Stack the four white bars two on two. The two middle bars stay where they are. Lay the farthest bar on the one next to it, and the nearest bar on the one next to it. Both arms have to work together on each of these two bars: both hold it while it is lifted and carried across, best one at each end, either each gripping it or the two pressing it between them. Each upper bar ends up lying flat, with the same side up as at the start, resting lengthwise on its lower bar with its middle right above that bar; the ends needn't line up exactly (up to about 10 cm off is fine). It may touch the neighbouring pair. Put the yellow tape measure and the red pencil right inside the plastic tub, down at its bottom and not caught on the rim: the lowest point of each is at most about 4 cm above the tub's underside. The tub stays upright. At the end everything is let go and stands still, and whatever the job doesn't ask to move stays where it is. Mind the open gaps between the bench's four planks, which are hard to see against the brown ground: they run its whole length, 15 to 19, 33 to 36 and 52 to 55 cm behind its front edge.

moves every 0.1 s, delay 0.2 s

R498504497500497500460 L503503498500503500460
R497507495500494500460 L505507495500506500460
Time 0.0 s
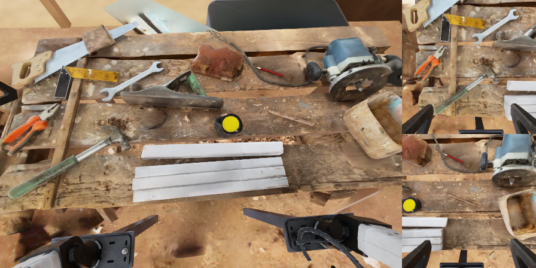C569 R592559299496587549600500507094 L416563288499590544600499504094

R493515489499486499460 L512514489500513501460
R488517485501479499460 L518517485501520501460
R486517481503475499462 L523515483504525501463
R485516480505473499481 L524514484505528501483
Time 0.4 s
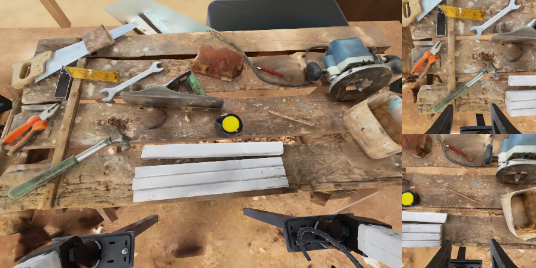C569 R591565297494590544599500513036 L417568286501592539600499499036

R484516481505471500500 L525515486506529501500
R484518482505470500500 L525517487505530501500
R484519483504470500500 L526517487505530500500
R483520482504470500500 L526517486505530500500
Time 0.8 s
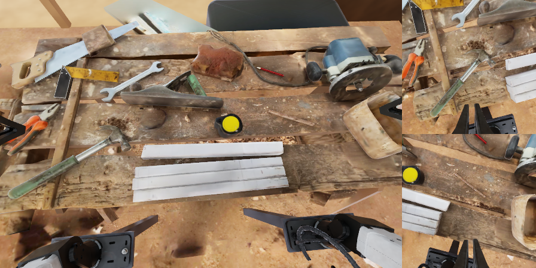C569 R587573289484591539593500536006 L423576279510593536597499476007

R482519482504470500500 L526518486505530500500
R483519481504470501500 L527518485505531499500
R483519481504470501500 L528518485505531499500
R483520480504471501500 L529518484505531499500
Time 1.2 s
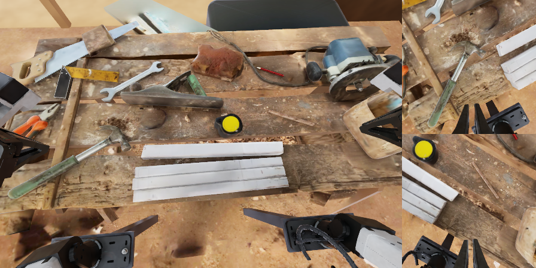C569 R583582282475592532580501560006 L429584273518593531588499452007

R483521479503471501500 L529519483505531499500
R482521479503470501500 L528519483504530498500
R482521479503470502500 L528519483504530498500
R481522478503470502500 L528520483504530498500
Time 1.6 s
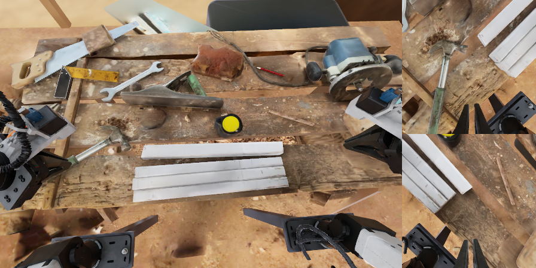C569 R580590276469592523561501579006 L436593267525594524571499430007

R480522477502470502500 L528520482503530498500
R480521477502469502500 L527520482503529497500
R481521477502470502500 L526520482503528497500
R481522477501471502500 L526521481502528497500
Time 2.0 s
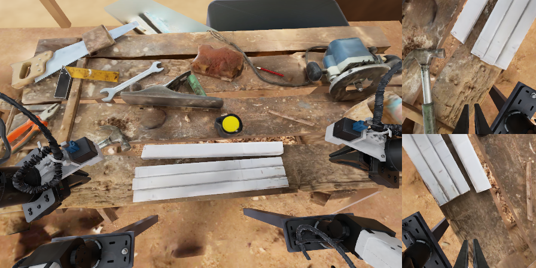C569 R577599269465593513537501593006 L443601261529594515549499413007

R483520479501471502500 L524518483502528497500
R486517482501471502500 L521515486502528497500
R488521484501477502500 L519519489502521496500
R488526484499483502500 L519525488501516496500
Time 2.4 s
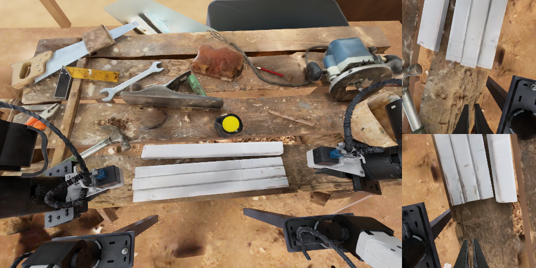C569 R573607263463593502510502600006 L449609255531595506524498403007

R490532486498490502500 L516530490500509496500
R492529491499494502500 L513526495501505496500
R494525495500497502500 L511521500503502495500
R495515498501498502500 L509511502503501495500
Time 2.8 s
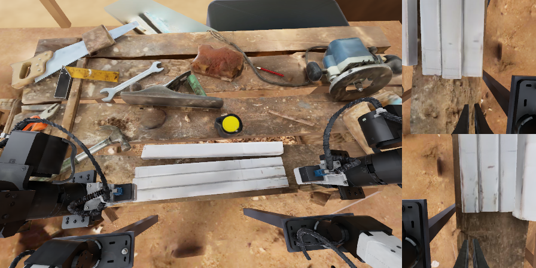C569 R570617258463593495493503600006 L452620251532595500508497400007

R495513498 L509509502502500495500
R495512497 L509507501501500496500
R495513495498499502500 L509509498500500496500
R495511494497499502500 L508509498499500496500
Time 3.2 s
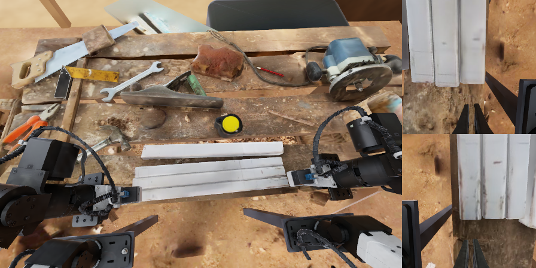C569 R570622259463593497492500600006 L453624251532595502507500400007

R496510495497500502500 L507508497499499496500
R496509494497500502500 L507508497499500496500
R496509493497500502500 L507508497498500496500
R496508493497500502500 L507507497498500496500
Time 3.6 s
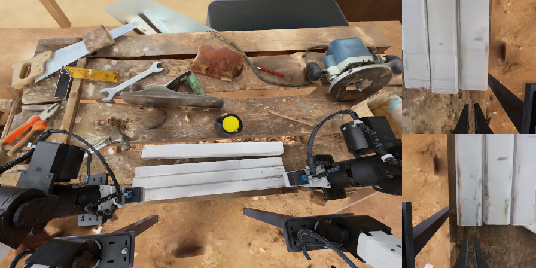C569 R569625259463593497491499600006 L453627252532595503507501400007

R496506493497500502500 L506504497498500496500
R496503493497500502500 L506501496498500496500
R496501492496500502500 L506500496498500496500
R496501492496500502500 L506500495498500496500
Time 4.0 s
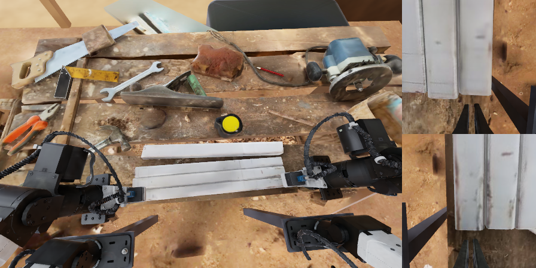C569 R569628260463593498491499600006 L454629252532595504507501400007

R496501491496500502500 L506500494497500496500
R496501491496501502500 L506499494497500496500
R497500492496501502500 L505499496498500497500
R497499493496501502500 L503499497
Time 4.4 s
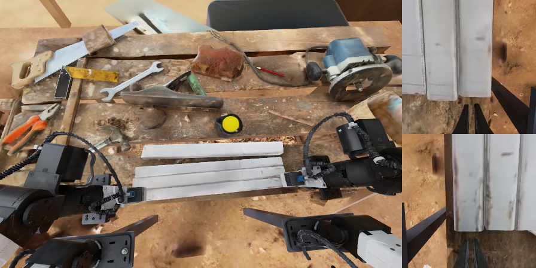C569 R569628259463593498490499600006 L454629252534594503507501400007

R497499494497501502500 L502500498
R498499495497500501500
R499499495
R500499496
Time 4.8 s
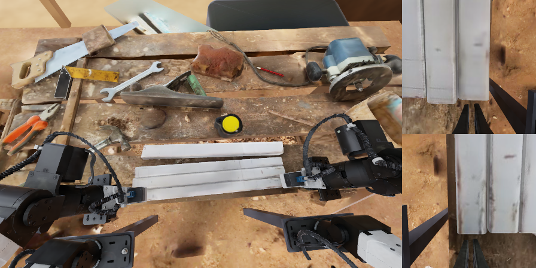C569 R568628259462593497491500600006 L455629251536593503507500400007

R500499498
hold
hold
hold
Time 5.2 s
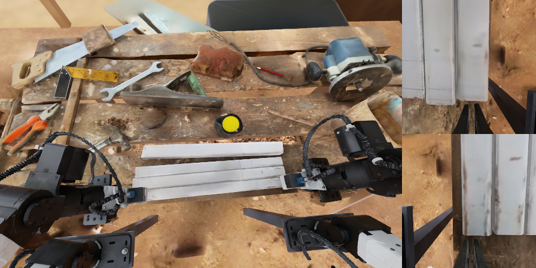C569 R568628257462592495491502600006 L455629251536593503507500400007

R499496504504500503500 L501497501502500499500
R497492507506500505500 L503494502503501497500
R494491507506500507500 L505493502503501495500
R493491506506500508500 L507493501502501493500
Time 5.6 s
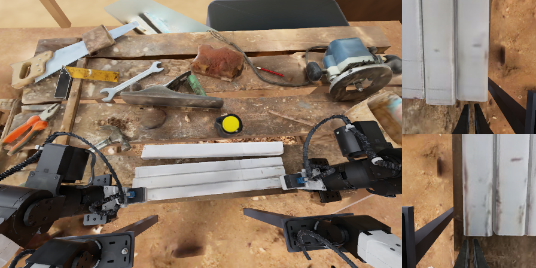C569 R568628257461592494491502600006 L456629251536593503507500400007

R493492505505500508500 L508493500502501493500
R493492504504499507500 L507494500502501494500
R493493504504499506500 L506494500502501495500
R493493503504499506500 L506494500501501495500
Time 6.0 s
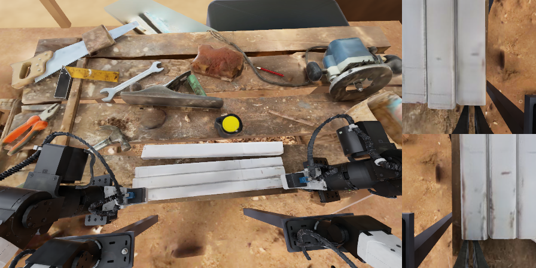C569 R566626258455589496492500600006 L458628251541591503507500400007

R489490503504499509500 L511491502502502492500
R485488503503498511500 L515488504503503490500
R483487503503498513500 L516487505504503488500
R481486503503498514500 L518485507504503487500
R480484504503498516500 L521483507504504485500
R478483504503498517500 L523481507505504484500
R475482503503498518500 L525480508505505482500
R473480503503497520500 L527478509505505481500
R473480503503497520500 L528477509506505480500
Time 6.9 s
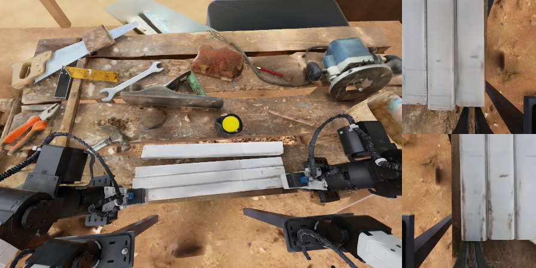C569 R565626258454589496492500600006 L458627251542591503507500400007

R473480503503497520500 L528477509506505481500
R473480503503497520500 L528477509506505481500
R473480503503497520500 L528477509505505481500
R473480503503497520500 L528477509506505481500
R473480503503497520500 L528477509506505481500
R473480503503497520500 L528477509506505481500
R473480503503497520500 L528477509506505481500
R473480503503497520500 L528477509506505481500
R474474499502498520500 L529472505505505481500
R474469495501498520500 L530466502505505481500
R475460492501498520500 L530457499504505481500
R475453491501498520500 L529449499504504481500
R475447493502498520500 L529441505506504481500
R474446494501498520500 L528437508507504481500
R473448501501498520500 L528441517507505480500
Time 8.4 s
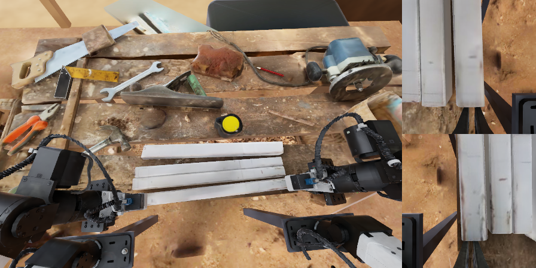C569 R565621256454589497492500600006 L459623248542591501505498400007

R472452507501497520500 L527445525508505480500
R471461514501497520500 L527455533509505480500
R470470517502497520500 L527463536510504480500
R469476517502496520500 L527468534510505480500
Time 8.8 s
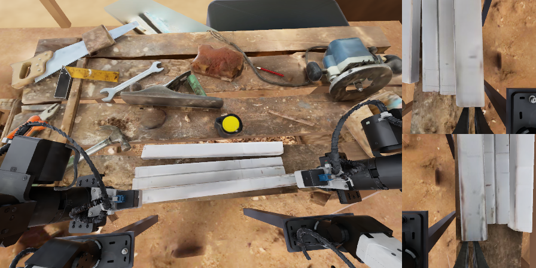C569 R565610260454589499493497600006 L458613252541591502506499400007

R469478517504496519500 L527468535512504479500
R470476516506496519500 L528466534514504479500
R470479513506497519500 L529470531514504479500
R471483509504497519500 L529473526513505479500
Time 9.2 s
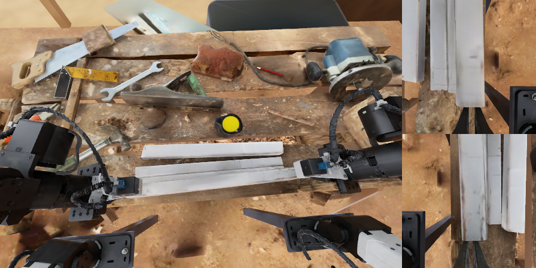C569 R565610263453588496492500600006 L458614255541591498507495400007

R471486507503497519500 L529476525512505479500
R471488505502497519500 L529478524511505479500
R471490503501497519500 L529480522511505479500
R471490501501497519500 L529481520510505479500
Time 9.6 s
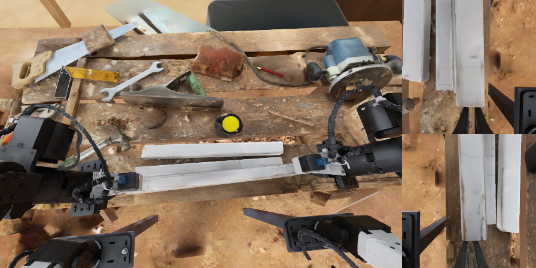C569 R565611264453588497492499600006 L458614256541591499507496400007

R471490500501497519500 L529480518510505479500
R471488499500497519500 L529479517509505479500
R471487499500496519500 L529478516509504479500
R471486498500496519500 L529478516509504479500
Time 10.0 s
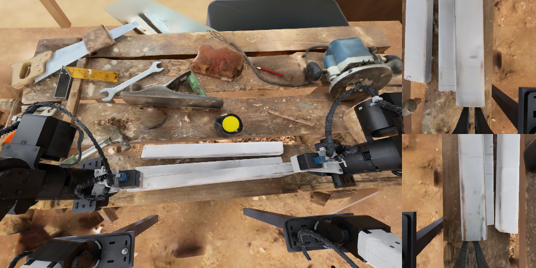C569 R565612265453588498493499600006 L458615257541591499506497400007

R471485498501496519500 L529477516510504479500
R471484498501497519500 L529477516510504479500
R471485498501497519500 L529477516509504479500
R472485498501497519500 L529477516509504479500
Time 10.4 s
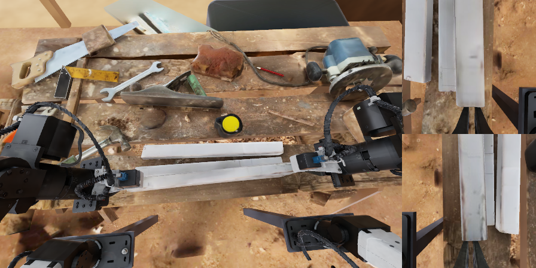C569 R565612265453588497493499600006 L458616258541591499506496400007

R472487498501496518500 L529475516513504479500
R473489498501496517500 L528474516516504478500
R473492498501496517500 L528475516516505478500
R474495497501496516500 L529475517515505479500
R475495497501496516500 L529476517513505479500
R475495498501496516500 L529479517512505479500
R475496498501496516500 L529480517511505479500
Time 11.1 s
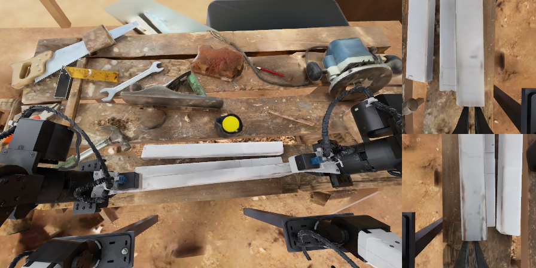C569 R564614265453588497492499600006 L457616257542591503507500400007

R475494498501496516500 L529479517511505479500
R475492498501496516500 L529477517511505479500
R475489499502496516500 L529477517511505479500
R475489499502496516500 L529477517511505480500
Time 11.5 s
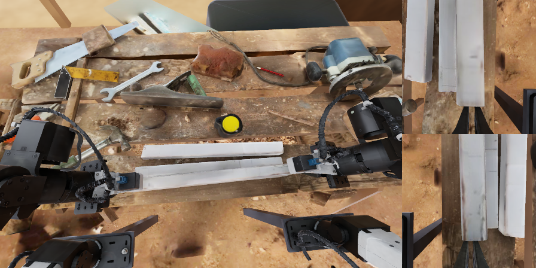C569 R564615265453588497492499600006 L457617258542591503507500400007

R475489499502496516500 L529477517511505480500
R475489499502496516500 L529477517511505480500
R475489499502496516500 L529476517511505480500
R475489499502496516500 L529477517511505480500
R483492500502497511500 L522482514509504484500
R491496501502497507500 L514487512508503489500
R498500502502498502500 L507492509506502493500
R506503503503499498500 L500497507504500498500
R508501502501499499500 L495498503502500498500
R511499501499500500500 L490500499500501499500
R511500505 L491501504
R508499510 L495501508500503501500
R507499523502499498500 L499502519499504502500
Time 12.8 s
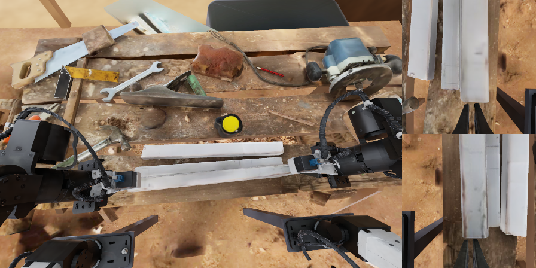C569 R566616265453588495493501600006 L456617259542590505508501400007

R508499533504500497500 L500500533501504503500
R510500541505501495500 L499498546504504504500
R512502545506502494500 L499496553507504504500
R514506547507502493500 L498498554507504506500
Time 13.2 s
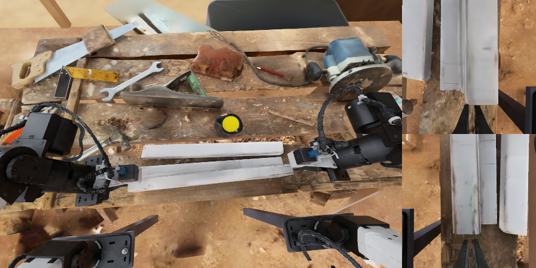C569 R567617268453588491493507599006 L456620261542591497507493400007

R515510546507503492500 L498501552506504507500
R514508535506503493500 L497500539506503506500
R512513529507503494500 L496508531506502505500
R510516524507502495500 L496513524506501504500
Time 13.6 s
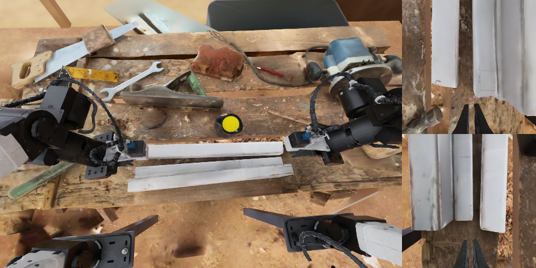C569 R568619277455589490493508599006 L457621274540592496504494400007

R509519522506502495500 L497516524505501504500
R509516517505502495500 L497512519505501504500
R509516512504502495500 L497511515505501504500
R508515509504501496500 L497511511504501503500
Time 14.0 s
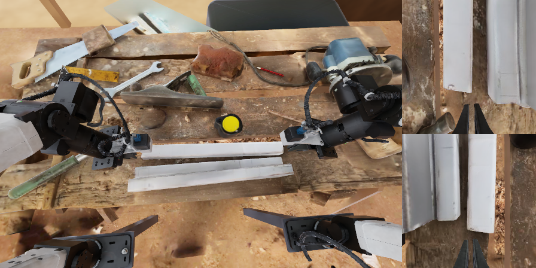C569 R568623282456590492494505600006 L458625279539592496503495400007

R507517507503501496500 L496514508503500503500
R507516507503501496500 L496515505501500503500
R507515507503501496500 L496514505501500503500
R507514507503501496500 L497513506502500503500
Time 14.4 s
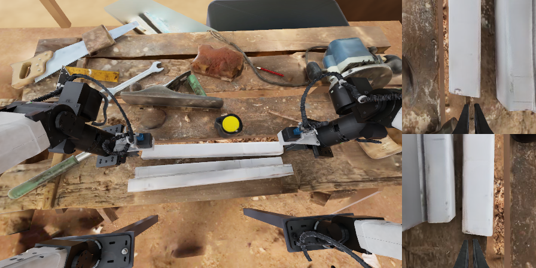C569 R568626283457590493494505600006 L458627281539592498502497400007

R507514507503501496500 L497513505502500503500
R507513507503501496500 L497512505501500503500
R507511506503501496500 L496509506501500503500
R507509506503501496500 L496506505501500503500
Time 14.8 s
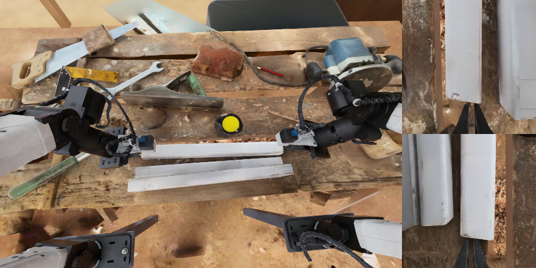C569 R568628283457590494495504600006 L458630281539592499502498400007

R507507506503501496500 L495504505502500503500
R507506506503501496500 L495504504501500503500
R507506505502501496500 L496504504501500503500
R507506505502501496500 L496504503501500503500
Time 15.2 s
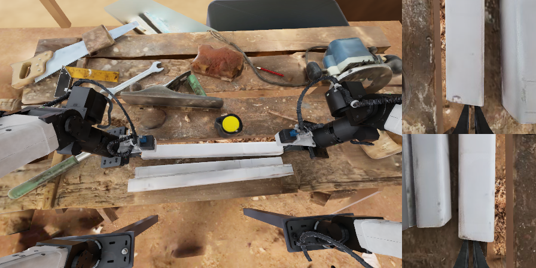C569 R568629283457590494495504600006 L458631281539592499502498400007

R506506504502501497500 L497502502
R505504503 L498501501
R503502502
R501501501
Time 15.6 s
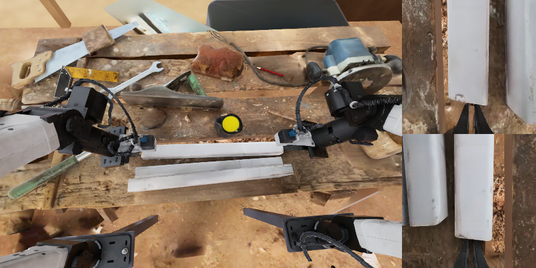C569 R569630284459591496495502600006 L457632282537593500502499400007

R501500501
hold
hold
R499498500500500501500 L503498500500500498500
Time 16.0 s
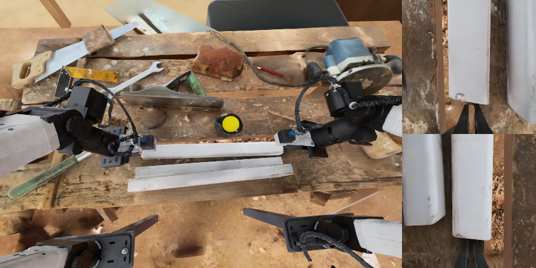C569 R570631284460592497495502600006 L457632282536593500502499400007

R497497500500500503500 L505496500500500496500
R495496500500500505500 L508495500500501494500
R493495500500500506500 L510494500500501493500
R491494500500500507500 L512493499500501492500
R490493500500500508500 L512493499500501491500
R489493500500500508500 L512492499500501491500
R489493500500500508500 L512492499500501491500
R485490500500499510500 L516489500500501489500
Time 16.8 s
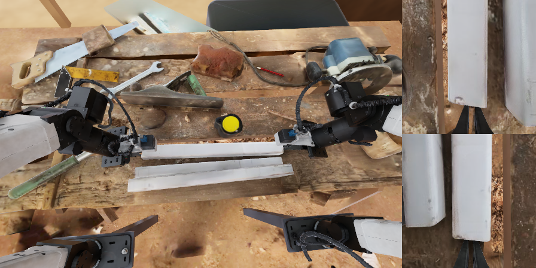C569 R569630284457590497496501600006 L459632282540592499502498400007

R482488499500499512500 L520486501501502487500
R480487499500499513500 L522485501501502486500
R473482498500498517500 L530479502502504482500
R466477497500497521500 L537473503503505478500
R467477497500497521500 L536474503503505478500
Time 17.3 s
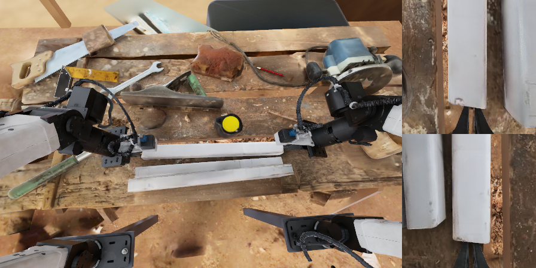C569 R568630285457590497496501600006 L459632282540592499502498400007

R467477497500497521500 L535474503503505479500
R467477497500497521500 L535474503503505479500
R467477497500497521500 L535474503503505479500
R467477497500498521500 L535474503503505479500
R467477497500498521500 L535474503503505479500
R467477497500497521500 L535474503503505479500
R467477497500497521500 L535474503503505479500
R465471497498497522500 L537468503502505477500
R463465497497497523500 L539462503500506476500
R462454496497497523500 L539449502501506476500
R462446495497497523500 L539438503502506476500
R463441492497497523500 L538431503504505476500
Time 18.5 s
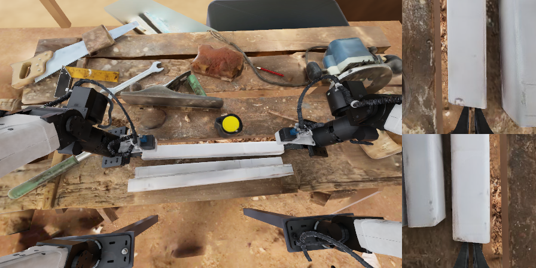C569 R569628285457590497496502600006 L459630281541591497502496400007

R463448489498497523500 L538438502504505476500
R462445488498497523500 L538436502505505476500
R464447482499496523500 L539447490504504477500
R464446480500495523500 L540453482504504477500
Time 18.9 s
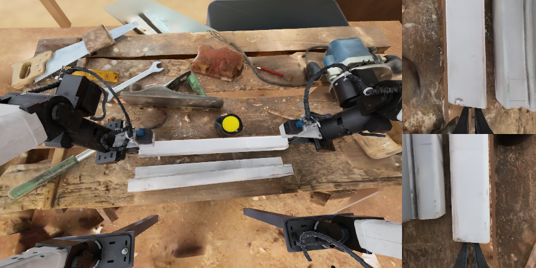C569 R569622287457590497496502600006 L459623282541591497502496400007

R465451480500495523500 L540459482505504477500
R464461475499495523500 L539467479502503477500
R464469474498494523500 L537473481501503478500
R465473472498494523500 L536473484501502478500
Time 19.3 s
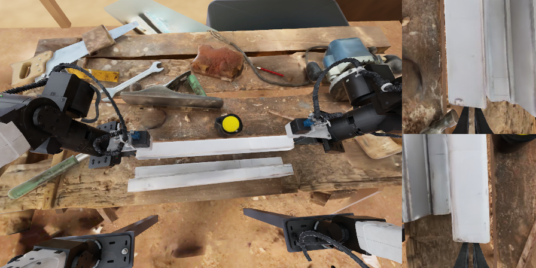C569 R569616284457590497497501600006 L460617278541591499501498400007

R465476470497494523500 L536471487502502478500
R465477471497495523500 L535471490503502478500
R465477473497495523500 L535471492503502478500
R465478477498495523500 L534474496505503478500
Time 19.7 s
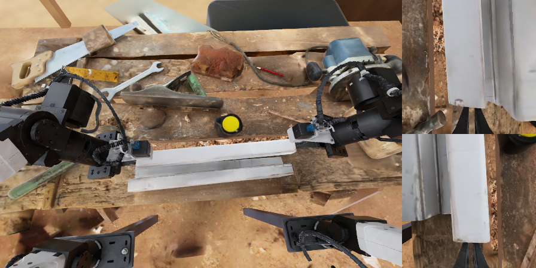C569 R569616281457590497496501600006 L461618272541591497502496400007

R465481481500494522500 L535476498507503478500
R465483483501494522500 L535478500508503478500
R465480486502495522500 L535476505509503478500
R465478490502495522500 L534473511510503478500
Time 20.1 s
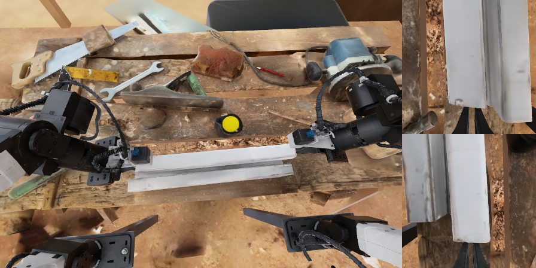C569 R569617278456590496496503600006 L461619269541591496503495400007

R465476492503495522500 L534471514510503478500
R465476492502495522500 L534471513509503478500
R465476491501495522500 L534471513509503478500
R465476490501495522500 L534471512509503478500
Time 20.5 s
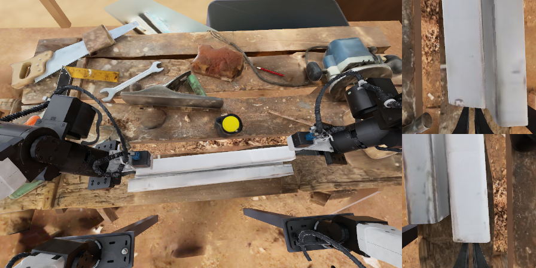C569 R569618278456590496496502600006 L461619267541591496503495400007

R465476490501495522500 L534471512509503478500
R465476490501495522500 L534471512509503478500
R465477488501494522500 L533473513510502478500
R465478487501493522500 L531474513510502479500
R464481484502492521500 L530477513511501479500
R464483483502491521500 L529477514511501479500
R464482483502491520500 L529477515511501479500
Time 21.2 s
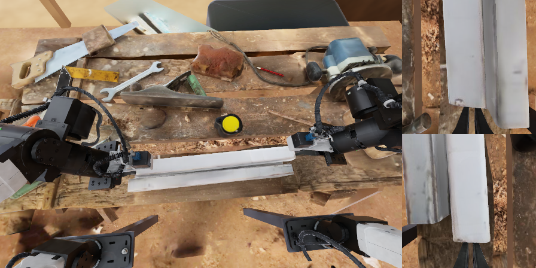C569 R569618277456590496495502600006 L461620267541591497504495400007

R464483486501492520500 L529476517511501479500
R464484487500492521500 L529477517510501479500
R465487487499492521500 L529479517509501479500
R465487487498493520500 L530479516508501479500
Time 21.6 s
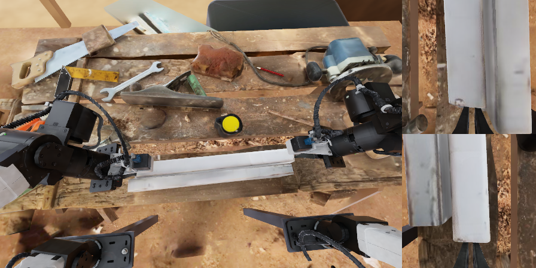C569 R569620276456590496494501600006 L460622266541591498504495400007

R465486487498493520500 L530478516508502480500
R465484488498493520500 L530478515508502480500
R465484487497494521500 L530478515508502480500
R465484487497494520500 L530478515508502480500
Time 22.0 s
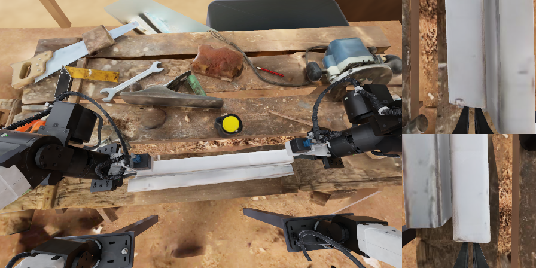C569 R569621276456590497493500600006 L460622267541591498505496400007

R465483487497493520500 L530478515508502480500
R465483487497494520500 L530478515508502480500
R465483487497494520500 L530478515508502480500
R465483487497494520500 L530478515508502480500
R473487489498494516500 L522483513507501484500
R481490491499495511500 L513488510505500489500
R489494493499496507500 L506493507503499493500
R497497495499497502500 L498498505502498498500
R504498498499499501500 L494499502502500499500
R511500500498500500500 L490499499502501500500
R509492506 L490491499
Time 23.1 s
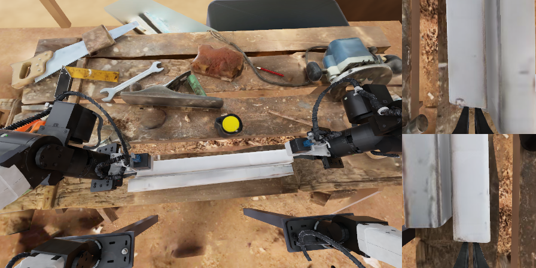C569 R569621276456590497492500600006 L460622267541591499506496400007

R505483512 L492483498
R501469526 L487466498
R501462536 L480450501
R502469539500501501500 L477449503503493499500
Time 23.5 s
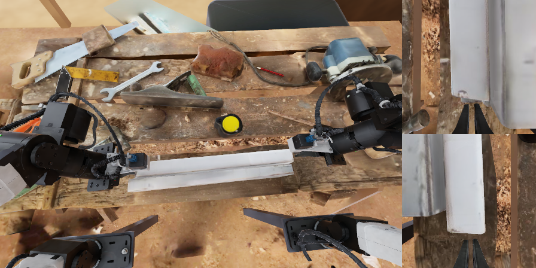C569 R572620279457590496494502600006 L458622267541591499506497400007

R502478536498505501500 L479460498501486498500
R503488532497508501500 L477470492499481497500
R504491535497510501500 L473471495498478497500
R505493539498511501500 L469468501499475496500
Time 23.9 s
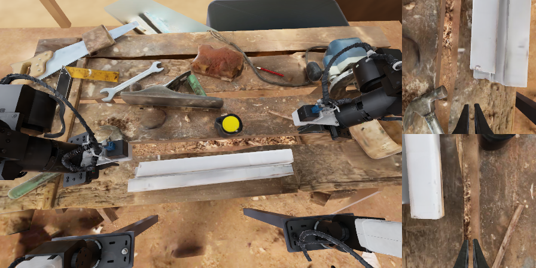C569 R573613293457590499496499600006 L451611271540591507515501401007

R506493542499512501500 L469466503501475496500
R506493543499512501500 L470465503501475496500
R507493545500512501500 L471465502501475495500
R507493547500512501500 L472465503502475495500
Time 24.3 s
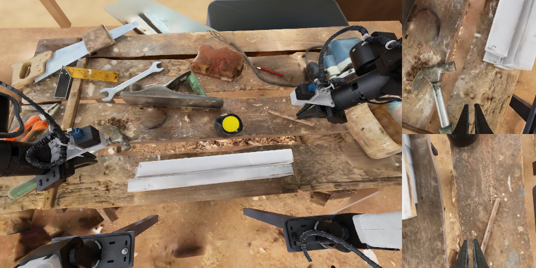C569 R574613305457590501505502600006 L439605272538591516539500408007

R507493546500512501500 L472466503502474495500
R507494546500512501500 L473466503502474495500
R506494544500512501500 L472465504503474494500
R507495543499513501500 L471466505503474494500
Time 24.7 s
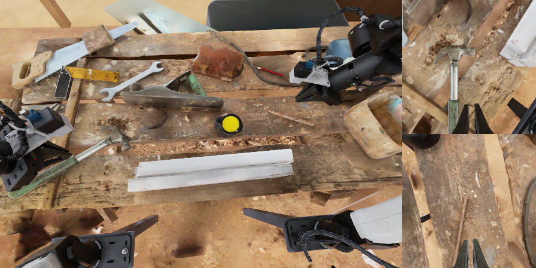C569 R576613323457590507518501598006 L426598275532591528565501424007

R507495542499513501500 L471467505502474494500
R507498541498513501500 L484476504501482494500
R507500540498512501500 L494483502501489494500
R505500526497509501500 L502488499501495495500
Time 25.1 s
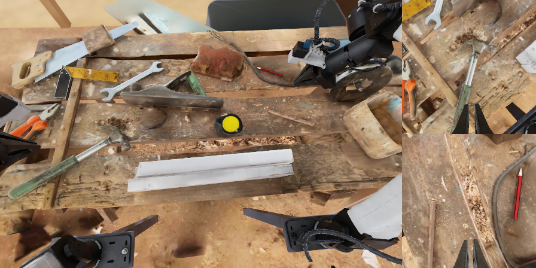C569 R578613336458590512527500596006 L416591277525590536580502440007

R504503522497506500500 L502489499501497496500
R503504518497503500500 L502489500502497496500
R503504521 L502489500502498497500
R502504514 L502490501502498497500
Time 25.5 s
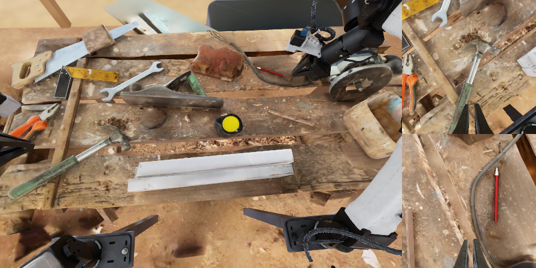C569 R579615347459590515535501594006 L415590277525590537583499445007

R501504510 L502493501
R500502509 L502496500
R500502510
R500502508
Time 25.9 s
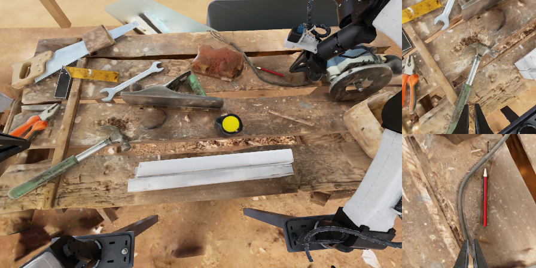C569 R579618352459590514535501594006 L415588277526588539584498446007

R499503506
R499502507
R499502507
R499501506
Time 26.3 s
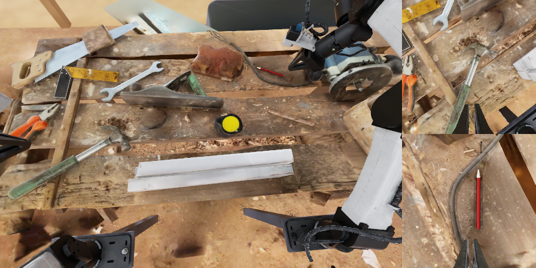C569 R580619355459590515536501593006 L416587277527588538584497446007

R499500502
hold
R498499499
R498498500
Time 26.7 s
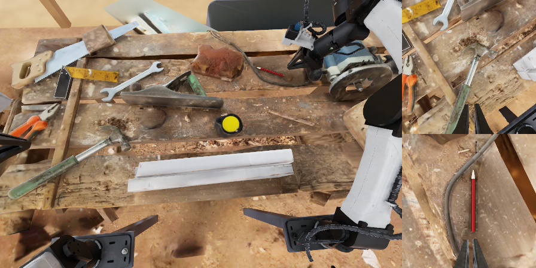C569 R580620357459590514536501593006 L416587277527588538584497446007

R498498500
R498499500
hold
hold
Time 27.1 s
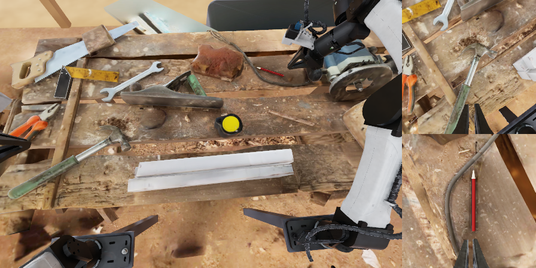C569 R580620357459590514536502593006 L416587277527588538584497446007

hold
hold
hold
hold
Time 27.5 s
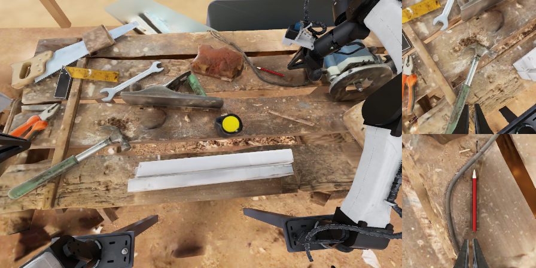C569 R580620356459590513536503593006 L416587277527588538584497446007

R496502503501500500526 L499500500500500501540
R492504505501500500526 L499500500500500501540
R483510511501501500514 L499500500500500501540
R474515515 L499500500500500501540
R475513515 L499500500500500501538
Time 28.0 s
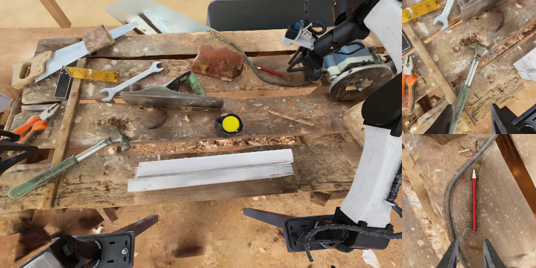C569 R580620356459590513537503593031 L416587277527588538584497446051

R477512515 L499500500500500501519
R482508516503500500500 L499500500500500501505
R486507517504501500500
R489507513503501500500
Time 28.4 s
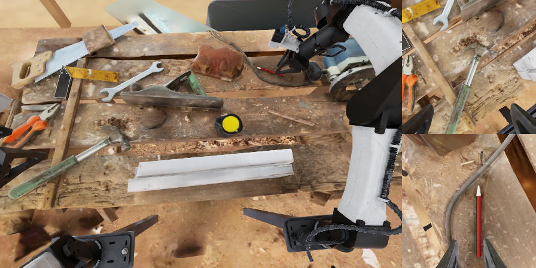C569 R571625359459590511536505593031 L416587277527588538584497446094

R491509507
R493509507
R494509508504500500500
R495510507504499500500
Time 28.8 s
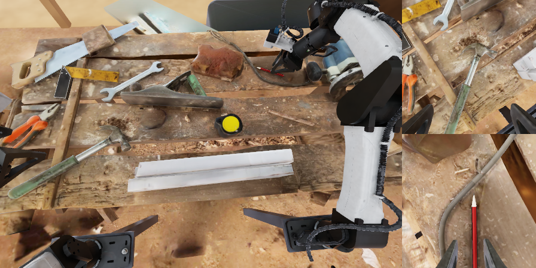C569 R569628361459590511537505593031 L416587277527588538584497446094

R495510505
R495505506504499500500
R495506506504499500500
R496505505
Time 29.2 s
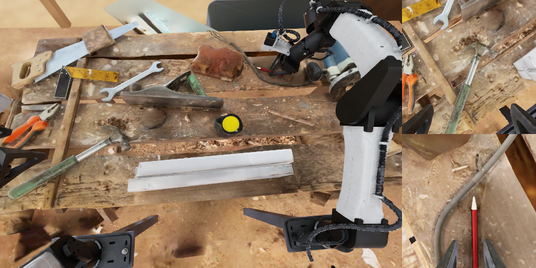C569 R569631361459590511538505592031 L416588277527588538584498446094

R496502504
R496502503
R496502502
R496502502
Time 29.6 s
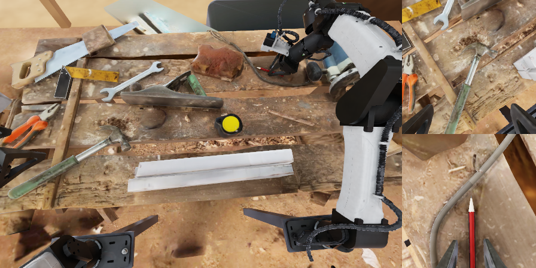C569 R569632362459590512538504593031 L416587277527588538584498446094

R496502502
R496502502
R496502501
R496502501
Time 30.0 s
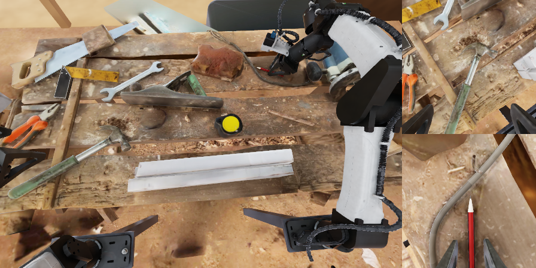C569 R569632362459590513538504593031 L416587277527588538584498446094

R497502500
R497502500500499500468
R497502499500500500468
R497502499499500500488
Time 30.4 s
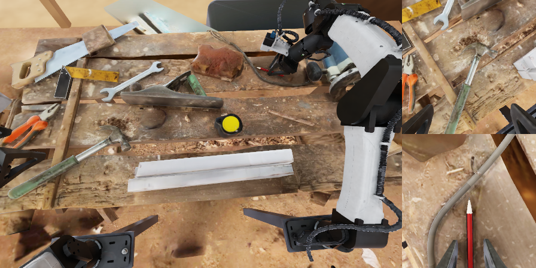C569 R569632363459590514537502593022 L416587277527588538584498446094

R498502498499500500495
R498502498499500500495
R498501498499500500495
R498502498
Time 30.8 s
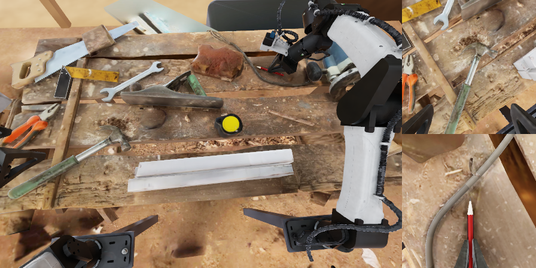C569 R568632363459590515538502593005 L416587277527588538584498446094

R498502498
R498502498
R498501499
R498501499
R499501499
R498501499
R498501499
R500492496
R501484493
R507466482
R512449472500501500495
R520438465501505500495
R527428468505509499495
R534424466507513499495
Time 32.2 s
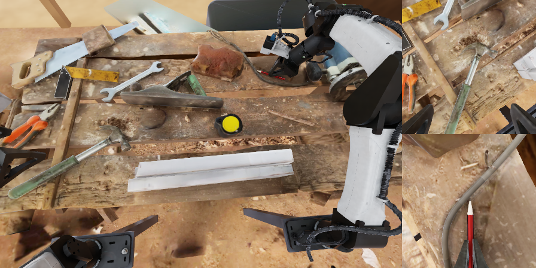C569 R568631356459591509538508592005 L416587277527588538584498446094

R543428466508517498495
R544439470508517498495
R541449476508515498495
R538458479507513498495
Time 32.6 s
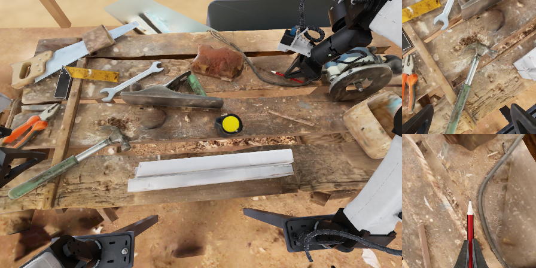C569 R574614342461591511546509588005 L416587277527588538584498446094

R537463478506512498495
R540466477506515498495
R542466476506519498495
R544468477507521497495
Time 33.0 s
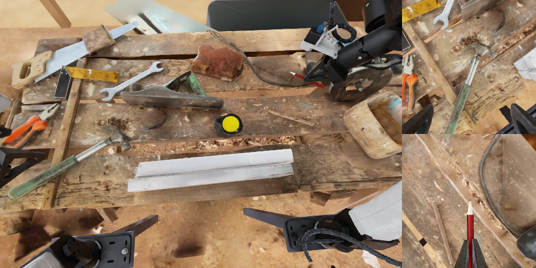C569 R583606333464592516557508582005 L416587277527588538584498447094

R544471478507522497495
R546475480507521496495
R547478480506521496495
R547480481506521496495
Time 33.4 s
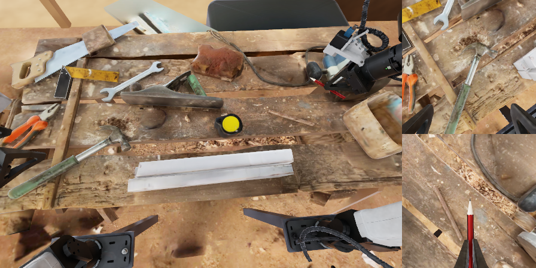C569 R593603323468593521571509570005 L416587277527588538584498447094

R547481480506521496495
R547481479506521495495
R547480479506521495495
R548481480506522495495
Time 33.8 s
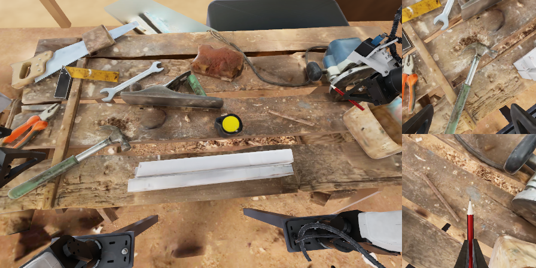C569 R605602316474593525584509554005 L416587277527588538584498447094

R549482481506523494495
R550484483506517495495
R550486485506510495495
R538485491506505495495
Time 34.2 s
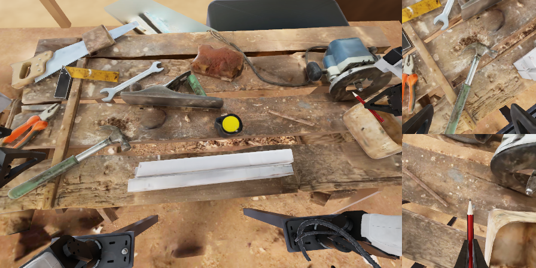C569 R617602309481594528593508535005 L416587277527588538584498447094

R535487495506501495495
R532488498506498495495
R536489498506498496495
R530488500506499496495
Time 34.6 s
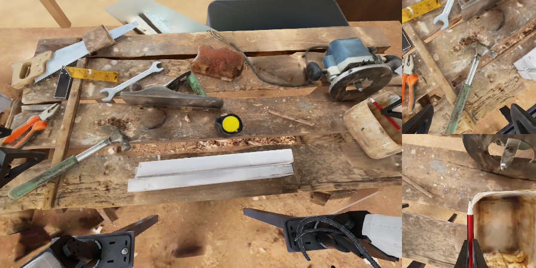C569 R628602304485594530596507527005 L416587277527588538584498447094

R525487503506498497495
R522486504506497497495
R524487504506498497495
R522488501506499498495
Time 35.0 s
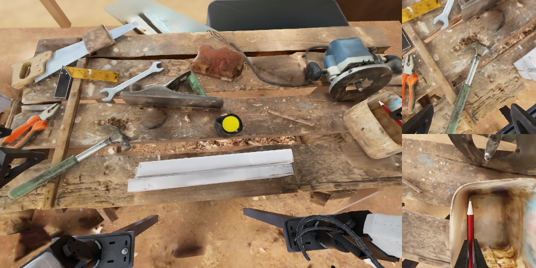C569 R634603304487594530596505527005 L416587277527588538584498447094

R519488501505499498495
R518487502506499498495
R518486503506498499495
R518487501506499499495
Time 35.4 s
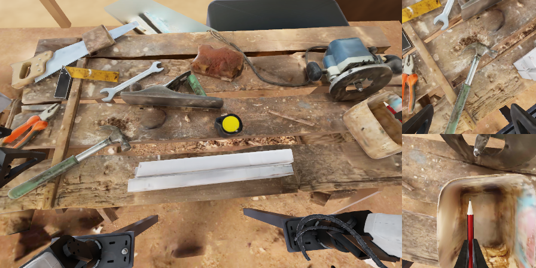C569 R637604303487594530596504527005 L416587277527588538584498447094

R515486502505499499495
R511486502505499499495
R509486503505499499495
R508486502505499499495
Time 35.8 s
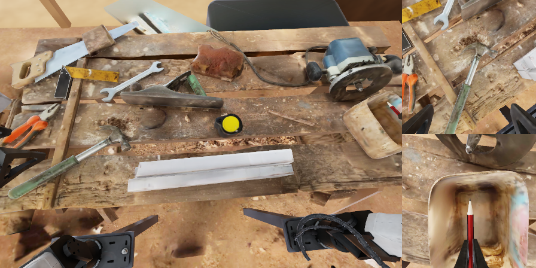C569 R640604303488594531596504527005 L416587277527588538584498447094

R508486502505499499495
R508486502505499499495
R507488501504499500495
R504493500
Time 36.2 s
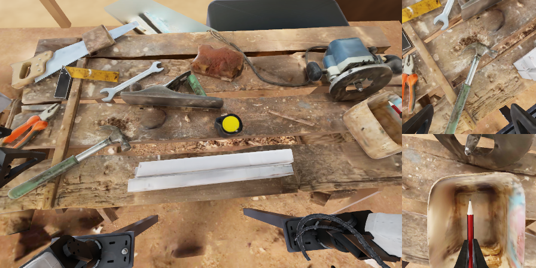C569 R641602304488594533596502528005 L416587277527588538584498447094

R500497500
hold
hold
hold
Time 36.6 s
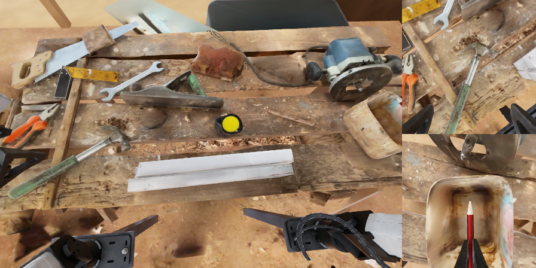C569 R642600304488593535596502529005 L416587277527588538584498447094

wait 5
R501505500
R501510501500499499495
R501522502
R501534502500497500495
R500543502
R501544503
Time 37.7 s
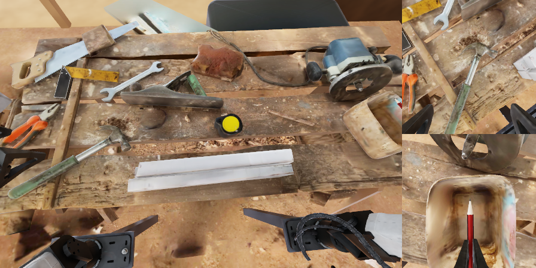C569 R642603304487593534596503529005 L416587277527588538584498447094

R502540504502499498495
R503534504503499497495
R503527505503499497495
R503524504503499497495
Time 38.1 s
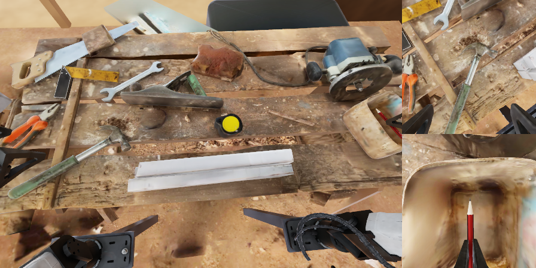C569 R641616303484593532595506530005 L416587277527588538584498447094

R502521504502499498495
R501520502
R500519501
R499516500
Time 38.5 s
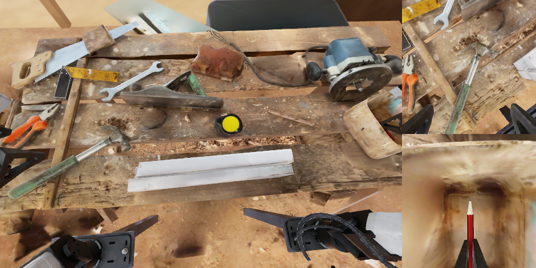C569 R642620304486593533595504531005 L416587277527588538584498447094

R498515499
R498515500
R498517499
R497517499
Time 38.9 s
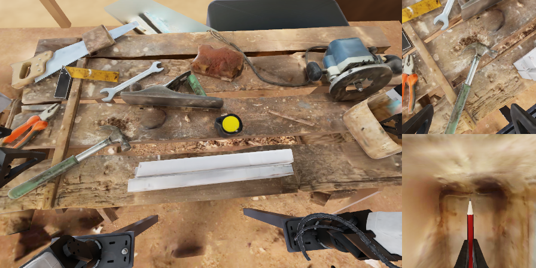C569 R643623304486593534595503531005 L416587277527588538584498447094

R497513499
R497510499
R497508499
R497508498
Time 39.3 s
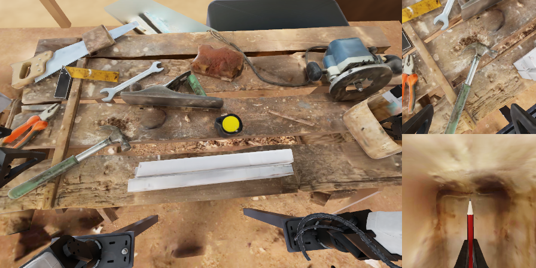C569 R643625304486593534595503531005 L416587277527588538584498447094

R497508498
R497506498
R499503500
hold
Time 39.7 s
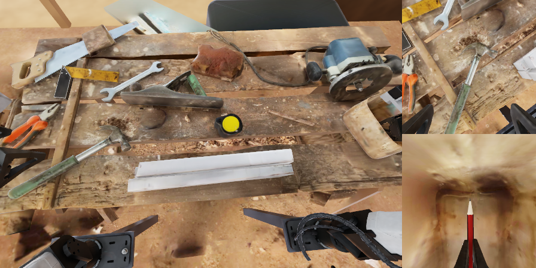C569 R642627304486593533595503531005 L416587277527588538584498447094

hold
hold
hold
hold
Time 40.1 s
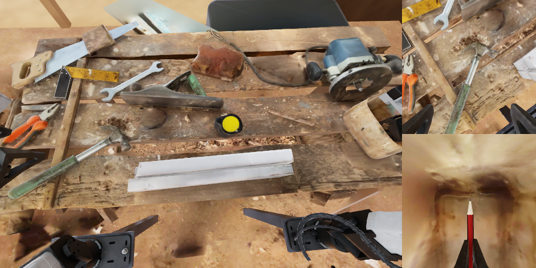C569 R642627304486593534595502531005 L416587277527588538584498447094

R499500500500500500540
R499500500500500500540
R499500500500500500540
R500500500500500500515
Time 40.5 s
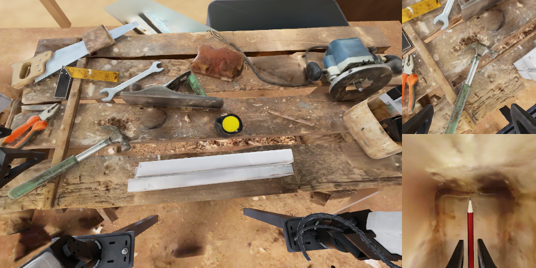C569 R642627304486593534595503531030 L416587277527588538584498447094

R500499500500501500508
hold
hold
hold
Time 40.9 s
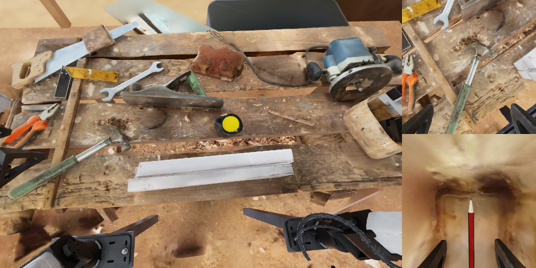C569 R642628304486593534595503531057 L416587277527588538584498447094

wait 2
R500490500
R501480500
R501456500
R502433501
R495416502
R483412498
R466435491500495501500
R452459489498490503500
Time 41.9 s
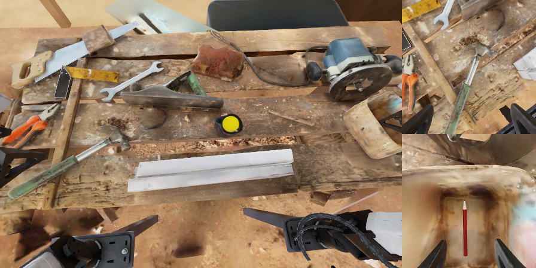C569 R644609306489592537595499531057 L416587277527588538584498447094

R446480488497488504500
R445489489498488503500
R446492489499488502500
R448490490501489501500
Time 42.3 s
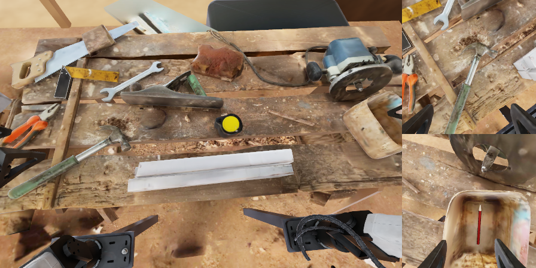C569 R632601306484592535592501538057 L416587277527588538584498447094

R450489493502489501500
R451490493502490501500
R452490495502490501500
R453491495502491500500
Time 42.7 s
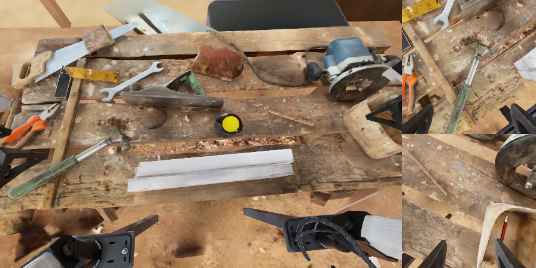C569 R616601303478592532586503551057 L416587277527588538584498447094

R454491496503491500500
R455491496503492500500
R456491497503492500500
R457491498504493500500
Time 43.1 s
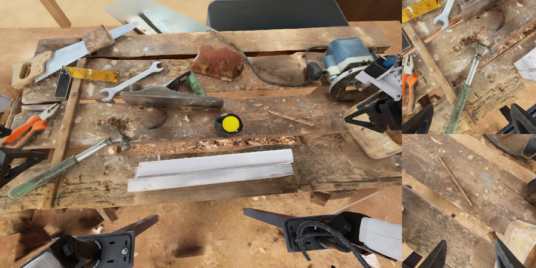C569 R598601301472592527578505563057 L416587277527588538584498447094

R457492499504493500500
R458492499504493500500
R458492500504492500500
R459493500504492500500
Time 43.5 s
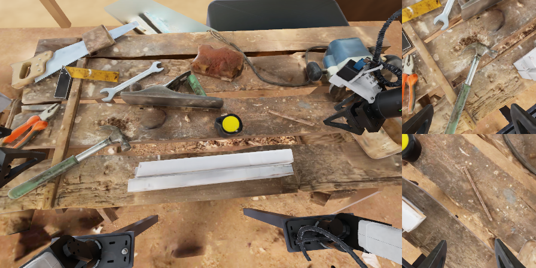C569 R585600300469592524570505571057 L416587277527588538584498447094

R459495499505491500500
R460496500505490500500
R460498500505493500500
R460499502505496499500
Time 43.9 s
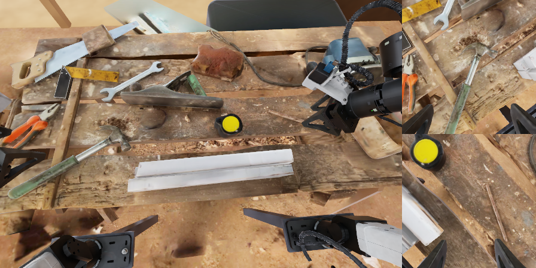C569 R568601299464591520559506581057 L416587277527588538584498447094

R460503502504500499500
R462505504504503498500
R464508507504505498500
R465511509504506498500
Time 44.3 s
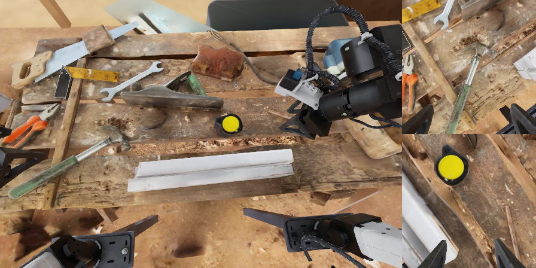C569 R553603296461590517551506586057 L416587277527588538584498447094

R468514510504507498500
R472515510504507497500
R478512511504507497500
R487506513504506498500
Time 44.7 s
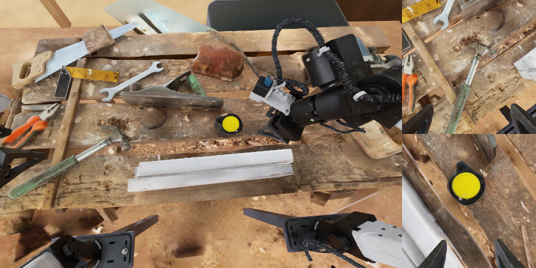C569 R542607295461590517551506586057 L416587277527588538584498447094

R491505513504506498500
R491504511505505498500
R489505509505504498500
R491505508504503498500
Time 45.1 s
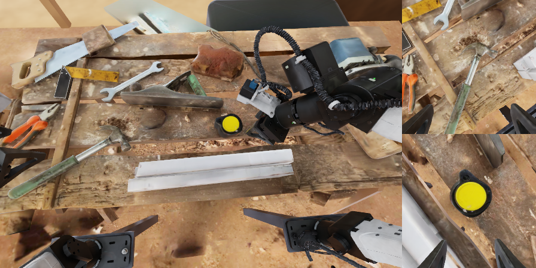C569 R537610296462591518554506584057 L416587277527588538584498447094

R493505509504503498500
R494504510504503498500
R493504509504503498500
R493504509504503498500
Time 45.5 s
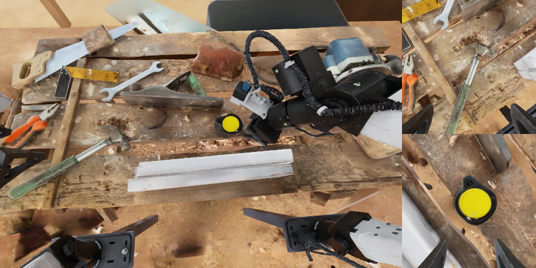C569 R533611296462591519554505584057 L416587277527588538584498447094

R496503508504503497500
R498501509504503497500
R500500509504503498500
R501500509504503498500
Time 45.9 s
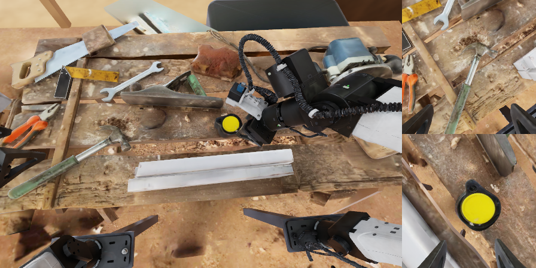C569 R531612296462591519554505584057 L416587277527588538584498447094

R501499509504503498500
R501500508504502498500
R501500507503502498500
R500500505
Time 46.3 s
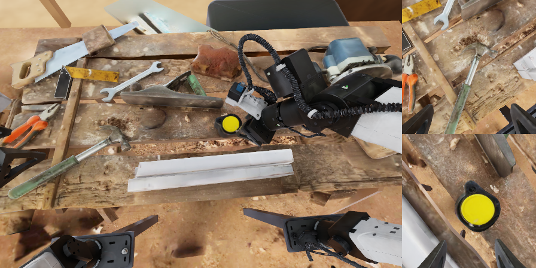C569 R531612297462591520555505584057 L416587277527588538584498447094

R500499503
R499498502
R499498501
R499498501
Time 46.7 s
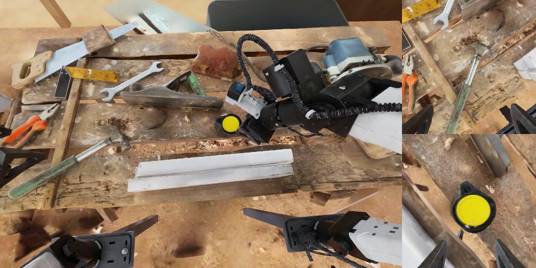C569 R531613298464591522556502583057 L416587277527588538584498447094

R499498501
R499498501
R499498501
R499498501
R499498501
R499498501
R499498501
R499498501
R499498501
R499498501
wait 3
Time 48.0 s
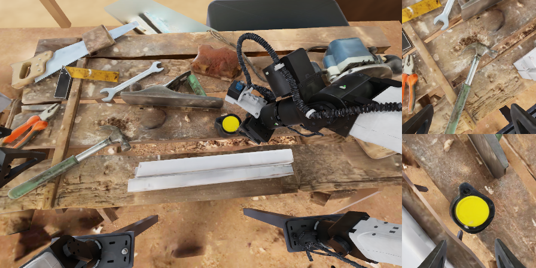C569 R531612298464591523556501583057 L416587277527588538584498447094

hold
R499503501500500500536
R498505502500500500536
R495510505500500500519
R492514509
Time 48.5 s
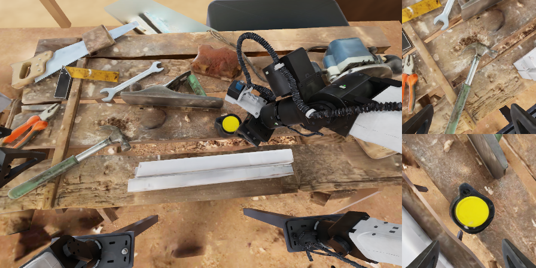C569 R531613298464591522556502583092 L416587277527588538584498447094

R490517511
R489517512
R490517511
R491515510
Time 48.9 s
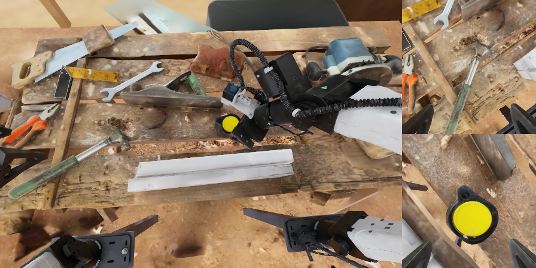C569 R529618300465591521556502583092 L416587277527588538584498447094

R492515508
R495511505
R497511502
R499511501
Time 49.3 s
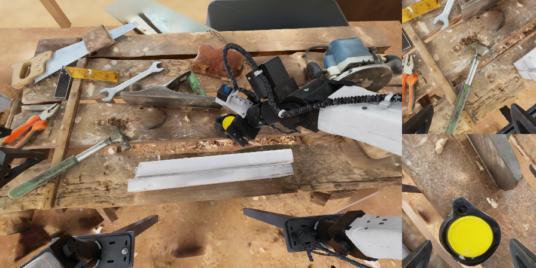C569 R526622303464591522556502583092 L416587277527588538584498447094

R499514500
R500516499
R500517498
R501516498
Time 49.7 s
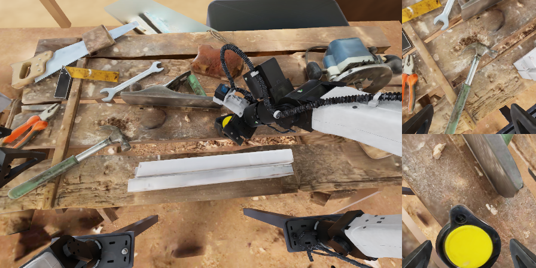C569 R525624304463590523556501583093 L416587277527588538584498447094

R503514496
R504512495
R504511494
R505511494
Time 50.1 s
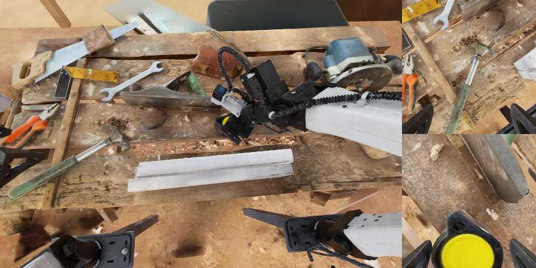C569 R524625305463590524556501583093 L416587277527588538584498447094

R505511493
R506511493498500498500
R505510494
R503506497
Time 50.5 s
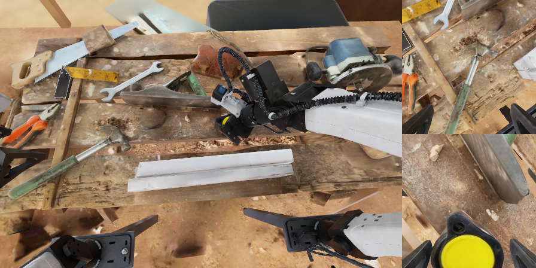C569 R524626305463590524556501583093 L416587277527588538584498447094

R501502499
hold
hold
R500500499500500500460
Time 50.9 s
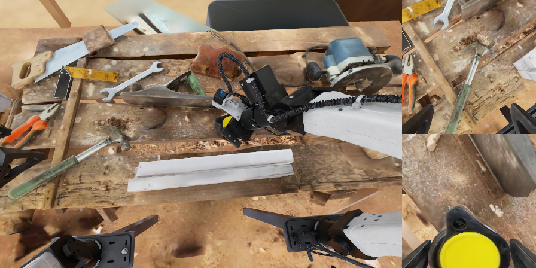C569 R525628304464591522556502583093 L416587277527588538584498447094

R500500499500500500460
R501500500500500500460
R501500500500500500460
R501500500500500500460
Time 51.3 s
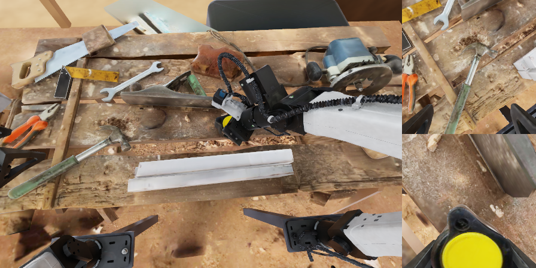C569 R525628304464591522556502583077 L416587277527588538584498447094

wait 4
R502490500
R502481500
R511464500500503500490
R519447500500505500490
R528439501501511501490
R533436508504516502490
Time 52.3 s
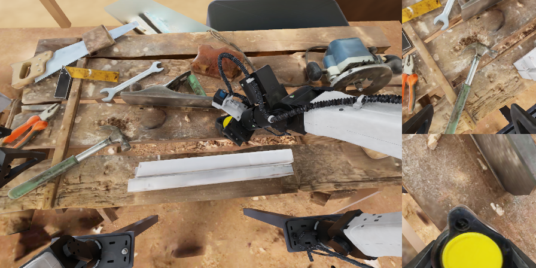C569 R526627302466592520556502583077 L416587277527588538584498447094

R535441510505519503490
R537448508503520502490
R538452506503520502490
R538451506503520503490
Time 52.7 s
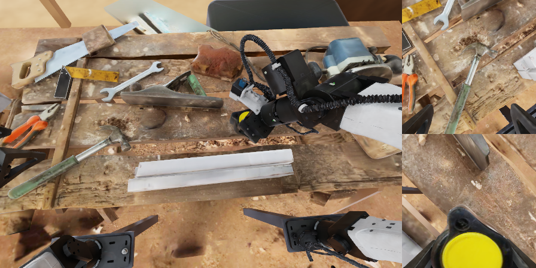C569 R536616302471593524567502574077 L416587277527588538584498447094

R539450506505520503490
R539449507505519503490
R540452506506519502490
R541454506505518502490
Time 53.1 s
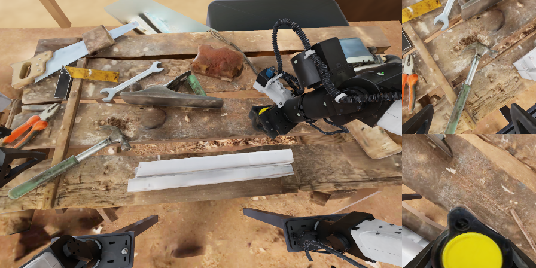C569 R549610303477593527580502560077 L416587277527588538584498447094

R541459504505520502490
R540461504505522502490
R536464503506525502490
R533466504506527502490
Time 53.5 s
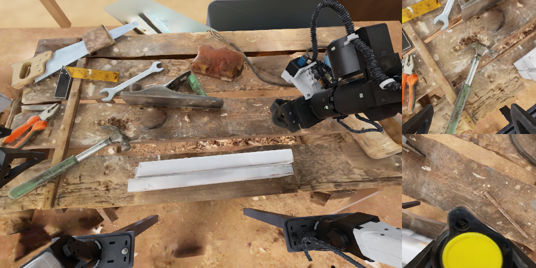C569 R562604304483594531590502544077 L416587277527588538584498447094

R532467504506528502490
R534468505506530501490
R536469505507530501490
R538470505507531501490
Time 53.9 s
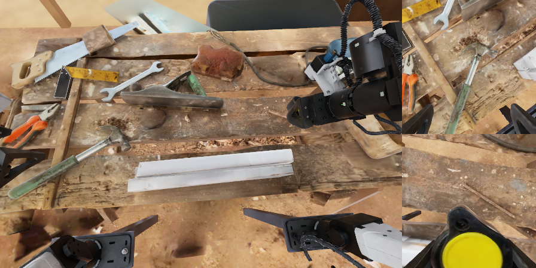C569 R571602303491594532598502521077 L416587277527588538584498447094

R539470505508531500490
R540471504507531500490
R539471504507530500490
R540471504507530499490
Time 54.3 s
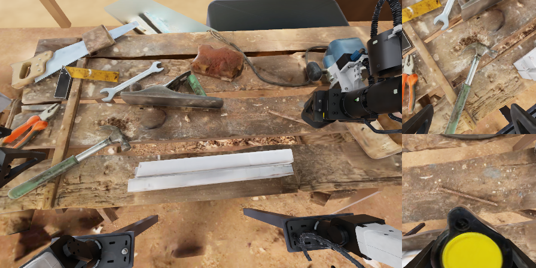C569 R582601304502595532600501492077 L416587277527588538584498447094

R540473504507530499490
R540475504506531498490
R541478503505531498490
R542480503504531498490
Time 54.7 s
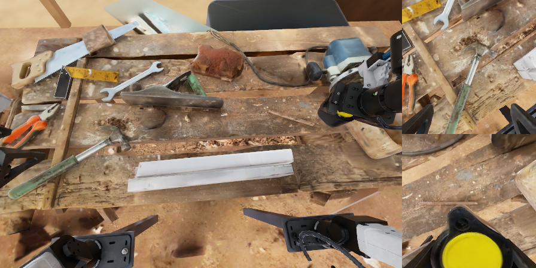C569 R593599304511594532594501465077 L416587277527588538584498447094

R542482503503531498490
R542482502503531498490
R542481502503530498490
R542481500503530497490
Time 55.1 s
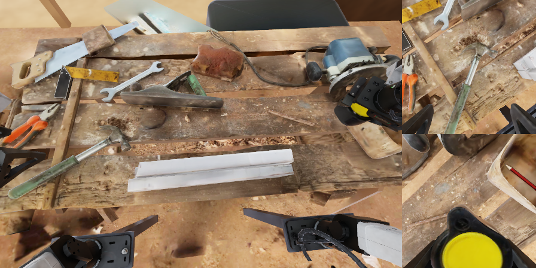C569 R606599305521594526577500437077 L416587277527588538584498447094

R539482500502531497490
R536483499502531497490
R533483498501531497490
R531484496501531497490
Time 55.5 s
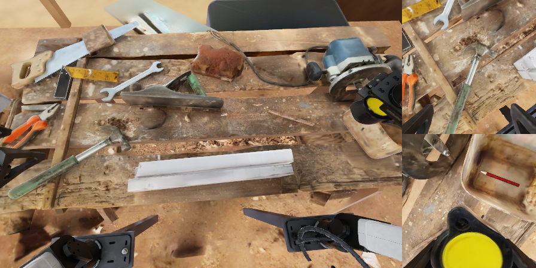C569 R617598306527594519557500418077 L416587277527588538584498447094

R538485495501524496490
R545486494501516496490
R549487494501510496490
R545487497501505496490
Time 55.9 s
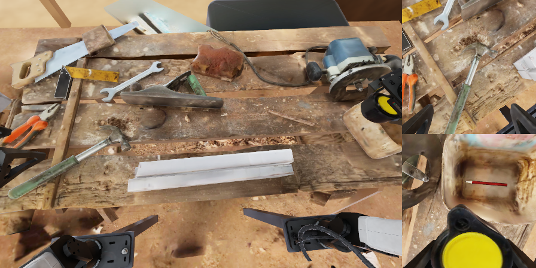C569 R624599306530595512538500407077 L416587277527588538584498447094

R536487501502501496490
R525486505503498496490
R522485507503498496490
R521485508504498496490
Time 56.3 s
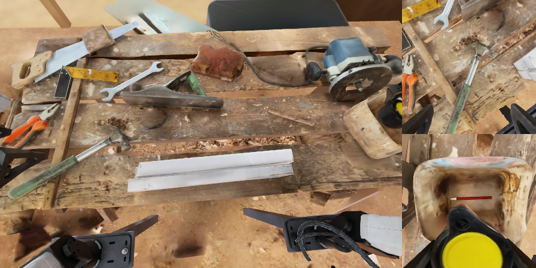C569 R637601302531595507529497404077 L416587277527588538584498447094

R522485508504498496490
R520485507504499497490
R518484508504499497490
R517484509505499497490
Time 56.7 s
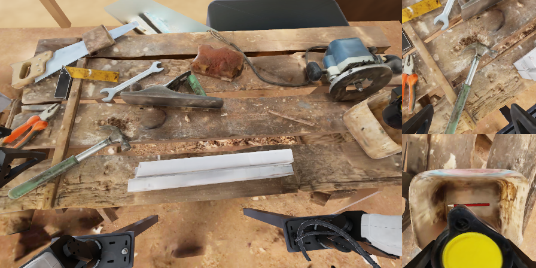C569 R640601302532595507530496405077 L416587277527588538584498447094

R517485508505498497490
R518485507505499497490
R515485507504499497490
R512484508504499498490
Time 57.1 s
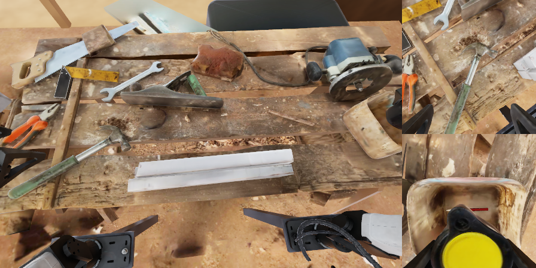C569 R643601303532594507530496405077 L416587277527588538584498447094

R509483509505499498490
R509482508505499497490
R508483507505499497490
R508483506505499497490
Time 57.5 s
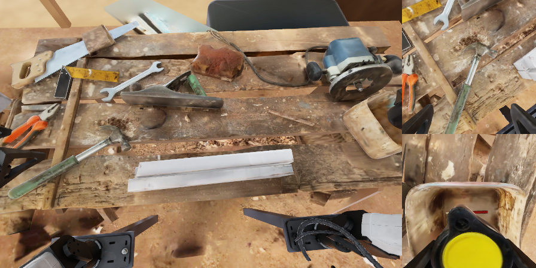C569 R644602303532595507531496405077 L416587277527588538584498447094

R507485506504500498490
R505488504503500498490
R502493502
R499498499
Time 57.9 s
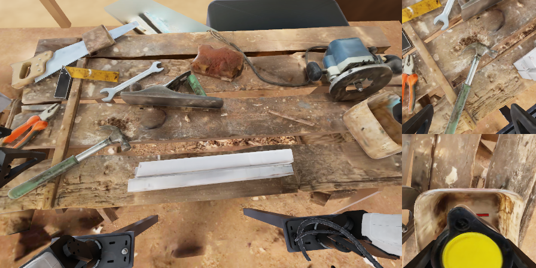C569 R646599304534594510531499405077 L416587277527588538584498447094

R499500498
R499500498
R499500498
R499500498
R499500498
R499500498
R499500498
R499500498
R499500498
R499500498
R499500498
R499500498
R499500498
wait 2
R499505499499501502490
R499510500499503504490
R500522501498505507490
R500535501497507509490
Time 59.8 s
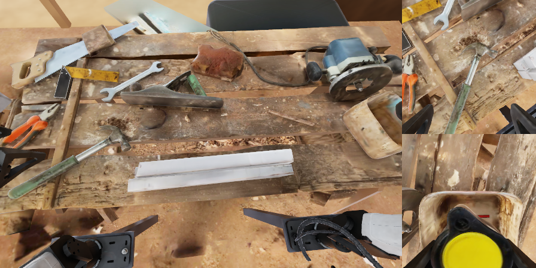C569 R647598305534593511531500405077 L416587277527588538584498447094

R499545502496507509490
R499553503496505507490
R500552506498504505490
R502545508500503502490
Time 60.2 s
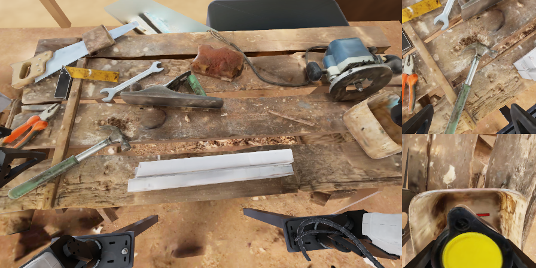C569 R646606303529596507527499404077 L416587277527588538584498447094

R505535510502503501490
R505531511
R505529510
R504529508
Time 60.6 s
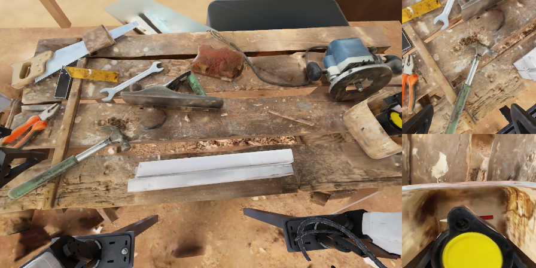C569 R645614303528596506527498404077 L416587277527588538584498447094

R503528506
R502524506
R502523505
R502523505
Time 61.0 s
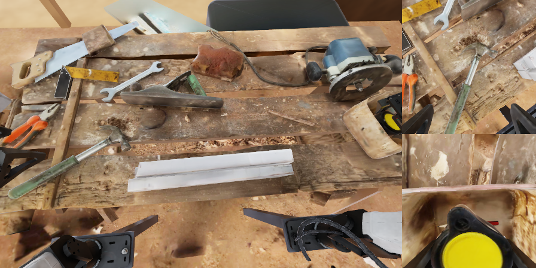C569 R646618304528596507526500404077 L416587277527588538584498447094

R501526504499502502490
R501525504498502502490
R501522504498502502490
R501519504499502502490
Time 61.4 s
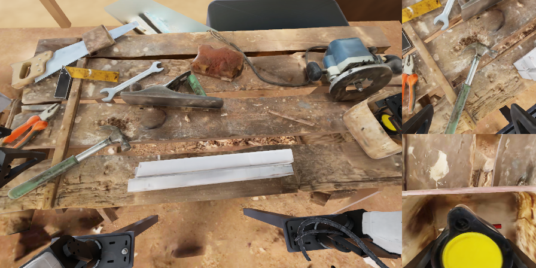C569 R646620304528596508526500404077 L416587277527588538584498447094

R501516503
R501516503
R500514502
R500509501
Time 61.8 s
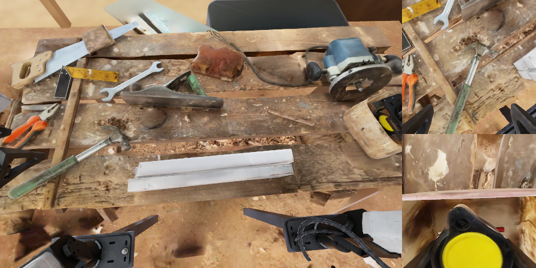C569 R647622304528596508526500403077 L416587277527588538584498447094

R500503500
hold
hold
hold
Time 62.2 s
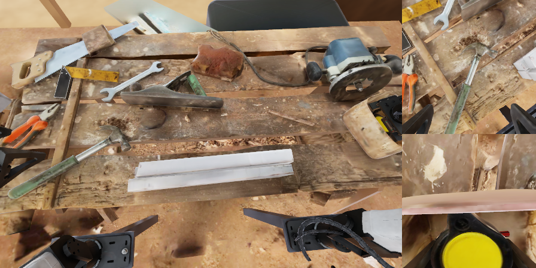C569 R647625305527596507525500403077 L416587277527588538584498447094

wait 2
R499501499499500500514
R499501499499500500514
R499501499499500500513
hold
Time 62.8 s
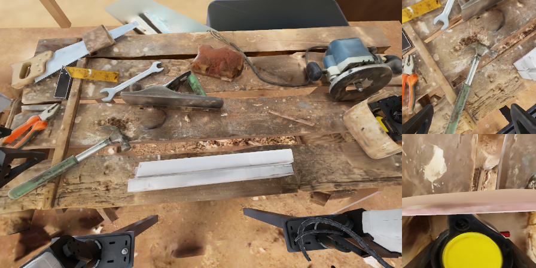C569 R647625305527596507525500403083 L416587277527588538584498447094

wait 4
R499497499
R499494499
R499486499
R500477500
R500463500
R500452500
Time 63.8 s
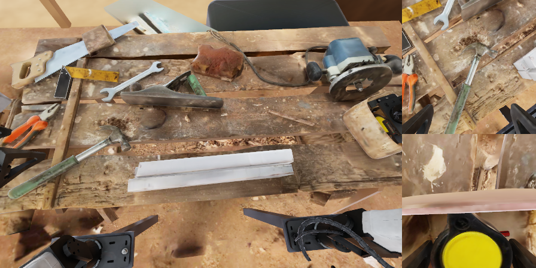C569 R646624305526596506524499403090 L416587277527588538584498447094

R498440498
R496431494501499498500
R495425492503493493500
R493425489505487489500
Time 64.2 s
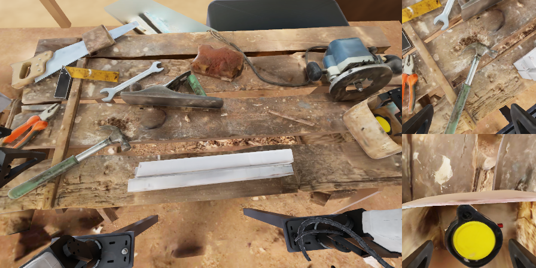C569 R647615306526596506524499403090 L416587277527588538584498447094

R492426487505482485500
R494426489505479482500
R496444494503483486500
R497461497501488490500
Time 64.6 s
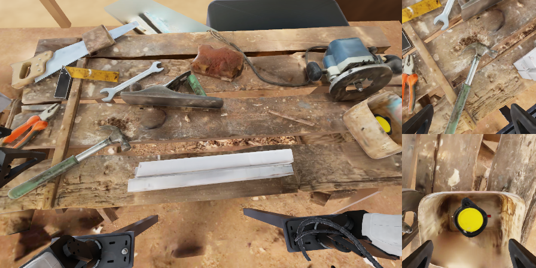C569 R646594304535593515534502406090 L416587277527588538584498447094

R498477498500493493500
R497483498500495495500
R497484499501496496500
R497484499501496496500
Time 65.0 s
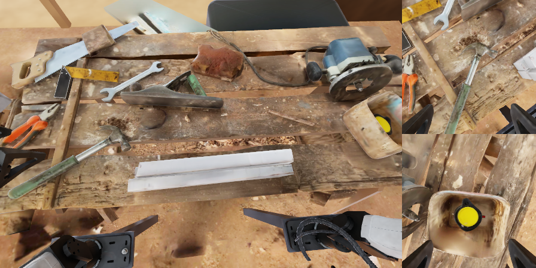C569 R646589303538591518540501408090 L416587277527588538584498447094

R498484499502497496500
R499485500502498497500
R500488500502499498500
R501495501
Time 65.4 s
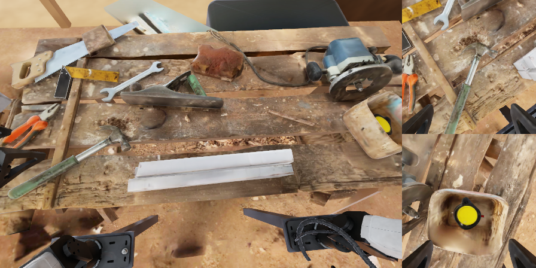C569 R645586303540590519544499410090 L416587277527588538584498447094

hold
R500503500
R500503500
R500503500
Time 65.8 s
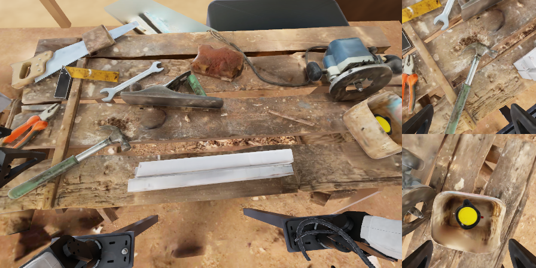C569 R646584303541589520544500410090 L416587277527588538584498447094

R500503500
R500503500
R500503500
R500503500
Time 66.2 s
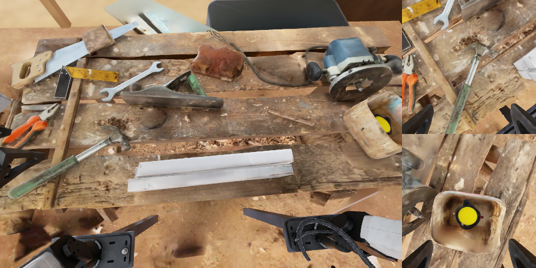C569 R646584303541589520544500410090 L416587277527588538584498447094

R500502500
R500502500
R500502500
R500502500
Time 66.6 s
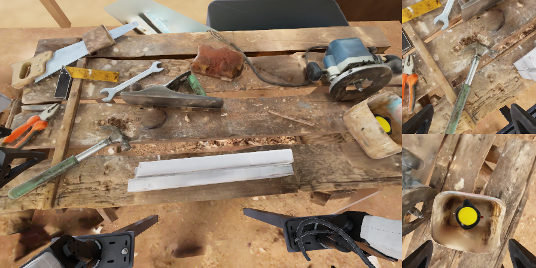C569 R646584303541589520544500410090 L416587277527588538584498447094

R500502500
R500502500
R500502500
R500502500
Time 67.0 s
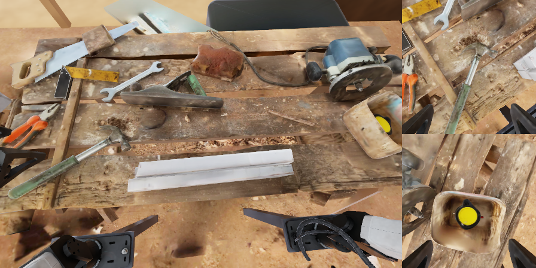C569 R646584303541589520544500410090 L416587277527588538584498447094

R500502500
R500502500
R499502501
R499502501
R500502500
R500502500
R500502500
R499502501
R499502500
done
